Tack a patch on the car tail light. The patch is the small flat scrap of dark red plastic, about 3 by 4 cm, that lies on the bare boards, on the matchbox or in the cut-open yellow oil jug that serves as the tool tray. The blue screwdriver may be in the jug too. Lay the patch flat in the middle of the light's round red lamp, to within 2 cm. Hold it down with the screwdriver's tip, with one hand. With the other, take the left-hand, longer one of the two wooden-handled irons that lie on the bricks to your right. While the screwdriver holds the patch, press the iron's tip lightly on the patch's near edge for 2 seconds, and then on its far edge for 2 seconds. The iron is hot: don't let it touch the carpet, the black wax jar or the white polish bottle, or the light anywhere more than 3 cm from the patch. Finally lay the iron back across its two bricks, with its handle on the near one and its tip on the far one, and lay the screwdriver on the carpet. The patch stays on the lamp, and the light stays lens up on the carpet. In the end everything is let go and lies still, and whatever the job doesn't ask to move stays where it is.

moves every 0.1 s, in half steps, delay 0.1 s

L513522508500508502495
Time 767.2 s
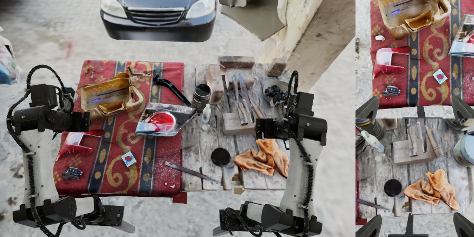C558 R586673340501589546600500498094 L409672346502588548600499498094

L526542515500516502495
L539560519503524504494
L547556522509528505494
L550548524515530506494
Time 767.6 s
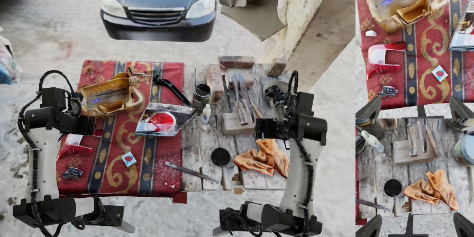C558 R586673340501589546600500498094 L414685347506591541599498490085

L537524521519522506494
L537526519519522504494
L539532517519524504494
L548548512517528504494
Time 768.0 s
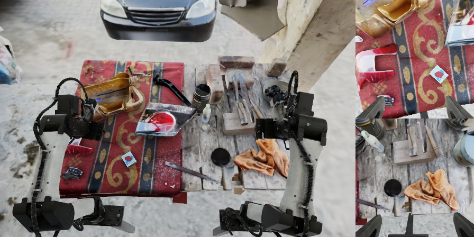C558 R586673340501589546600500498094 L420694348509591541598500479077

L538530513515524504494
L538530511516524502494
L540532509518524502494
L548550500514528502494
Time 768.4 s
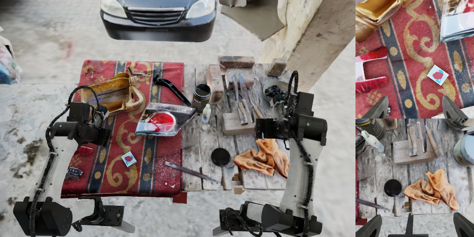C558 R586673340501589546600500498094 L425704347512590541595502467068

L541532503514522500494
L539530503516522500494
L538534499518522500494
L547548488516526500494
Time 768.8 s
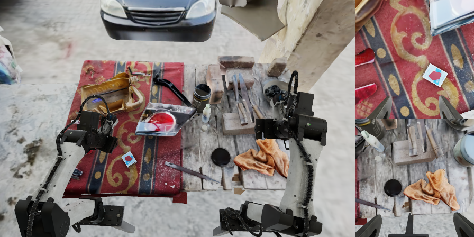C558 R586673340501589546600500498094 L431714344516590540590503457059

L538532495514522500494
L534530497516522498494
L532530498516522498494
L535538489514522498494
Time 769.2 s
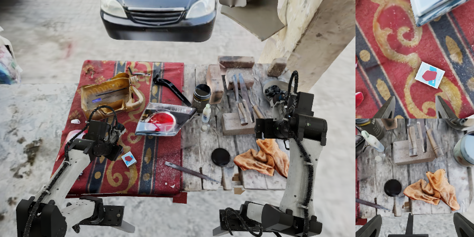C558 R586673340501589546600500498094 L435724340518590539586505448050

L535532491514522498500
L530520500516518496500
L525512505516514496500
L523506505514512496500
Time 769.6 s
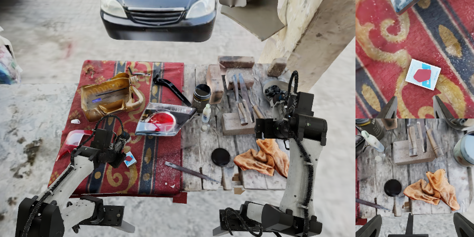C558 R586673340501589546600500498094 L438732337521590538581506442047

L521504505511512494500
L519500506511510494500
L517500504509508495500
L519502504509508495500
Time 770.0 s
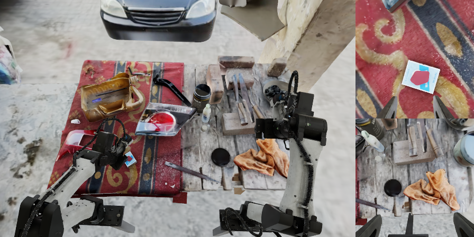C558 R586673340501589546600500498094 L439734336521590538580507440047

L519504504509510495500
L517502504507508495500
L515496506507508495500
L515492506507506495500
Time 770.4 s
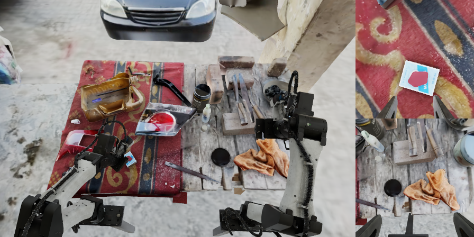C558 R586673340501589546600500498094 L439736336522589539579508439047

L515492504505506495500
L514494502505506495500
L512494502505506495500
L512494502505506495500
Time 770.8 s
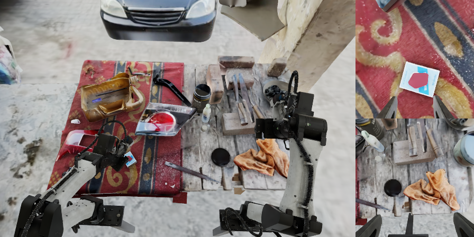C558 R586673340501589546600500498094 L440736336522589540578508438047

L512492502503506496500
L513492504505506495500
L513492504505506495500
L513492504505506495500
L512492502503506496500
L512492502503504496500
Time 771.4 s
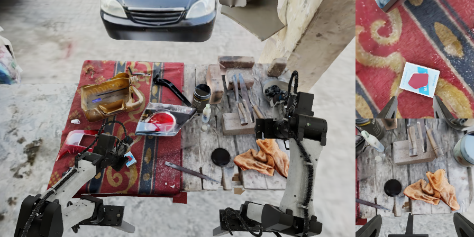C558 R586673340501589546600500498094 L440736337522589540578508438047

L512492500503504496500
L512492500503504496500
L510492503503504496500
L510492503503504496500
L510492503503504496500
L510492503503504496500
L510492503503504496500
L510492503503504496500
L510492501503504496500
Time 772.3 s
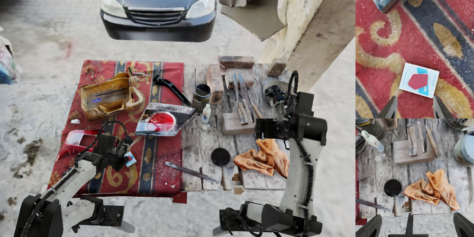C558 R586673340501589546600500498094 L440736337523589540578508437047

L508494501
L504494501
L502498500
hold
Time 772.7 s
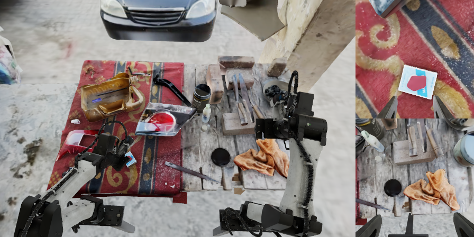C558 R586673340501589546600500498094 L441736337525588541577508436047

hold
L503504504496500501500
L503508506494500501500
L503510508492500501500
L504512512490500501500
L506508515492500501500
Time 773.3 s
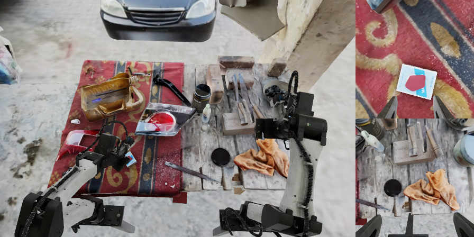C558 R586673340501589546600500498094 L441738336524590537577506436047

L507502519494500501500
L507498521496500501500
L507500521496500501500
L507502519494500501500
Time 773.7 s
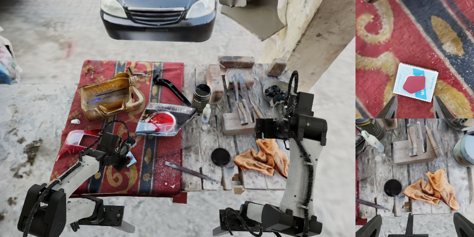C558 R586673340501589546600500498094 L441741336523592533577504436047

L504504516494500501500
L504504516494498501500
L504504514494500501500
L504506516494500501500
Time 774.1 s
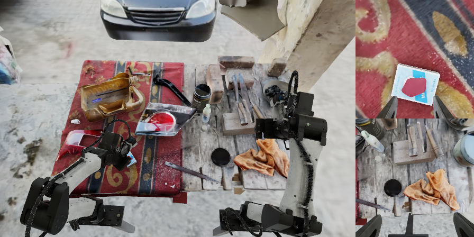C558 R586673340501589546600500498094 L441743336522593529576502436047

L504506516494500501500
L504504516494498501500
L504502514
L504500514496498501500
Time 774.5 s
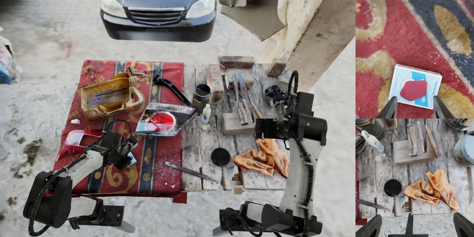C558 R586673340501589546600500498094 L441745337521594526576501436047

L504502514494498501500
L504504514494498501500
L504504512494498501500
L503506510494498501500
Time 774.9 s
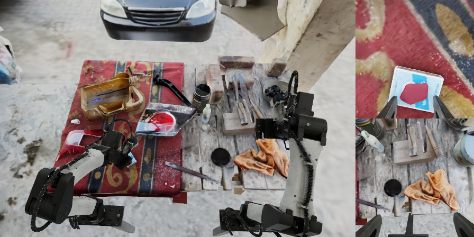C558 R586673340501589546600500498094 L441746337521595524576500435047

L500500500500500500500
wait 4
L500498500
hold
hold
L500498500500500500495
L500498500500500500495
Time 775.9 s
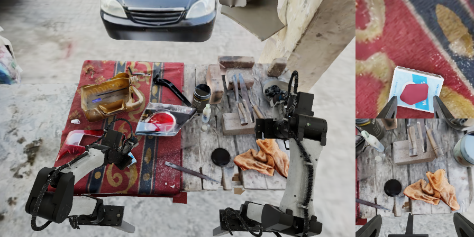C558 R586673340501589546600500498094 L441746337521595524576500435044

L500500498498500500494
L500500498498500500494
L500500498498500500494
L500500498498500500494
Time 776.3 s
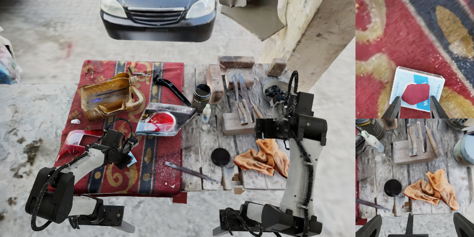C558 R586673340501589546600500498094 L441746338521595525576500435036

L499500496498500500494
L499500496498500500494
L499500496498500500495
L499500496498500500495
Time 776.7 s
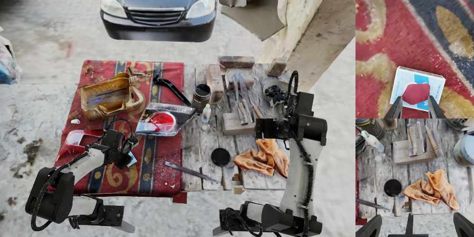C558 R586673340501589546600500498094 L441746338521595525576500435033

L499500496498500500507
hold
hold
hold
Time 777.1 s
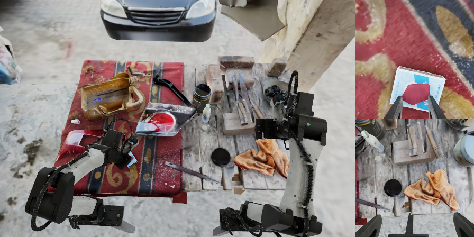C558 R586673340501589546600500498094 L441746338521595525576500435033

L500486498506500499500
L500472500512500496500
L500448502522502495500
L502436498526504495500
L512432511516518500500
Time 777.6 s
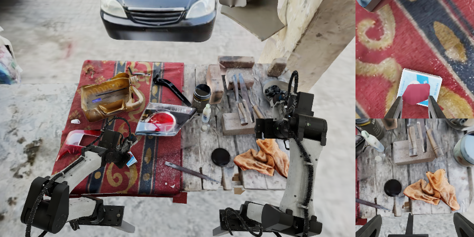C558 R586673340501589546600500498094 L442737340524590537576506435033

L524432525505532507500
L534436544496544513500
L542434557496550515500
L541446553496552515500
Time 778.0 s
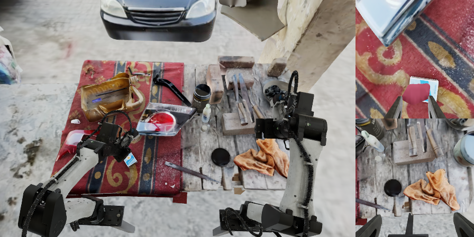C558 R586673340501589546600500498094 L447725347528589537564512424033

L542456545494554515500
L542464543494554515500
L544466543494556513500
L544472541494556513500
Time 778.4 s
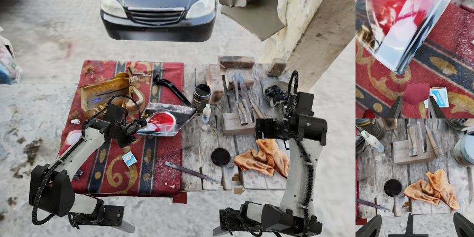C558 R586673340501589546600500498094 L453716357530590530541516410033

L544476541493556511500
L545482536493556511500
L545486534493556511500
L544492530493556509500
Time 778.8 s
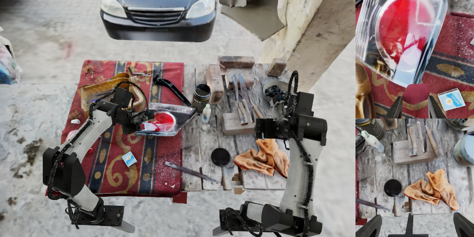C558 R586673340501589546600500498094 L461709366533591524515520403033

L544496526493556509500
L543504522493556507500
L545508518491556507500
L544516514491556505500
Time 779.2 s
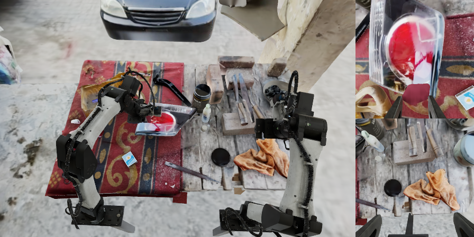C558 R586673340501589546600500498094 L468706374536592517488523403033

L542520513491556505500
L539530505491556505500
L534534501489552506500
L525536493486542504500
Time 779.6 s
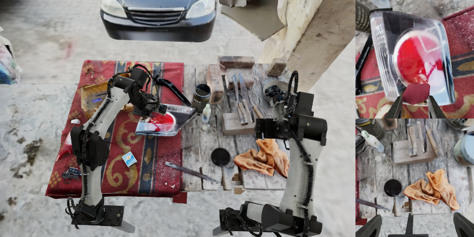C558 R586673340501589546600500498094 L475706379538592510463525410033

L518540487486534504500
L512540484484528504500
L513538488486524504500
L513536490486518502500
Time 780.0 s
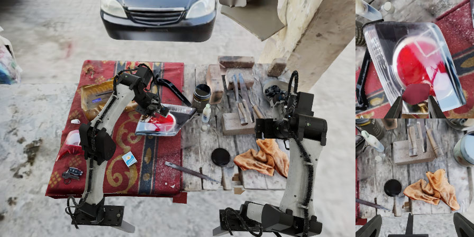C558 R586673340501589546600500498094 L478707380538592504450524417033

L508540487484514504500
L506542487484512504500
L507544491484510504500
L505542489484508504500
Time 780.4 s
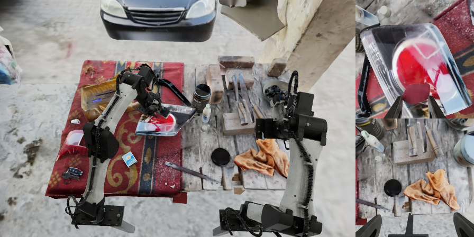C558 R586673340501589546600500498094 L479709380537593501445523420033

L503536490486506502500
L502530488486504502500
L502528488486502502500
L500528488486502502500
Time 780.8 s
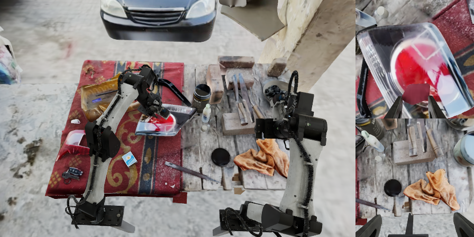C558 R586673340501589546600500498094 L479711380537593500443523421033

L500528488486500502500
L500528488486500502500
L500528488486500502500
L500528488486500504500
L500528488486500504500
L501528490486500504500
L501524492488500502500
L501522492490500501500
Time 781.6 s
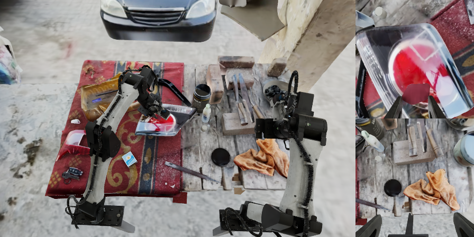C558 R586673340501589546600500498094 L479712380537593498443521420031

L501518492490500501507
L501520492490500501500
L501518494490500501507
L500500500500500500500
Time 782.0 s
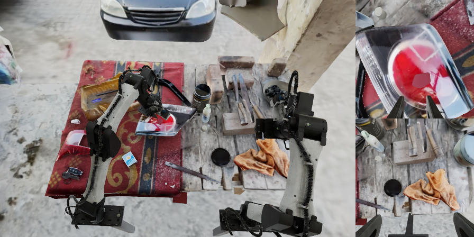C558 R586673340501589546600500498094 L479712380537593498443521420028

L500500500500500500507
hold
L500502500500500500507
hold
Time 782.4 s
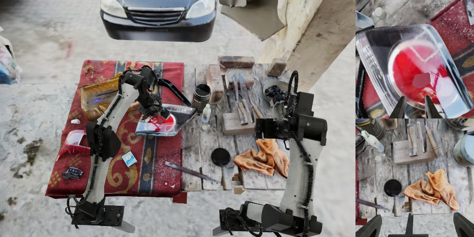C558 R586673340501589546600500498094 L479712380537593498443521420024

L500502500500500500507
hold
L500502500500500500507
hold
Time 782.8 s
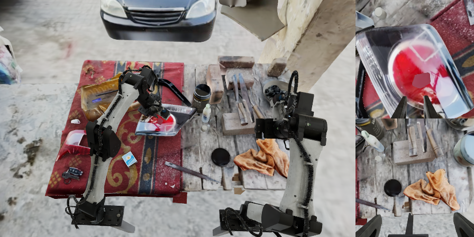C558 R586673340501589546600500498094 L479712380537593498443521420021

L500500500500500500507
hold
L500498502500500500507
hold
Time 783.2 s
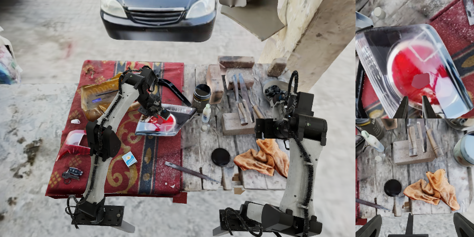C558 R586673340501589546600500498094 L479712379537593497443520420018

L500498502500500500507
hold
L500498502500500500507
hold
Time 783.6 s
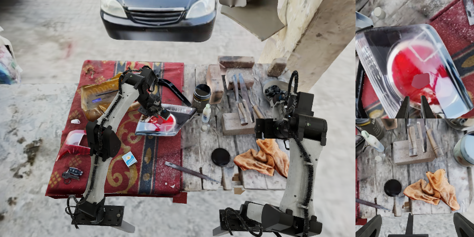C558 R586673340501589546600500498094 L479712379537593497443520420014

L500498502500500500507
hold
L500500500500500500507
L500504498
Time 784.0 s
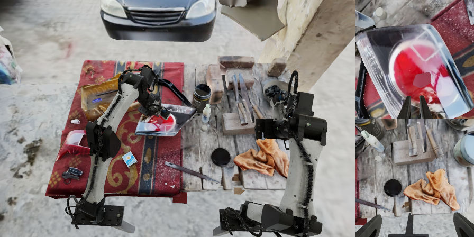C558 R586673340501589546600500498094 L479711380538593498443522421011

L500506498498500500507
L500506498
L500506498498500500507
L500506498
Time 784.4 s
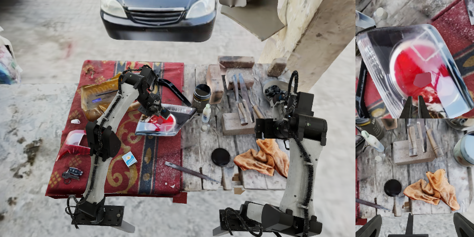C558 R586673340501589546600500498094 L479711380538593498443522421007

L500506498498500500507
L500506498
L500506498498500500507
L500506498
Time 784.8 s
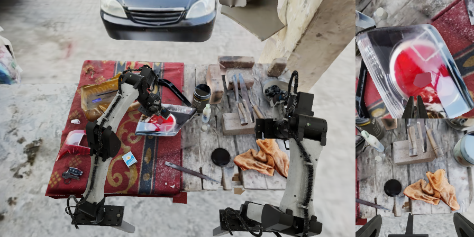C558 R586673340501589546600500498094 L479711380538593498443522421004

L500506498498500500507
L500506498
L500506498498500500507
L500506498
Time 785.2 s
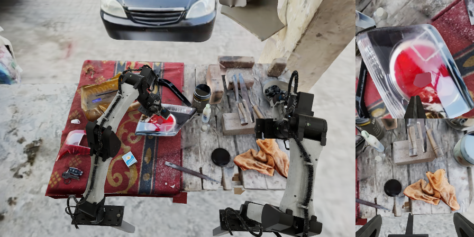C558 R586673340501589546600500498094 L479711380538593498443522421000

L500506498498500500507
L500506498
R503508524502500500462 L482506517500492500538
R504518548504498499462 L465508537504486497538
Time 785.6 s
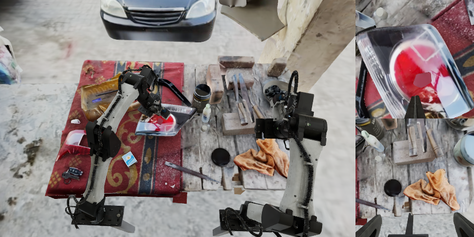C558 R586673340501589546600500498076 L479711380538593498443522421017

R506528574504498499481 L445508556505478495521
R504538592506496499500 L431508572509474495500
R503540600508496499500 L424504579511470494500
R502526576510498501500 L446504562509476495500
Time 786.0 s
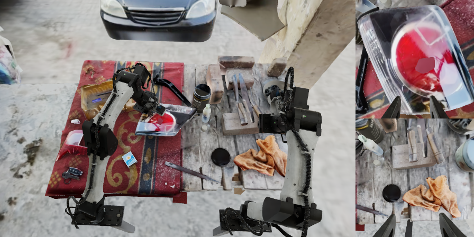C558 R587679351500589546600500500057 L470711387539592505451525416038

R502524576512498500500 L449506557507478495500
R499528581512498500500 L445508560507476495500
R496540591510498501500 L434510567509472495500
R496536577508498501500 L443508560509476495500
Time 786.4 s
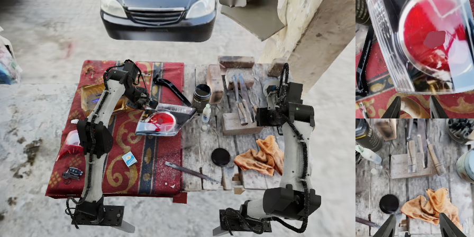C558 R587683361500587549600499502057 L462712393539591511460528413038

R496538575510500501500 L438506561509474495500
R496536577512500500500 L437508559509474495500
R492546588512498500500 L428510564509472495500
R494540573508500501500 L439510555507476495500
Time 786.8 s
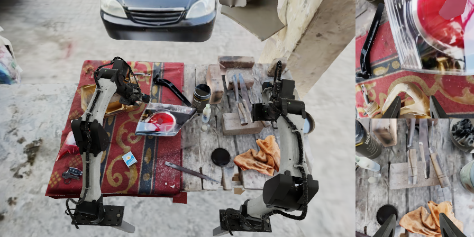C558 R587689371499586551600499503057 L453711400539590520470533411038

R491544572508500503500 L434512553509476495500
R489544572510500503500 L431506556511476494500
R487554580512498502500 L421500559513474494500
R489548566510498501500 L434500549511476494500
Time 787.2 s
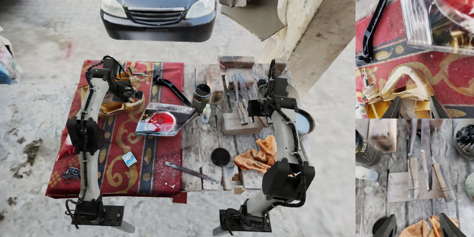C558 R586696380498585553600500504057 L442712406538589526479536409038

R488550562510500501500 L430502550512476496500
R488548562510500501500 L428502550512476496500
R487558568512498502500 L416504552512474496500
R489552556508500503500 L429506546512478496500
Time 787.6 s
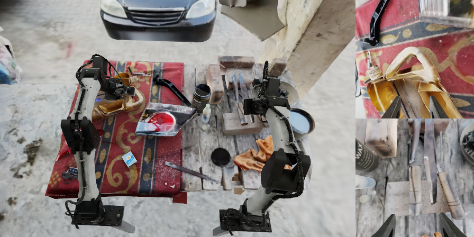C558 R585704388497583555600499506057 L432712410536587533489539409038

R490546544506500503500 L422502547514476496500
R489532538508500501500 L420496547516476496500
R489534536508500501500 L411498546516474496500
R490534530506500501500 L426500538512478496500
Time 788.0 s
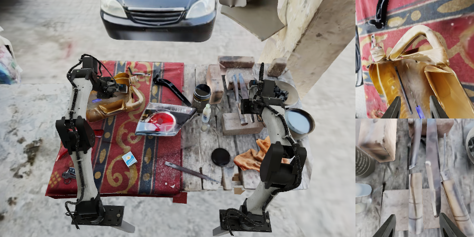C558 R584709392497582557600499506057 L420712414533585541498544410038

R493534523 L422510539510476497500
R492530519 L422520539510476497500
R492528519 L411524544512474496500
R492526517 L424518538510476497500
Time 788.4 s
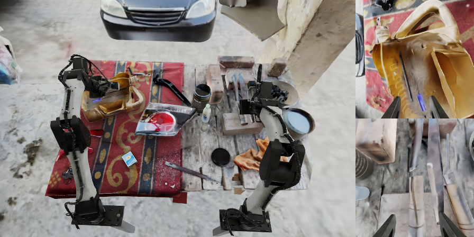C558 R584713394497581558600499506057 L410713417530584546507546412038

R492524513 L424532536508476497500
R491518511 L426546538508476497500
R491516509 L434544537508478497500
R493514509 L436558535504476497500
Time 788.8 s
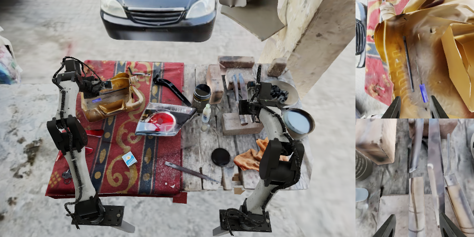C558 R584714394497581558600499506057 L401717420526583550515547413038

R493516509 L440562532504478497500
R493516509 L446562531502478498500
R493516509 L455550526502482500500
R493516509 L457544526504482499500
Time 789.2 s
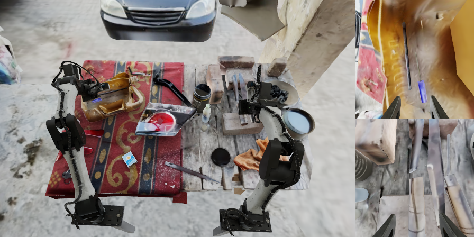C558 R584714395497581558600499506057 L396726422525583550522545414038

R493516509 L461534523504484501500
R493514507 L460534521504484501500
R495512505 L460536519502484502500
R495510505 L462536517502486502500
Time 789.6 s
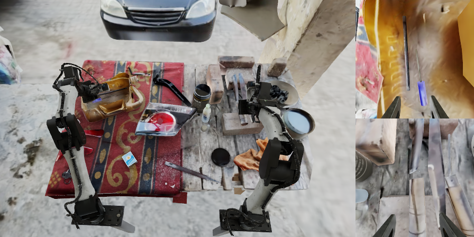C558 R584714395497581558600499506057 L394729424524582551525546415038

R495510505 L464536515500486502500
R495510505 L463534513501486504500
R495510505 L465534513501486504500
R495510505 L465532513503486504500
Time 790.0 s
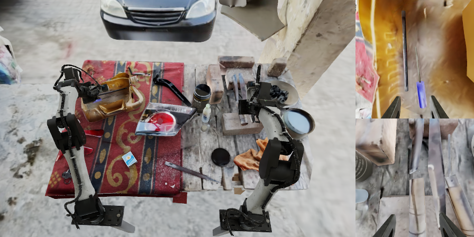C558 R584714395497581559600500506057 L393731424524582551526545415038

R495510505 L465528513503486504500
R495510505 L465524513503486504500
R494510503 L466516515503488506500
R498508502 L467516512503488506500
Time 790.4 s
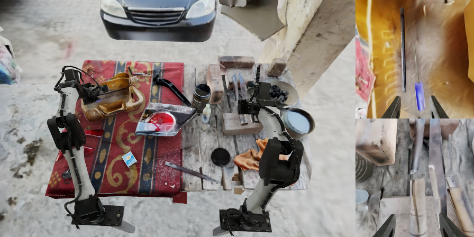C558 R583715395497581558600500506057 L393733424524582551528545415038

L467516512501488506500
L467514512503488506500
L467514510501488506500
L467512512503488506500
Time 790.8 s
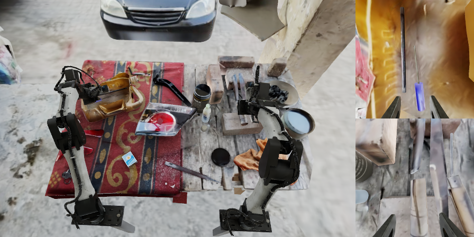C558 R583715396497581558600500506057 L393733424524582551528545415038

L467512512503490506500
L467512512503490506500
L467512512503490506500
L467512512503490506500
L467512512503490506500
L471508512503490506500
L479500511503492504500
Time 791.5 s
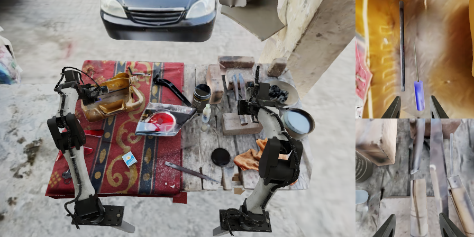C558 R583716396497581558600500506057 L390736424522583551530544415038

L489490510504496503500
L497486510
L497486510
L497486508
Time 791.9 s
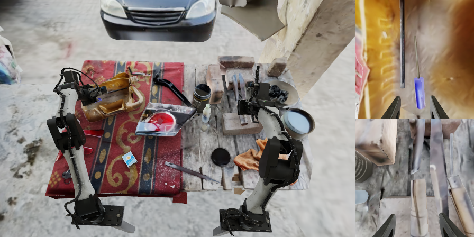C558 R583716396497581558600500506057 L389737425521583551530544416038

L499486508
L499486508
L499486508
L499486508
L499486508
L499486508
L497492510
L498496514
L498500516
L498504516
L498504516
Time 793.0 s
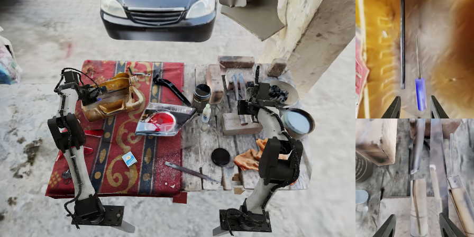C558 R583716396497581558600500506057 L389738425521583551530544416038

L498500516
L498500516
L500500516
L500500514504500501500
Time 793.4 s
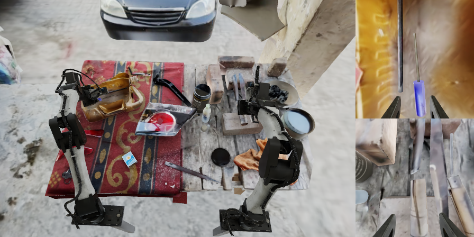C558 R583716396497581558600500506057 L388741426521583551531544416038

L500502514502500500500
L502504512
L503504508
L504508501498500500500
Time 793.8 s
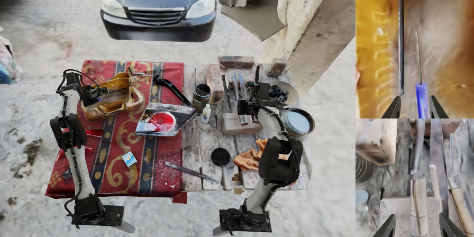C558 R583716396497581558600500506057 L388742428520583552531545416038

L504510501
L504514501
L504514503498500498500
L504512503
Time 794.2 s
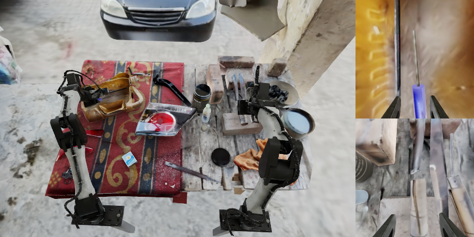C558 R583716396497581558600500506057 L388744427521584551531544415038

L503514504
L504512503498500500500
L504516503
L500500500500500500500
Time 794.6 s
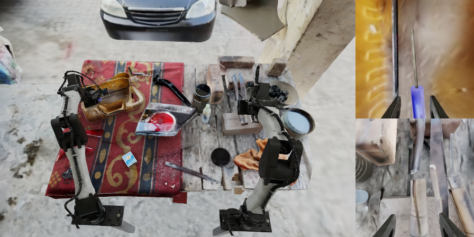C558 R583716396497581558600500506057 L388745428521584551531544415038

L500500500
hold
hold
L502506500498500500462
L502512498498500500462
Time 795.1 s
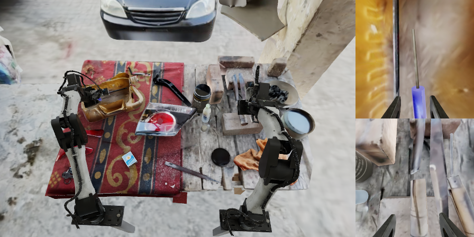C558 R583716396497581558600500506057 L388745428521584550531543415016

L502512498498500500484
L502512498498500500485
L502512498498500500485
L502512498
L502512498
L502512498
L502512498
L502512498
L502512498
L502512498
L502512498
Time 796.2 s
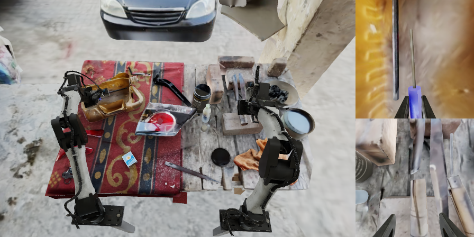C558 R583716396497581558600500506057 L388746428521584551531544415016

L501512496
L501512496
L501512496
L503512496
L501512496
L501512496
L503512496
L503512496
L501512496
L501512496
L503512496
L503512496
L501512496
L503512496
L503512496
L503512496
L503512496
L501498496498500500490
L502484498500500500490
L504458497504500501490
L506430499508500503490
L515404492506500503490
L526378484506500503490
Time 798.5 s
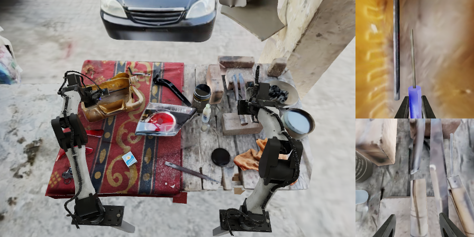C558 R583716396497581558600500506057 L388746428520584551531544416016

L533352477
L528358482506500501490
L527378490508502501490
L544388484504502499490
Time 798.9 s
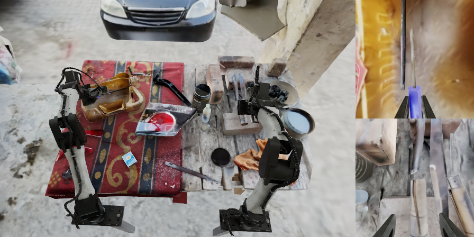C558 R583716396497581558600500506057 L389737426519584551532544416016

L563386475500502500490
L581368471498502500490
L568368477
L571372472504500501490
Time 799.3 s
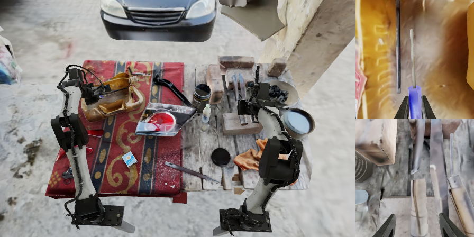C558 R583716396497581558600500506057 L397733423520587545531538413016

L570380468500498502490
L581388459496498501490
L568402465
L571408460496500501490
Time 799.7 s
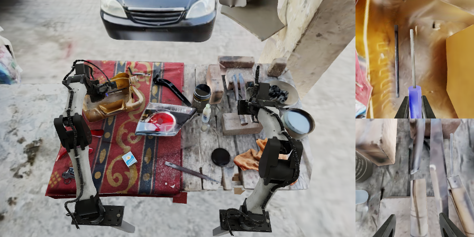C558 R583716396497581558600500506057 L407727421520589542531535411016

L571408456496498501490
L580404449494496503490
L567406457
L570412448496498503490
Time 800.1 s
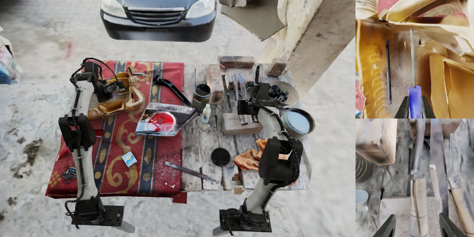C558 R583716396497581558600500506057 L417724417518591537531531410016

L573420440494498501490
L578422431490498503490
L559424444494498503490
L559420440494498503490
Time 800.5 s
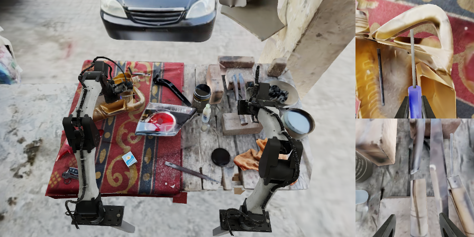C558 R583716396497581558600500506057 L428721412518593532530525408016

L558420434493498505490
L564418423491496507490
L554422434495498505490
R501506506 L553420428497498504490
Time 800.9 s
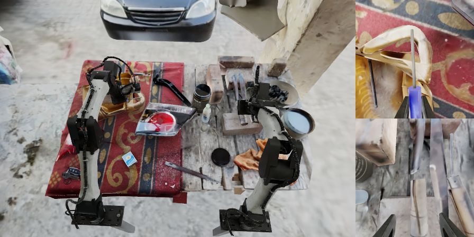C558 R583716396497581558600500506057 L437719406515595527530521407016

R502512512500498500500 L548422421495498507490
R503518520 L553422410491496509490
R502512518 L543424428495498507490
R503512524504496499500 L544426421495498507490
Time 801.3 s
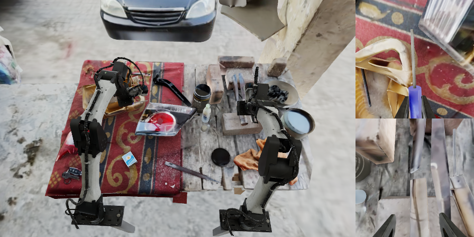C558 R583720396496583556600501506057 L446716399512597522529518406016

R504510532508494499500 L537426416495498509490
R503518538508494499500 L542420404493498511490
R502510532508494499500 L532424419497498508490
R502506528508494499500 L531428413497498510490
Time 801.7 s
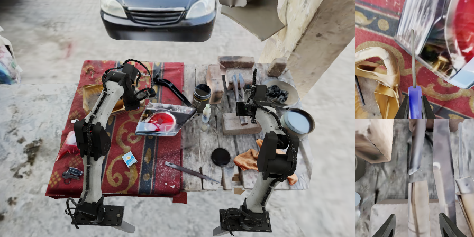C558 R583726398496583555600501506057 L454713391508598518528515405016

R501500526510494501500 L523434412495496511490
R501504526510494501500 L520436409496496513490
R501510520506494501500 L523436414495498511490
R500506514504494499500 L509440430499500508490
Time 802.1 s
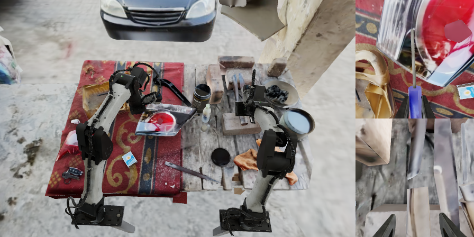C558 R583727401496582557600500506057 L459710383504599515528513405016

R499508510504494499500 L500446437499498508490
R499508510504494499500 L496450442501498508490
R499512510504494499500 L498452442501498508490
R499516506 L502450443501500506490
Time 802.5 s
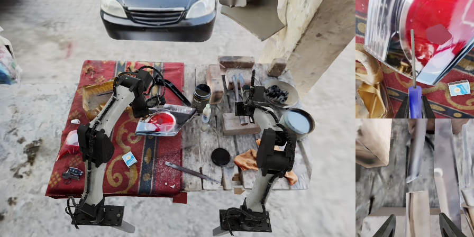C558 R584728402496581558600500506057 L461711378500599512528512405016

R498516502 L501448447
R498516500 L496454454
R498518500 L494458456503500504490
R498520498 L497460460
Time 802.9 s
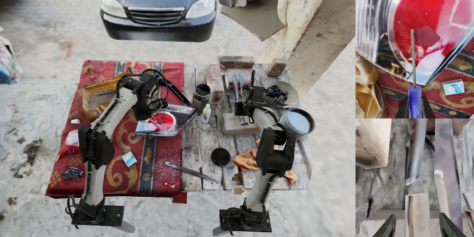C558 R584729403496581559600500507057 L462711375498599510529511405016

R498520498 L497458466506502503490
R497516496 L498458468506502501490
R498512498 L496458472506504501490
R498510498 L497458474
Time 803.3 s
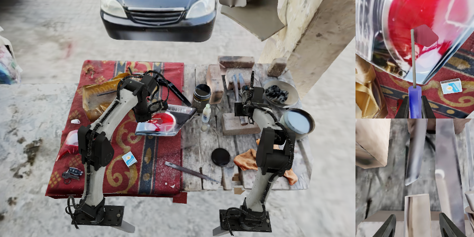C558 R584730403496581559600500507057 L463711374497599511529511405016

R498510498 L497458474
R498510498 L497458474
R497510496 L497458474
R497510496 L497458474
R497510496 L497458474
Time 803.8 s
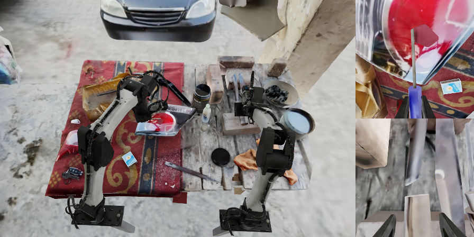C558 R584730403496581559600500507057 L463711374497599511529512405016

R497510496 L497460478
R497510496 L494466483
R498508498 L490480487
R498506500 L491492491
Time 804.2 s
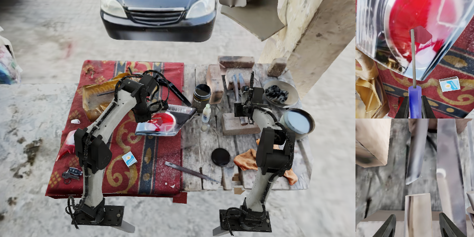C558 R583731403496581558600500508057 L463707372498599515528515405016

L493496491
L493496493
L493496493
L493496493
L493496493
L493496493
L493496493
L493496493
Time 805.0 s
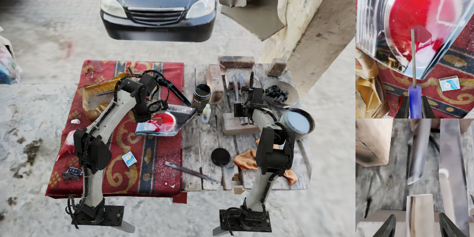C558 R583732403495581558600500509057 L463707372498599514528514405016

L493496493
L493496495
L496496497
L496496499
L498496498
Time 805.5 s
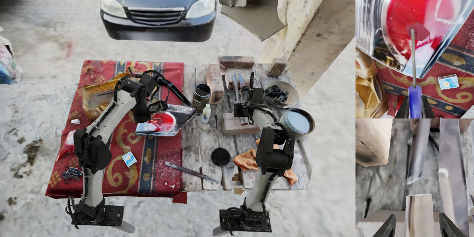C558 R583732403495581558600500509057 L463707371497599513528513405016

L498496500
L496500497498500500490
L493506495496500503490
L491510493494498503490
L489514491492498503490
L491512495494498503490
L494510497
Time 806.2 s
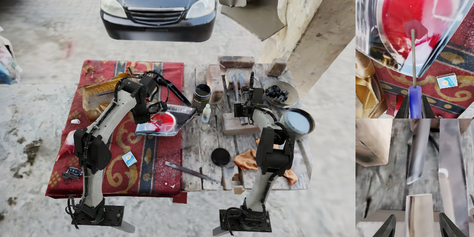C558 R583732403495581558600500509057 L462708370496599511527512405016

L496506499
L494506501
L494506501
L494506501
L494506501
L494504501
L496504501
L496504501
L496504501
L496504501
L498504500
L498504500
L496504501
L496504501
L496504501
L496504501
L496504501
L498504500
L498504500
L498504500
L498504500
L500504500
L500504500
L500504500
L496508503
L493510505
L495514505496498503490
L497514506
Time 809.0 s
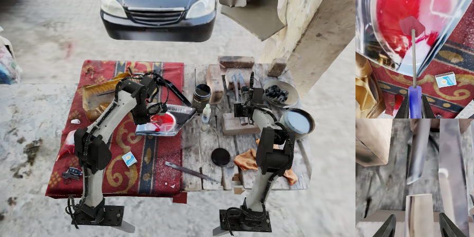C558 R583732403495581558600500509057 L462709369495599509527510404016

L497516508
L499520508496498503490
L499522508
L499526508494498503490
L499528508492498503490
L499532510492500503490
L499534510492500503490
L499534510492498503490
L499534510492498503490
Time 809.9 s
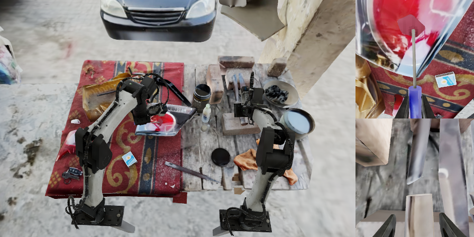C558 R583732403495581558600500509057 L461710369494599508527510404016

L499536510492498503490
L499538510492500503490
L499536510492500503490
L499538510490498503490
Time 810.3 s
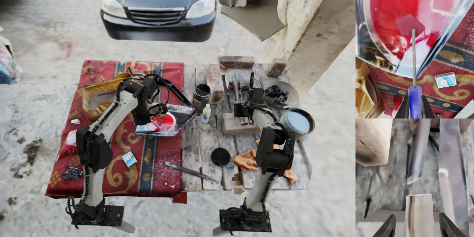C558 R583732403495581558600500509057 L461711369494600507527509404016

L499542510490498503490
L499544510490498503490
L500500500500500500490
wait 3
R500500500500500500460
R500500500500500500460 L500504500
R502482498500500500464 L500504500
R499464496500500502468 L500504500
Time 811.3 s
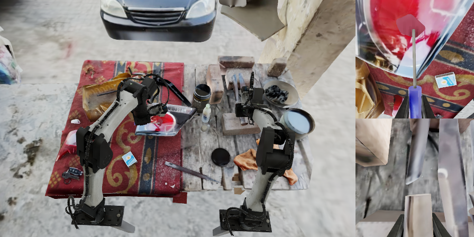C558 R583732403495581558600500509033 L461711369494600507527509404016

R501436490500500500468 L500504500
R502408484500500500468 L500504500
R502394482
R502370473
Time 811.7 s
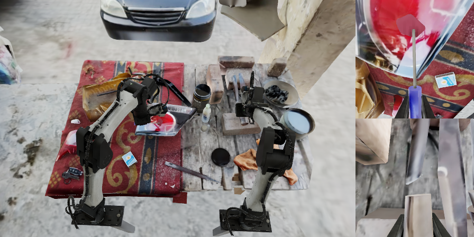C558 R583730401495583555600501509033 L461711369494600507527509404016

R504352469508500499490
R506336469514500498490
R506358481516500498490
R502384486514498500490
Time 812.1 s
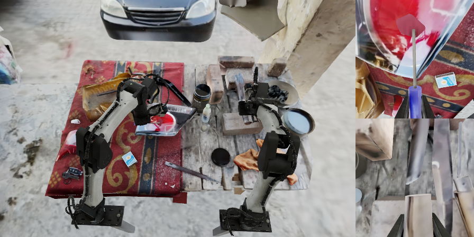C558 R584718397495584554600501508033 L461711369494600508527509404016

R497390476512496500490
R493382463510494501490
R492356453512492498490
R494360467518494498490
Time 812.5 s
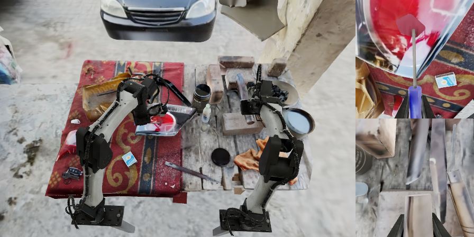C558 R584713392494586551600502509033 L461711369494600508527509404016

R495378478520494499490
R481394464514486500490
R469398450510478501490
R457384435512472500490
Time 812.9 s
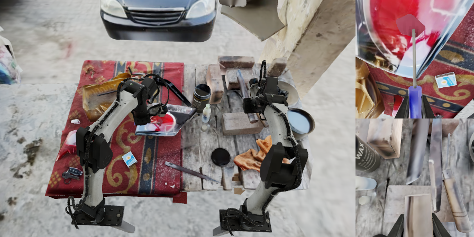C558 R583705388492585552599502513033 L461711369494600508527509404016

R463386450516476500490
R451392448516468500490
R440406443512460500490
R444422447510462501490
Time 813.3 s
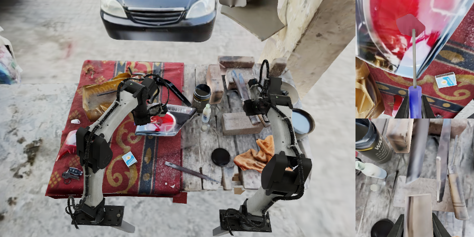C558 R579698381486585551597502525033 L461711369494600508527509404016

R434424442510456499490
R423422438510448499490
R416426431508442497490
R414430427506438497490
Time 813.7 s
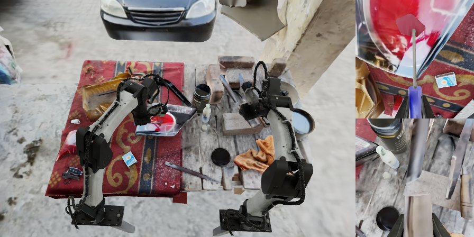C558 R571695374476586545590502544033 L461711369494600508527509404016

R417432424506438497490
R419436424506438497490
R421440422506438497490
R421444420505438495490
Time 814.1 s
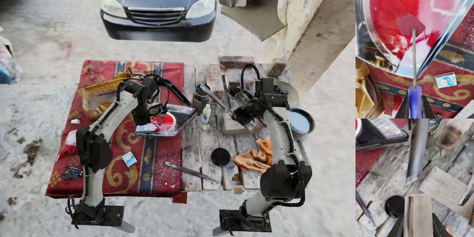C558 R561694366467588534574501567033 L461711369494600508527509404016

R423450420505438491490
R423454422507440489490
R427460425508442485490
R436464430508446483490
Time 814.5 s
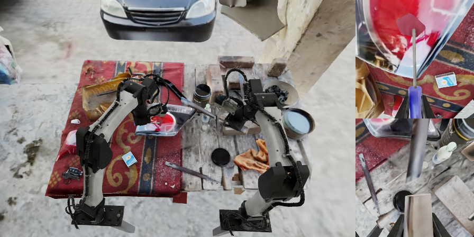C558 R549694358464591522551500586033 L461711369494600508527509404016

R460464445508462485490
R472468455508470485490
R477470465508476487490
R473472467506478487490
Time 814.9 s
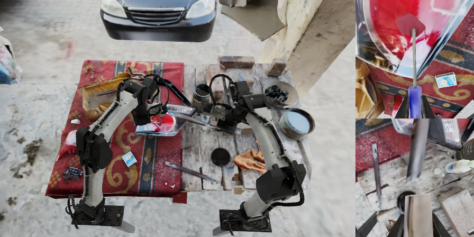C558 R542695354466593517534496594033 L461711369494600508527509404016

R476472469505482489490
R483476476503488492490
R487480482501492492490
R488482485499494494490
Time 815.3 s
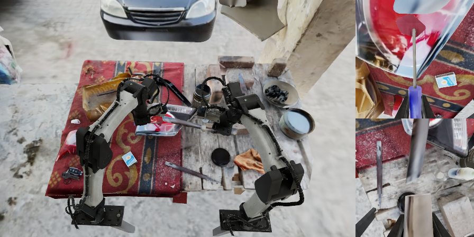C558 R538695352468593515527494596033 L461711369494600508527509404016

R486484488499494494490
R486486488497496494490
R487486490
R490482489
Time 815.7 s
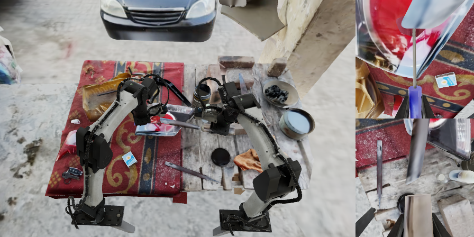C558 R536696353469594514525494597033 L461711369494600508527509404016

R496480486
R498476486
R498474486
R498474486
R498474486
R500476484
R500476484
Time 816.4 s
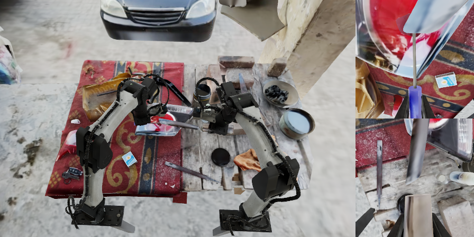C558 R536696353470594513524494597033 L461711369494600508527509404016

R500480486
R502482486
R500482486
R500482488
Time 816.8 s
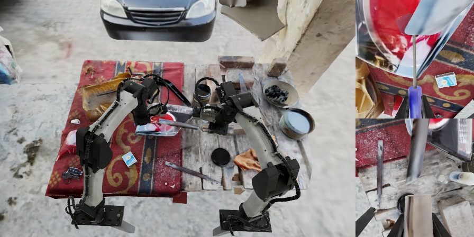C558 R536696353470594513524494597033 L461711369494600508527509404016

R500482488
R500482488
R500482488
R500482488
R500482488
R500484488
R503490490
R503492492
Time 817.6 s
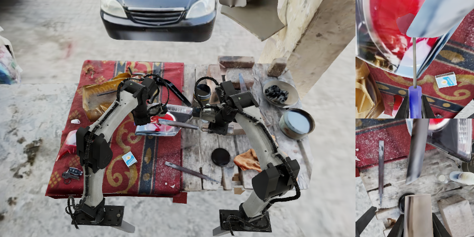C558 R535695352470595513524495597033 L461711369494600508527509404016

R501492496
R501492496
R502492498
R501492496
R502492498
R501492496
R501496494500500500490
R503502492498500500490 L500502502
R503504490
R501508492496500499490
R501514492494500499490
R501516492494500499490
R501522494492500497490
R501528496490500497490
R501530496490500497490
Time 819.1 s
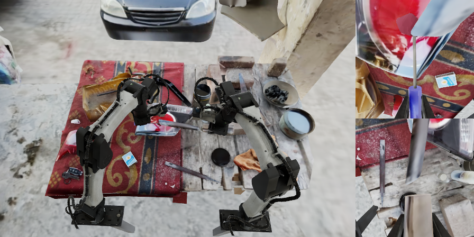C558 R535695352471595512524496597033 L461711369494600508527509404016

R501532496488500498490
R501532496488500498490
R501530494490500497490
R505530493490500497490
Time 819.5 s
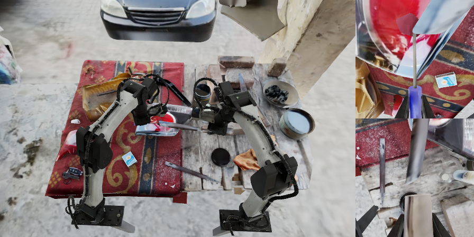C558 R535697352472595509524498597033 L461711369494600508527509404016

R507530491490502497490
R509534489487502496490
R509538489485502496490
R509534491487502496490
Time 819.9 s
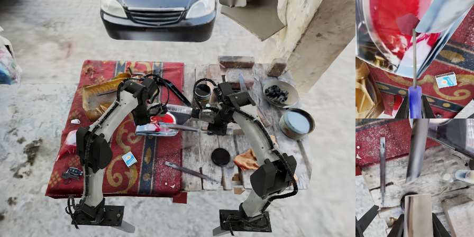C558 R535699352472596508524499597033 L461711369494600508527509404016

R509530491488502498490
R509526491490502497490
R509524491492502497490
R507524491490502497490
R509522491492502497490
R509522493492502497490
R509522491492502497490
R509522491492502497490
R509522491492502497490
R509522493492502497490
R509522493492502497490
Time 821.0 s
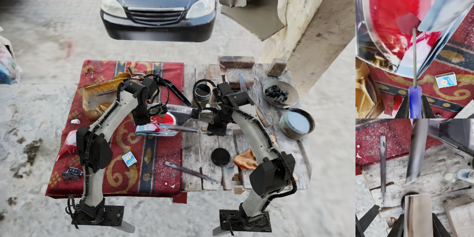C558 R535700352473596506524501597033 L461711369493600507527509404016

R507518493494502499490
R505516493494502499490
R505514493494502499490
R505514493
R505514493494500499490
R505514493
R505514493
R505514493
R503514494
R503514494
R505512495
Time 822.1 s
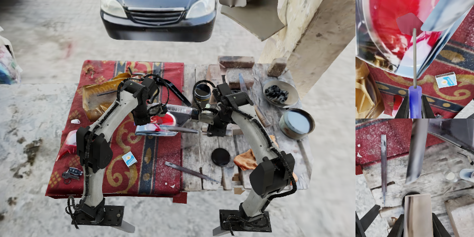C558 R535701351473596505524502597033 L461711369493600507527509404016

R505512495
R505512495
R505512495
R505512495
R505512495
R505512495
R505510495
R506510497
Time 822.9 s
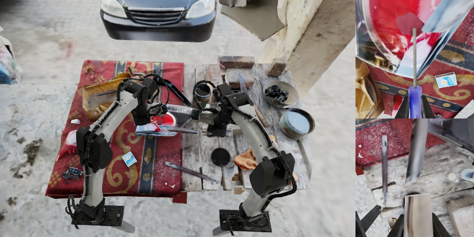C558 R535701351472596504524503597033 L461711369493600507527509404016

R506510497
R506508497
R506508497
R506508497
R506510497
R506510497
R506508497
R506508497
R506508497
R506508497
R507494495502500498490
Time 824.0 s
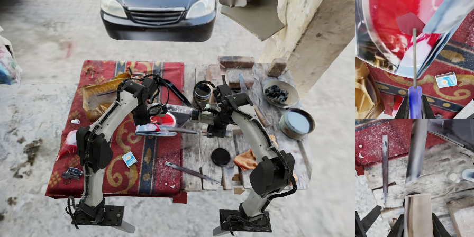C558 R535702351472596504524504597033 L461712369493600507527509404016

R507482495506500499490
R508460497514500500490
R510444497518500502490
R510440497521500503490
R510438511523500503490
R509440523523500505490
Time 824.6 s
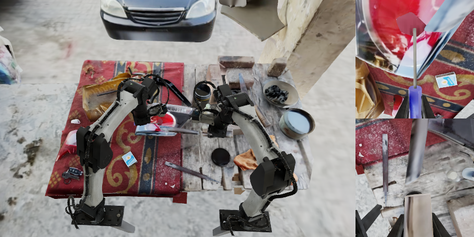C558 R536701350473596504525503597033 L461712369493600507527509404016

R504444532523498505490
R500448532521498505490
R498458531517496506490
R496470529513496504490
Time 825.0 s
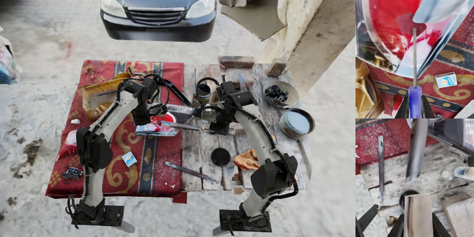C558 R537697353472596509526498597033 L461712369493600507527509404016

R496476531511496505490
R493476525511496505490
R491474521513496504490
R489474520513496504490
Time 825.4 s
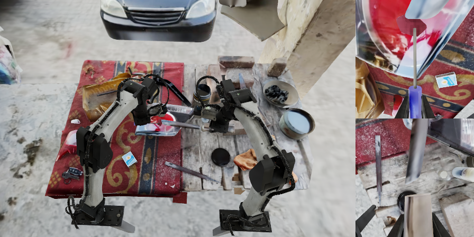C558 R538699355473596508526499597033 L461712369493600507527509404016

R488472518513496504490
R488472518513496504490
R490468517513496504490
R490466517515496506490
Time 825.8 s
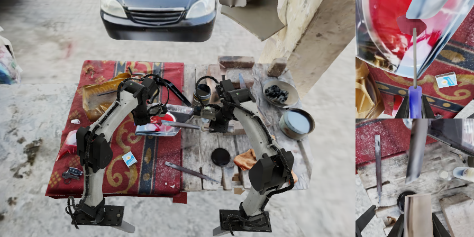C558 R538700356473596507526500597033 L461712369493600507527509404016

R490466515515496506490
R490468513513496504490
R490468513513496504490
R490468513513496504490
R492468513513496504490
R492468513513496504490
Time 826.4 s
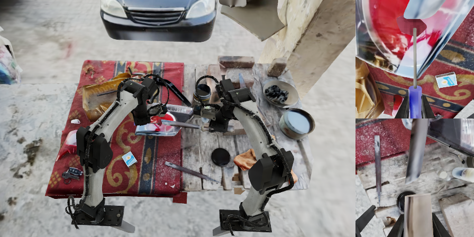C558 R537699356473596508526499597033 L461712369493600507527509404016

R491474511511496505490
R493480507509496505490
R493480507509496505490
R493480507509496505490
R493480507509498505490
R493480507509498505490
R493480507509498505490
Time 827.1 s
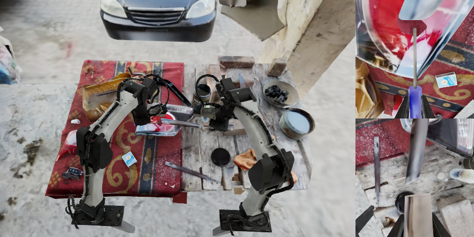C558 R537698357472596509525498597033 L461712369493600507527509404016

R493480507509498505490
R493480507509498505490
R493480507509498505490
R493480507509498505490
R493482505506498503490
R494486503504498503490
R496490501
R498494498
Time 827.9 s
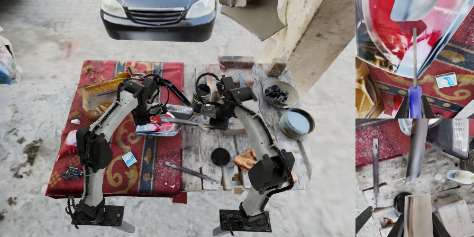C558 R537696358472595511524496597033 L461712369493600507527509404016

R496496497
R496496497
R494500499
R490504503 L500502500
R490504503
R491510505498500500490
R491514507496500501490
R491516507
R491522509494500501490
R491526509492500499490
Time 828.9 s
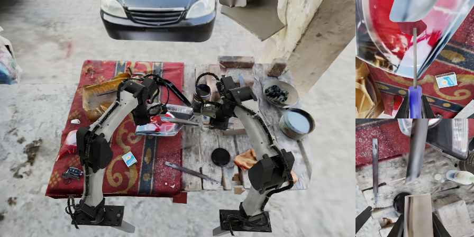C558 R537697358472595511524496597033 L461712369493600507527509404016

R491524509492500499490
R491526507492500499490
R491526505492500499490
R492522503494500499490
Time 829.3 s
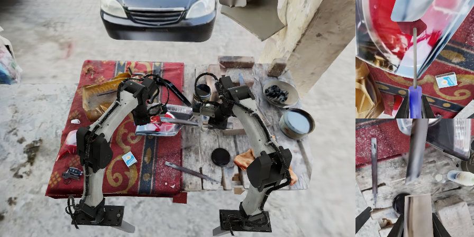C558 R537699359472596509524498597033 L461712369493600507527509404016

R494526503492500499490
R494526501492500499490
R496530501490500499490
R498532498490500499490
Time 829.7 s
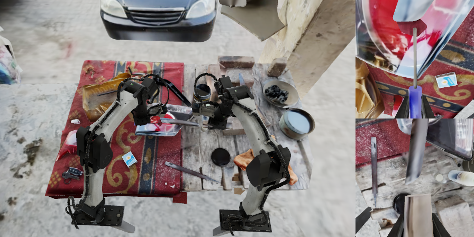C558 R536700359473596508524499597033 L461712369493600507527509404016

R500534498488502500490
R501534496488502498490
R499532494488502498490
R499530494490500499490
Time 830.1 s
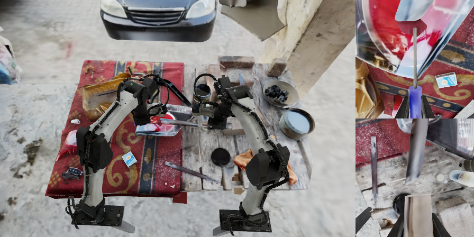C558 R536701360473596507524500597033 L461712369493600507527509404016

R499528494490500499490
R499528494490500499490
R499528494490500499490
R499528494490500499490
R499528494490500499490
R499528494490500499490
R499528494490500499490
R499528496492500499490
R501524496494500497490
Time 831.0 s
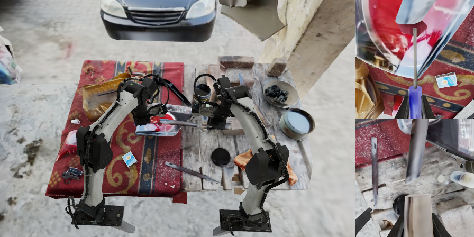C558 R535702360471596506524501597033 L461712369493600507527509404016

R505518495493502495490
R507514493495502495490
R509514493495502495490
R509514493495502493490
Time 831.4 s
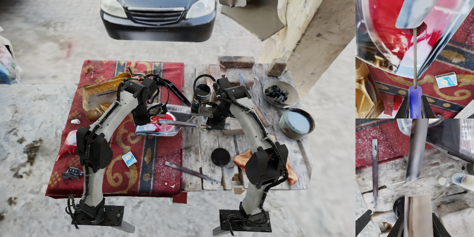C558 R535703360470595505524502597033 L461712369493600507528509404016

R509512493495502493490
R509512493495502493490
R509512493495502493490
R511512492495502493490
R511510492495502493490
R511510492495502493490
R509510493495502493490
R509510493495502493490
R511510492495502493490
R511512492495502493490
R513512492495502493490
R515512490495502493490
R517512490493504493490
R520512487493504493490
R520512487493504493490
R518512487493504493490
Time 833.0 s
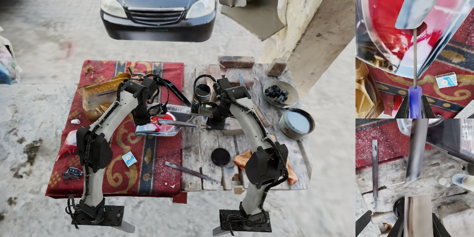C558 R535703360469595505524503597033 L461712369493600507528509404016

R518510487495502491490
R518508487495502491490
R518508487495502491490
R518508487495502491490
R518508487495502491490
R518508487495502491490
R517508488495502491490
R517506488495502491490
R515506488495502493490
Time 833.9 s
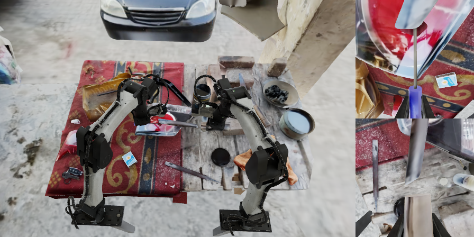C558 R535704360469595504524503597033 L461712369493600507528509404016

R515504488495502493490
R515504488495502493490
R515504488495502493490
R515504488495502493490
R515504488497502492490
R515504488497502492490
R515502490497502492490
R513498490497502492490
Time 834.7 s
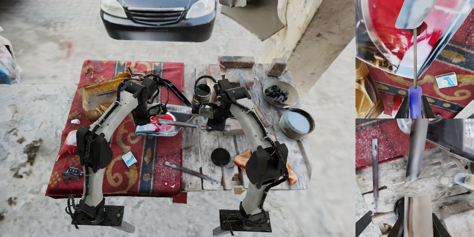C558 R535705360469595504525504597033 L461712369493600507528509404016

R513498490497502492490
R513498490497502492490
R513498490497502492490
R513498490497502492490
R513498490497502492490
R513498490497502492490
R515496488497502492490
R515496488497502494490
R515494488
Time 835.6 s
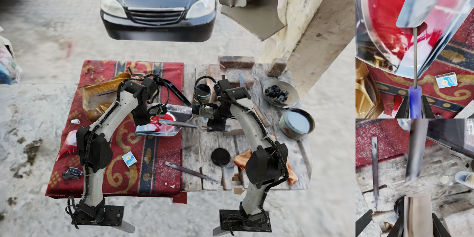C558 R536705359471596503525504597033 L461712369493600507528509404016

R515492488
R513492490
R509490493
R505490495
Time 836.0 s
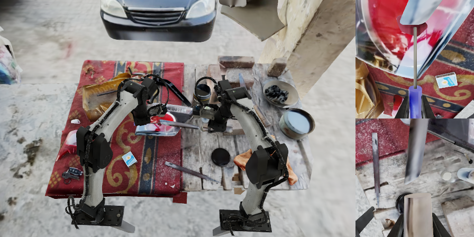C558 R538706358473596501525506597033 L461712369493600507528509404016

R504490497
R504490497
R502490498
R502488498
R502488500
R502488500
R502488500
R502488500
R502488500
R502488500
R500488500
R498490502
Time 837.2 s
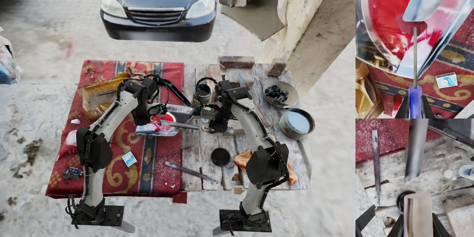C558 R539705357474597501526506596033 L461712369493600507528509404016

R493490505504500503490
R491492505505500505490
R491492505505500505490
R491492505505500505490
R491492507505500505490
R489492508505500505490
R489494508505500505490
R489494508505500505490
R489494508505500505490
R489492508505500505490
R491482505509500507490
R490472503511500507490 L500500500498500500490
R490458503517500508490
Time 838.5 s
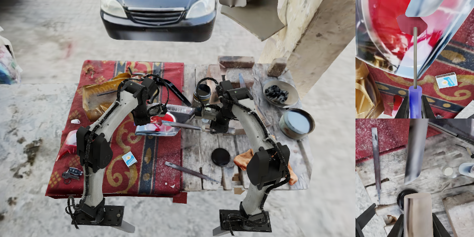C558 R540705356476597502526505596033 L461712369493600507528509404016

R486450504520500511490
R483454506520498511490
R477474511516496512490
R474494518512496511490
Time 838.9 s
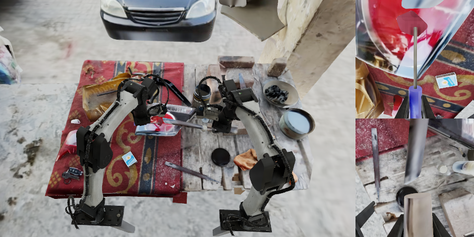C558 R541699355476597508527499596033 L461712369493600507528509404016

R471506522510496511490
R471502528512496511490
R470500532514496512490
R467502537516496512490 L499504496
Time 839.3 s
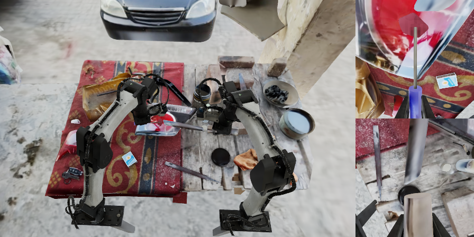C558 R542701354476597506527501596033 L461711370494599508528510404016

R467502537516496512490 L497506496
R465500537516496514490 L497504496
R465498537516494514490 L497502496
R464496535516494514490 L497500496
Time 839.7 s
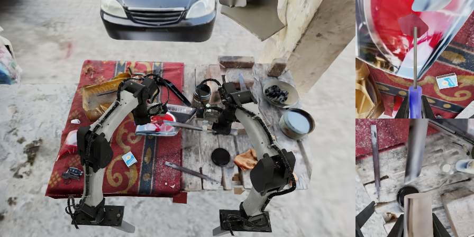C558 R542703355476597506527500596033 L461712370494600507528509404016

R466494533514494512490 L497500496
R466492531514494512490 L497500496
R466492531514494512490 L499500496
R466492531514494512490 L499502496
R466492531514494512490
R466492531514494512490 L497502496
R466492531514494512490 L497502496
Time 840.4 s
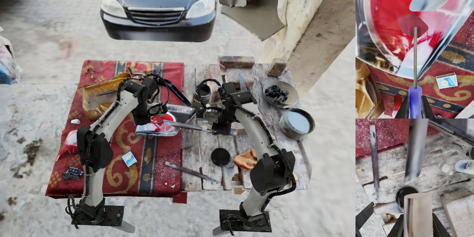C558 R541703355476597507526500596033 L461712370494600507528509404016

R468492529512496513490 L497502496
R475494524510496511490 L497502496
R480496517505498509490 L497502496
R483496512503498510490 L497502496
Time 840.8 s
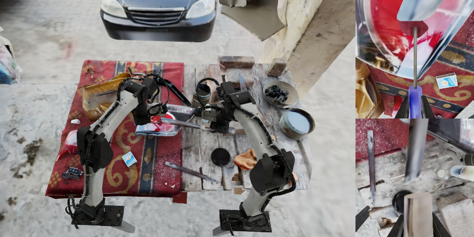C558 R539703357474596511525496597033 L461712370494600507528509404016

R485496510503498508490 L499502496
R485498510503498508490
R485498510503498508490
R485498510503498508490
R487498508501498508490
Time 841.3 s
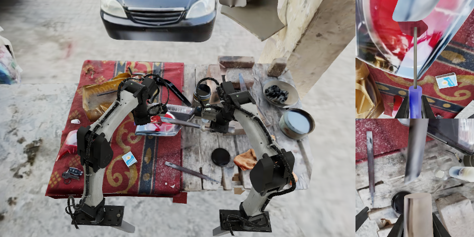C558 R539703358474596511525495597033 L461712370493600507528509404016

R487498508501498508490
R487498508501498508490
R487498508501498508490
R487498508501498506490
R487498508501498506490
R487498508501498506490
R487498508501498506490
R487498508501498506490
R493502505501500504490
R497508504498500500490
R503512504497500496490 L498502500
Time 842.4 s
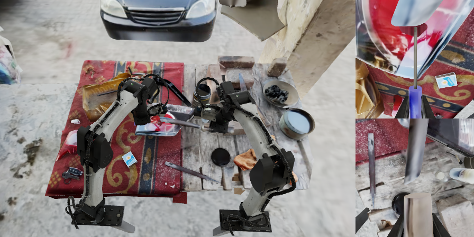C558 R538703358473596511525496597033 L461712369493600507528508404016

R504512501
R504514503496500497490 L500504500
R504518503 L500504500
R504518503 L500504500
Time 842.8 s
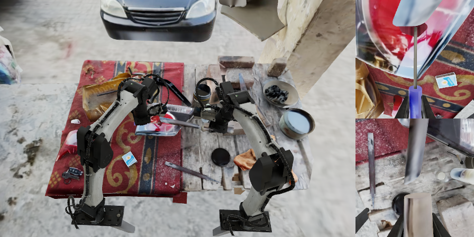C558 R538704358473596509525498597033 L461712369493600507528508404016

R504518503496502497490 L500504500
R504520503494502497490 L500506500
R506524501493502495490 L500506500
R508522501493502495490 L500506500
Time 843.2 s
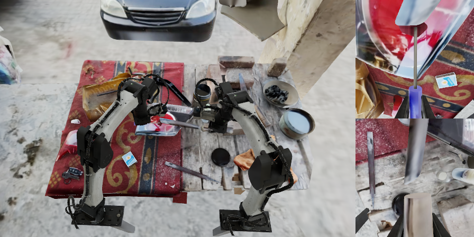C558 R538706358474596507525499597033 L461712369493600507528508404016

R510518499494502497490 L500506500
R512520498494504497490 L500504500
R512518498494502497490 L500504500
R512516496494502497490 L500504500
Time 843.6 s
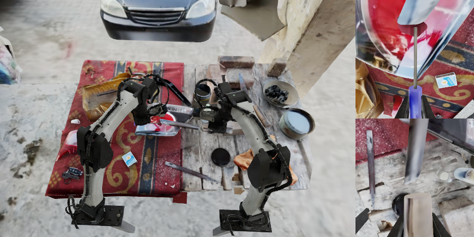C558 R538707358474596506525500597033 L461712369493600507528508404016

R512514496496502497490 L500504500
R512514496496502497490 L500504500
R512514496496502497490 L500504500
R512514496496502497490 L500504500
R512514496496502497490 L500504500
R509514495496502497490
R509514495496502497490
R509510495496502497490
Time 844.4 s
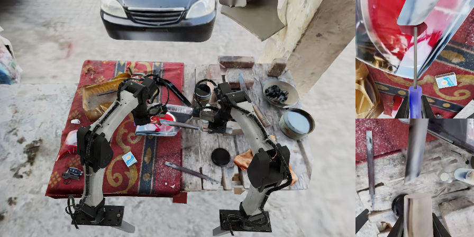C558 R538708359473596507525500597033 L461712369493600507528508404016

R510508497496502497490
R510508497495502495490
R510508497495502495490
R510508497495502495490
R510508497495502495490
R510508497495502495490
R512508496495502495490
R511506494497502494490
R509504495
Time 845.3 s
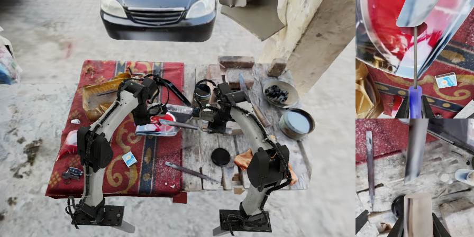C558 R537708359473596506525501597033 L461712369493600507528508404016

R509502495
R509502495
R509502495
R509502495
R509502495
R509502495
R511504494
R513504492 L500504502
R515504492497504496490
R517504490496504497490
R517504490496504497490 L500504500498500502490
R515504490497502496490
R515504490
R513504490 L498504502
R513502490 L498504502
R513502490 L498504502
R513502490 L500504502
R513502490 L500504502
R513502490 L500504502
R513502490 L498504502
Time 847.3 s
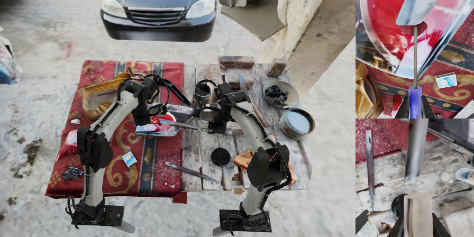C558 R538709359473596505525502597033 L461712369493600506528508404016

R513500490497502496490 L498504502
R509498493 L498504502
R507494495 L500504502
R507494495 L498504502
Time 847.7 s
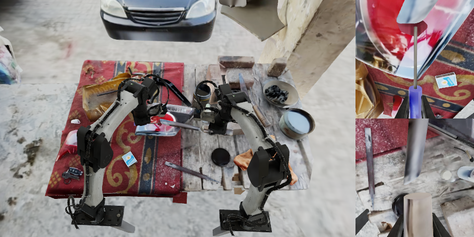C558 R539710358474596504526503597033 L461712369493600506528508404016

R507494493 L498504502
R507494493 L498504502
R511478492504502499490 L500504502
R517460490510502501490 L500504502
R529434488517506504490 L500504502
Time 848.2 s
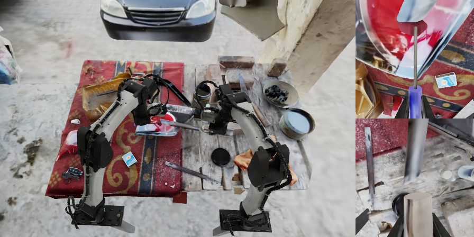C558 R540710358474597504526503596033 L461712369493600506528508404016

R535410487521510507490 L498504502
R521414493522508511490 L498504502
R518410502519516518490 L498504502
R522406511515526520490 L500504502
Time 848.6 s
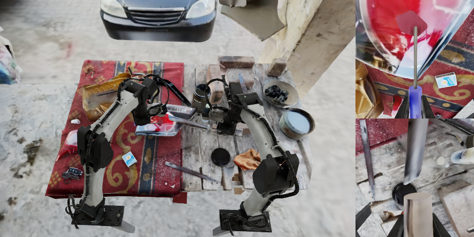C558 R549702355478597510533498594033 L461712369493600506528508404016

R514416516515524520490 L500504502
R513414520515532524490 L500490502504500499490
R511418519512536527490 L501476504508500497490
R516418530514546528490 L499450504515500492490
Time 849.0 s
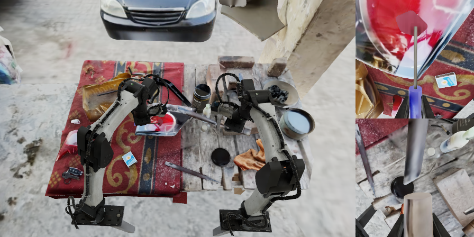C558 R557696357478597514549498587033 L461712369493600506528508404016

R520424542518550528490 L499424504521498489490
R517440548518550528490 L488410504524486487490
R514450557520550526490 L478396503528472482490
R516454571524550525490 L462404501532458480490
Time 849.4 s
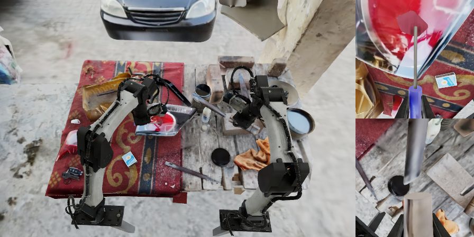C558 R565692360479596521570500571033 L460711369494600508531509405016

R519458580527552523490 L450418501531448478490
R527462599531552520490 L445446497529444478490
R533466613532554516490 L452466504531442476490
R537474624530550512490 L463476509533446475490
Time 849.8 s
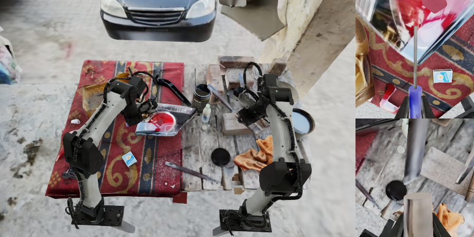C558 R572692365482595527587502550033 L450707366495599511554512416016

R540476630530548510490 L468472514535448475490
R532472619529540508490 L479462521535458477490
R528480617529534506490 L483462520535460477490
R526486616529530504490 L482466519536462479490
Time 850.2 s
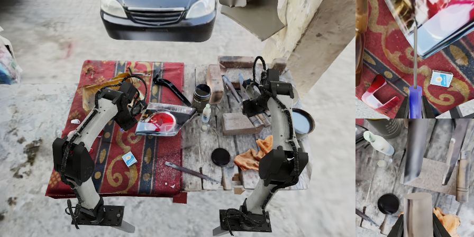C558 R579695376489594531595502530033 L444711364496599515571513431016

R527492624529530502490 L477472511534462479490
R518486607527522502490 L484462518532470482490
R514494605531518502490 L485464520534470481490
R508500604535514503490 L484468518536468481490
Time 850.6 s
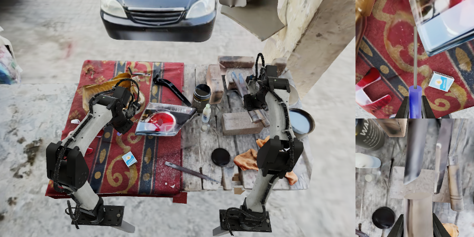C558 R583701386493595531598501518033 L440714363497598518581513443016

R507510614537514503490 L479478511534466479490
R504508602535510503490 L486468516532472482490
R497526597533506504490 L487470522534470481490
R490536594535504503490 L485478522536468481490
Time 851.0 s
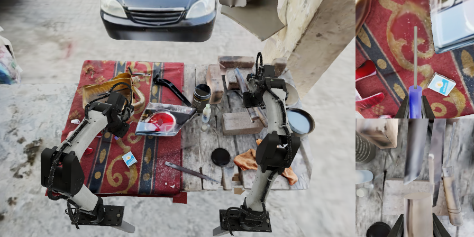C558 R585707393496593536599499513033 L436718360498598520588511455016

R487542601539502503490 L480488515536464481490
R485546597537500503490 L476496513536460481490
R482544593533500504490 L474502518540458479490
R483530583529500504490 L477508521540458479490
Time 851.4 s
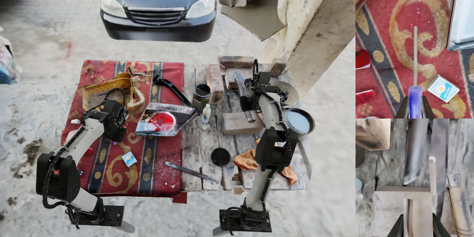C558 R586720397497592538599498511033 L431726355498597523595509471016

R482516575527498504490 L479510527542460480490
R481496567527498504490 L491486540540470483490
R480488559525498505490 L496482543540476485490
R479486557523498505490 L496478547541478486490
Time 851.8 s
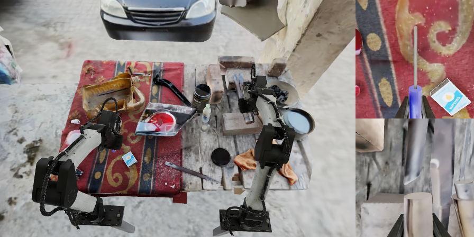C558 R586726400498592539599498510033 L428734352498597526599505487016

R479488553521496505490 L495484537537480487490
R479490553521496505490 L497478537533484490490
R479484553523496505490 L499472540533486490490
R479478553523496505490 L500468542533488490490
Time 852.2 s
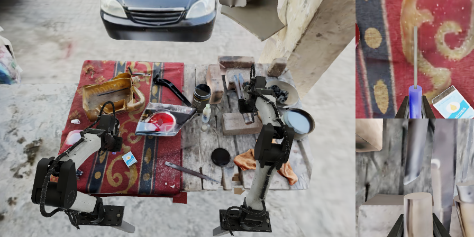C558 R586727400498593538599498510033 L427739352498596529600504494016

R479476553525496505490 L499472538531488492490
R479476553523496505490 L499472536531490492490
R479476553523496505490 L501468538529492492490
R479476551523496505490 L499468536529492492490
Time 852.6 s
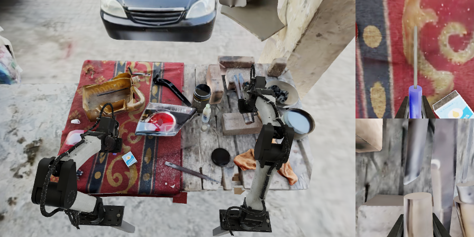C558 R586727400498593538599498510033 L426741351499595530600502497016

R479476551523496505490 L499468538529490492490
R479476551523496505490 L499470534527492494490
R479476551523496505490 L501464536527494494490
R479476551523496505490 L501460538527494494490
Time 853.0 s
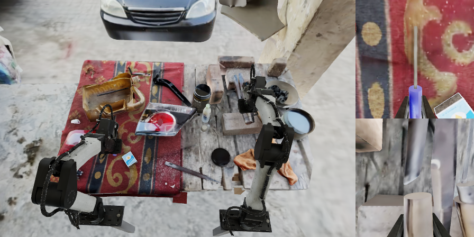C558 R586727400498592538599498510033 L426743351499595531600502499016

R478476549523496505490 L501460538527494494490
R482476545521498503490 L501460536526494495490
R485476536517498504490 L503460534526496495490
R490478530515498504490 L501460536526496495490
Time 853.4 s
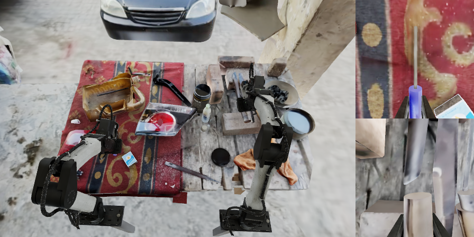C558 R585727403498591542599498510033 L426743351499595532600501499016

R492480527513498504490 L501460536526496495490
R494480527513498504490 L501460536526496495490
R492480527513498504490 L503460534526496495490
R492478527513498504490 L503460534526496495490
R492478527513498504490 L502462532524496497490
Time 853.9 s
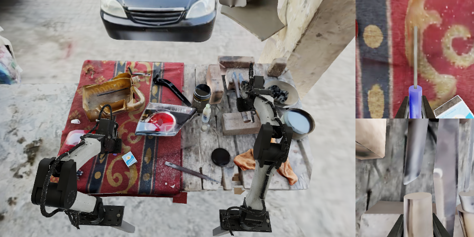C558 R585727403498591542599498510033 L426742352499594534600501500016

R494476527515498504490 L502466528520498497490
R492476527515498504490 L501468526518498498490
R492476527515498504490 L501468526518498498490
R491476525513498504490 L501468526518498498490
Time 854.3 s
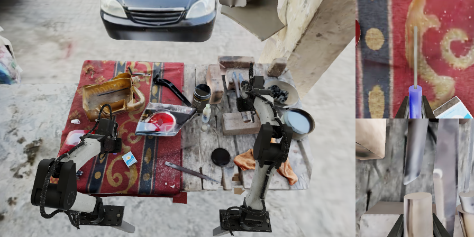C558 R585727404498591542599498510033 L426742352499594535600501500016

R493478525513498504490 L501468526518498498490
R493478525512498502490 L501468526518498498490
R491476525512498502490 L501472524518498498490
R493478525513498504490 L500478518514498498490
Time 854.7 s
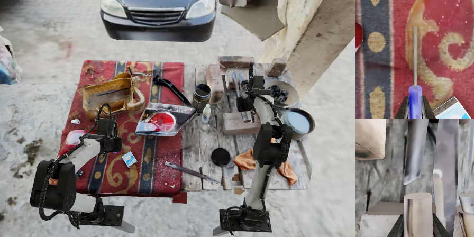C558 R585727404498591542599498510033 L426739354500592539600500500016

R493478525513498504490 L500490512508498499490
R491478525513498504490 L499498504
R493478523512498502490
R491476523513498504490
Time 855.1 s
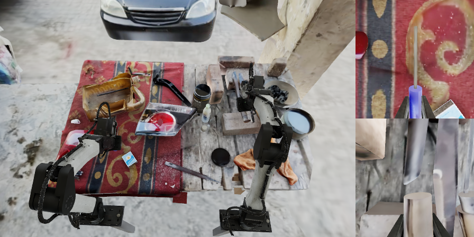C558 R585727404498591542599498510033 L426738356500591542600499501016

R493478525512498502490
R493478523512498502490
R492482527513498504490
R490488530510496503490
R490490530510496503490
R488492532510496503490
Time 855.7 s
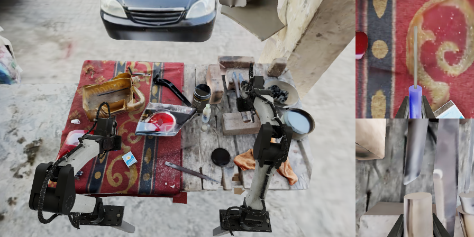C558 R585729404498591541599498510033 L426738356500591542600499501016

R486490532511496505490
R486486534513496504490
R488486534513496504490
R488488532511496505490
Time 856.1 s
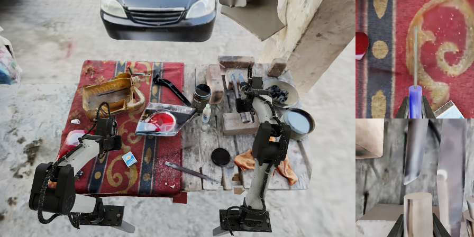C558 R584731404497592540599498510033 L426738356500591542600499501016

R488488532510496503490
R488492530510496503490
R487496524508496503490
R489500522506496503490
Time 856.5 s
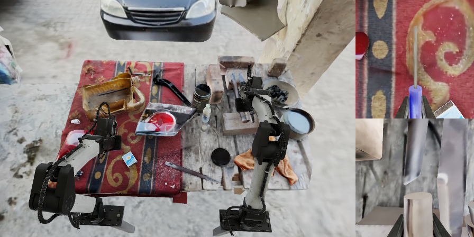C558 R584732405497591541599498511033 L426738356500591542600499501016

R489504522506496503490
R489508520504496503490
R488510518503496504490
R488512516
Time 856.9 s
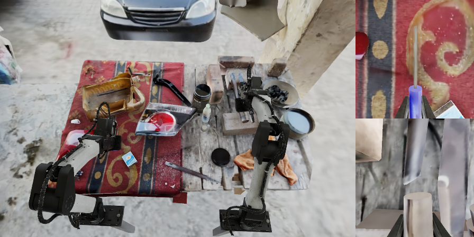C558 R584733406497591541599498511033 L426738356500591542600499501016

R488516516
R500500500500500500490
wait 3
L500506500496500501490
L502512500
L502514500494500501490
L502520500492500501490
L502526500488500502490
L502528500488502502490
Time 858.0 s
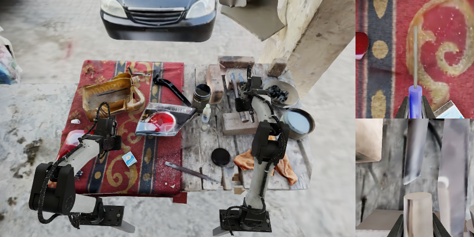C558 R584733406497591541599498511033 L426739355500591541600499501016

L502530502488502502490
L503526504490502501490
L503522506490502501490
L503522508490502501490
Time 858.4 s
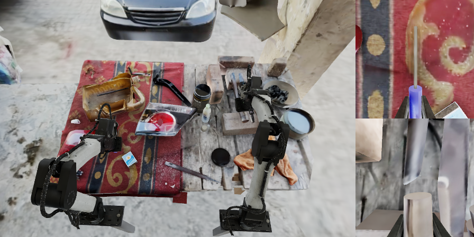C558 R584733406497591541599498511033 L426742354499593537600500501016

L503522510490500501490
L501518510492500501490
L502516514494502501490
L504512516494502501490
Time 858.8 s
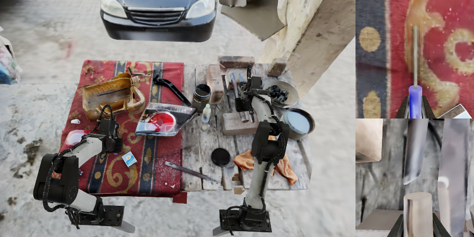C558 R584733406497591541599498511033 L426745353499594533600500501016

L504516516494502501490
L502516516494502501490
L502516516494502501490
L502516516492500501490
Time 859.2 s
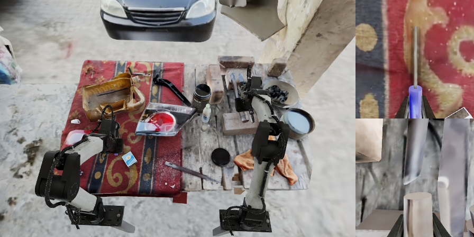C558 R584733406497591541599498511033 L426747354499595531600501502016

L500500500500500500490
L500500500
hold
hold
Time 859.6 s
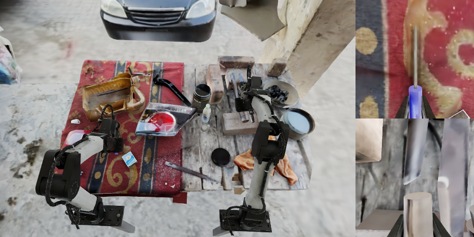C558 R584733406497591541599498511033 L426747354499595532600501502016

hold
R500498500500500500518 L500498498500500500525
R500494500502500500518 L500494500502500500525
R500488500502500500517 L500488500504500499520
R500482500 L500482498
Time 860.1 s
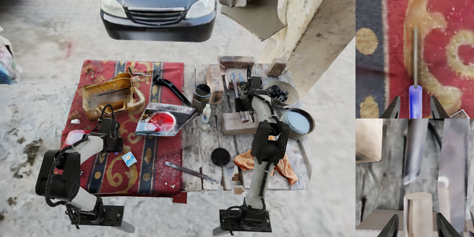C558 R584733406497591541599498511050 L426746355499594533600501502039

R500456502510500499500 L500466498492500499500
R500430502516500498500 L499452496478500501500
R503396492520500497500 L500426486468500500500
R504364481526502497500 L502410471464502501500
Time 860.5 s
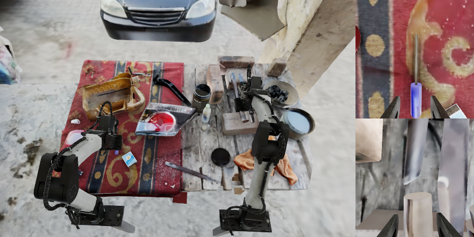C558 R584731407497591542599498511050 L426737358499594533600501502039

R506358469526502497500 L502426439464502501500
R507372459524502497500 L501438415468502500500
R509408458516502498500 L501452415474502499500
R509438462510502499500 L505452431480502499500
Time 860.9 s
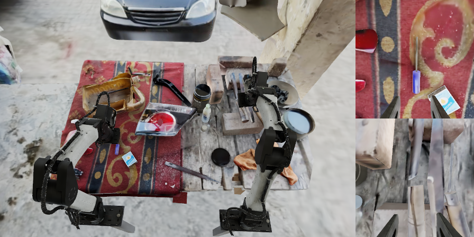C558 R584713403499585553599495510050 L425726352498597524600502502039

R509460475506502499500 L506468457486502498500
R506472481 L508482471488500498500
R506472485 L507492479488500498500
R506472485 L508492483490502497500
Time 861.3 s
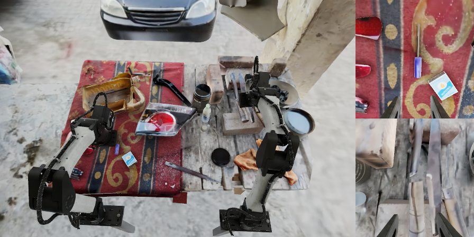C558 R584711402499585553599495510050 L425723349498598522600502503039

R506472485 L506490487492502497500
R506472485 L509490489494502497500
R506472485 L509490489494502497500
R506472485 L511490490494502497500
R506472485 L509490491494502497500
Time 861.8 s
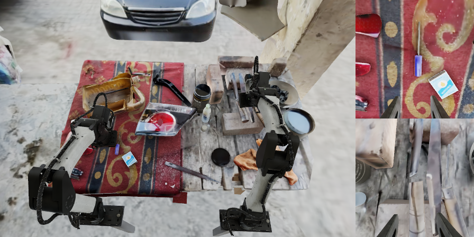C558 R584711401499585553599495510050 L425724349497598521600502503039

R506472487 L509490491494502497500
R507480491 L509490491494502497500
R507492495 L511490490494504497500
R507506495 L511490490494504497500
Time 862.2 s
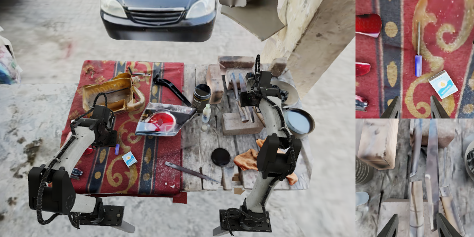C558 R584707400499583556599495510050 L425723348498598521600502503039

R507508495 L507492491494502497500
R507508495 L505494491494502499500
R505508495 L505494491494502499500
R506506497 L505494493
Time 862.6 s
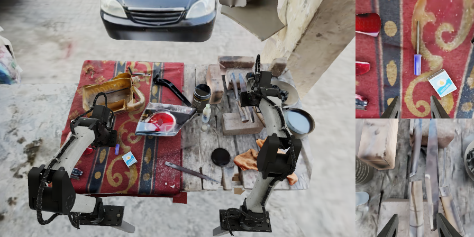C558 R584707400499583556599495510050 L425723348498598520600501503039

R506506497 L505496493
R506506497 L505496493
R506506497 L505496493
R506506497 L505496493
R506506497 L505496493
R506506497 L505498493
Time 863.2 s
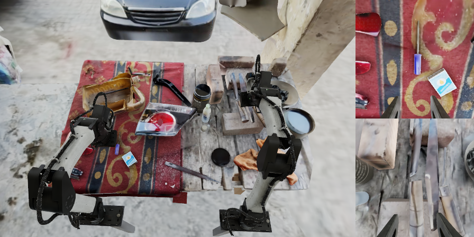C558 R584707400499583556599495510050 L425722348498598520600501503039

R506506497 L503502494
R506506497 L503504496
R504506497 L504504497
R500506498 L504502497
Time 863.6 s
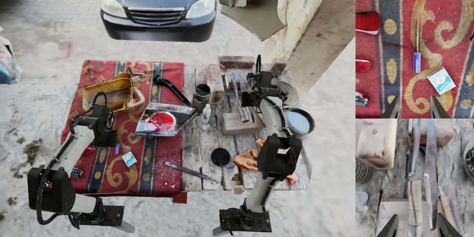C558 R585707400499583555599495509050 L425722347498598519600501503039

R498506498 L502502500
R498504498
R498504498
R498504498 L502504500
R498504498 L502504500
R498504498 L502504500
R498504500 L502504500
R498504500 L502504500
R498504500 L502504500
R498504500 L502504500
R498504500 L502504500
L502504500
R498504500
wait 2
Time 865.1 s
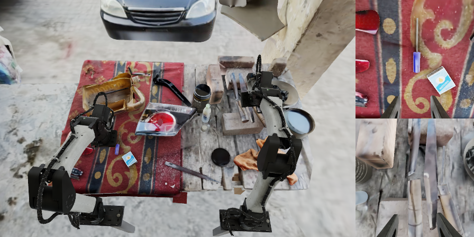C558 R585707400499583555599495509050 L425722347499598518600501503039

done
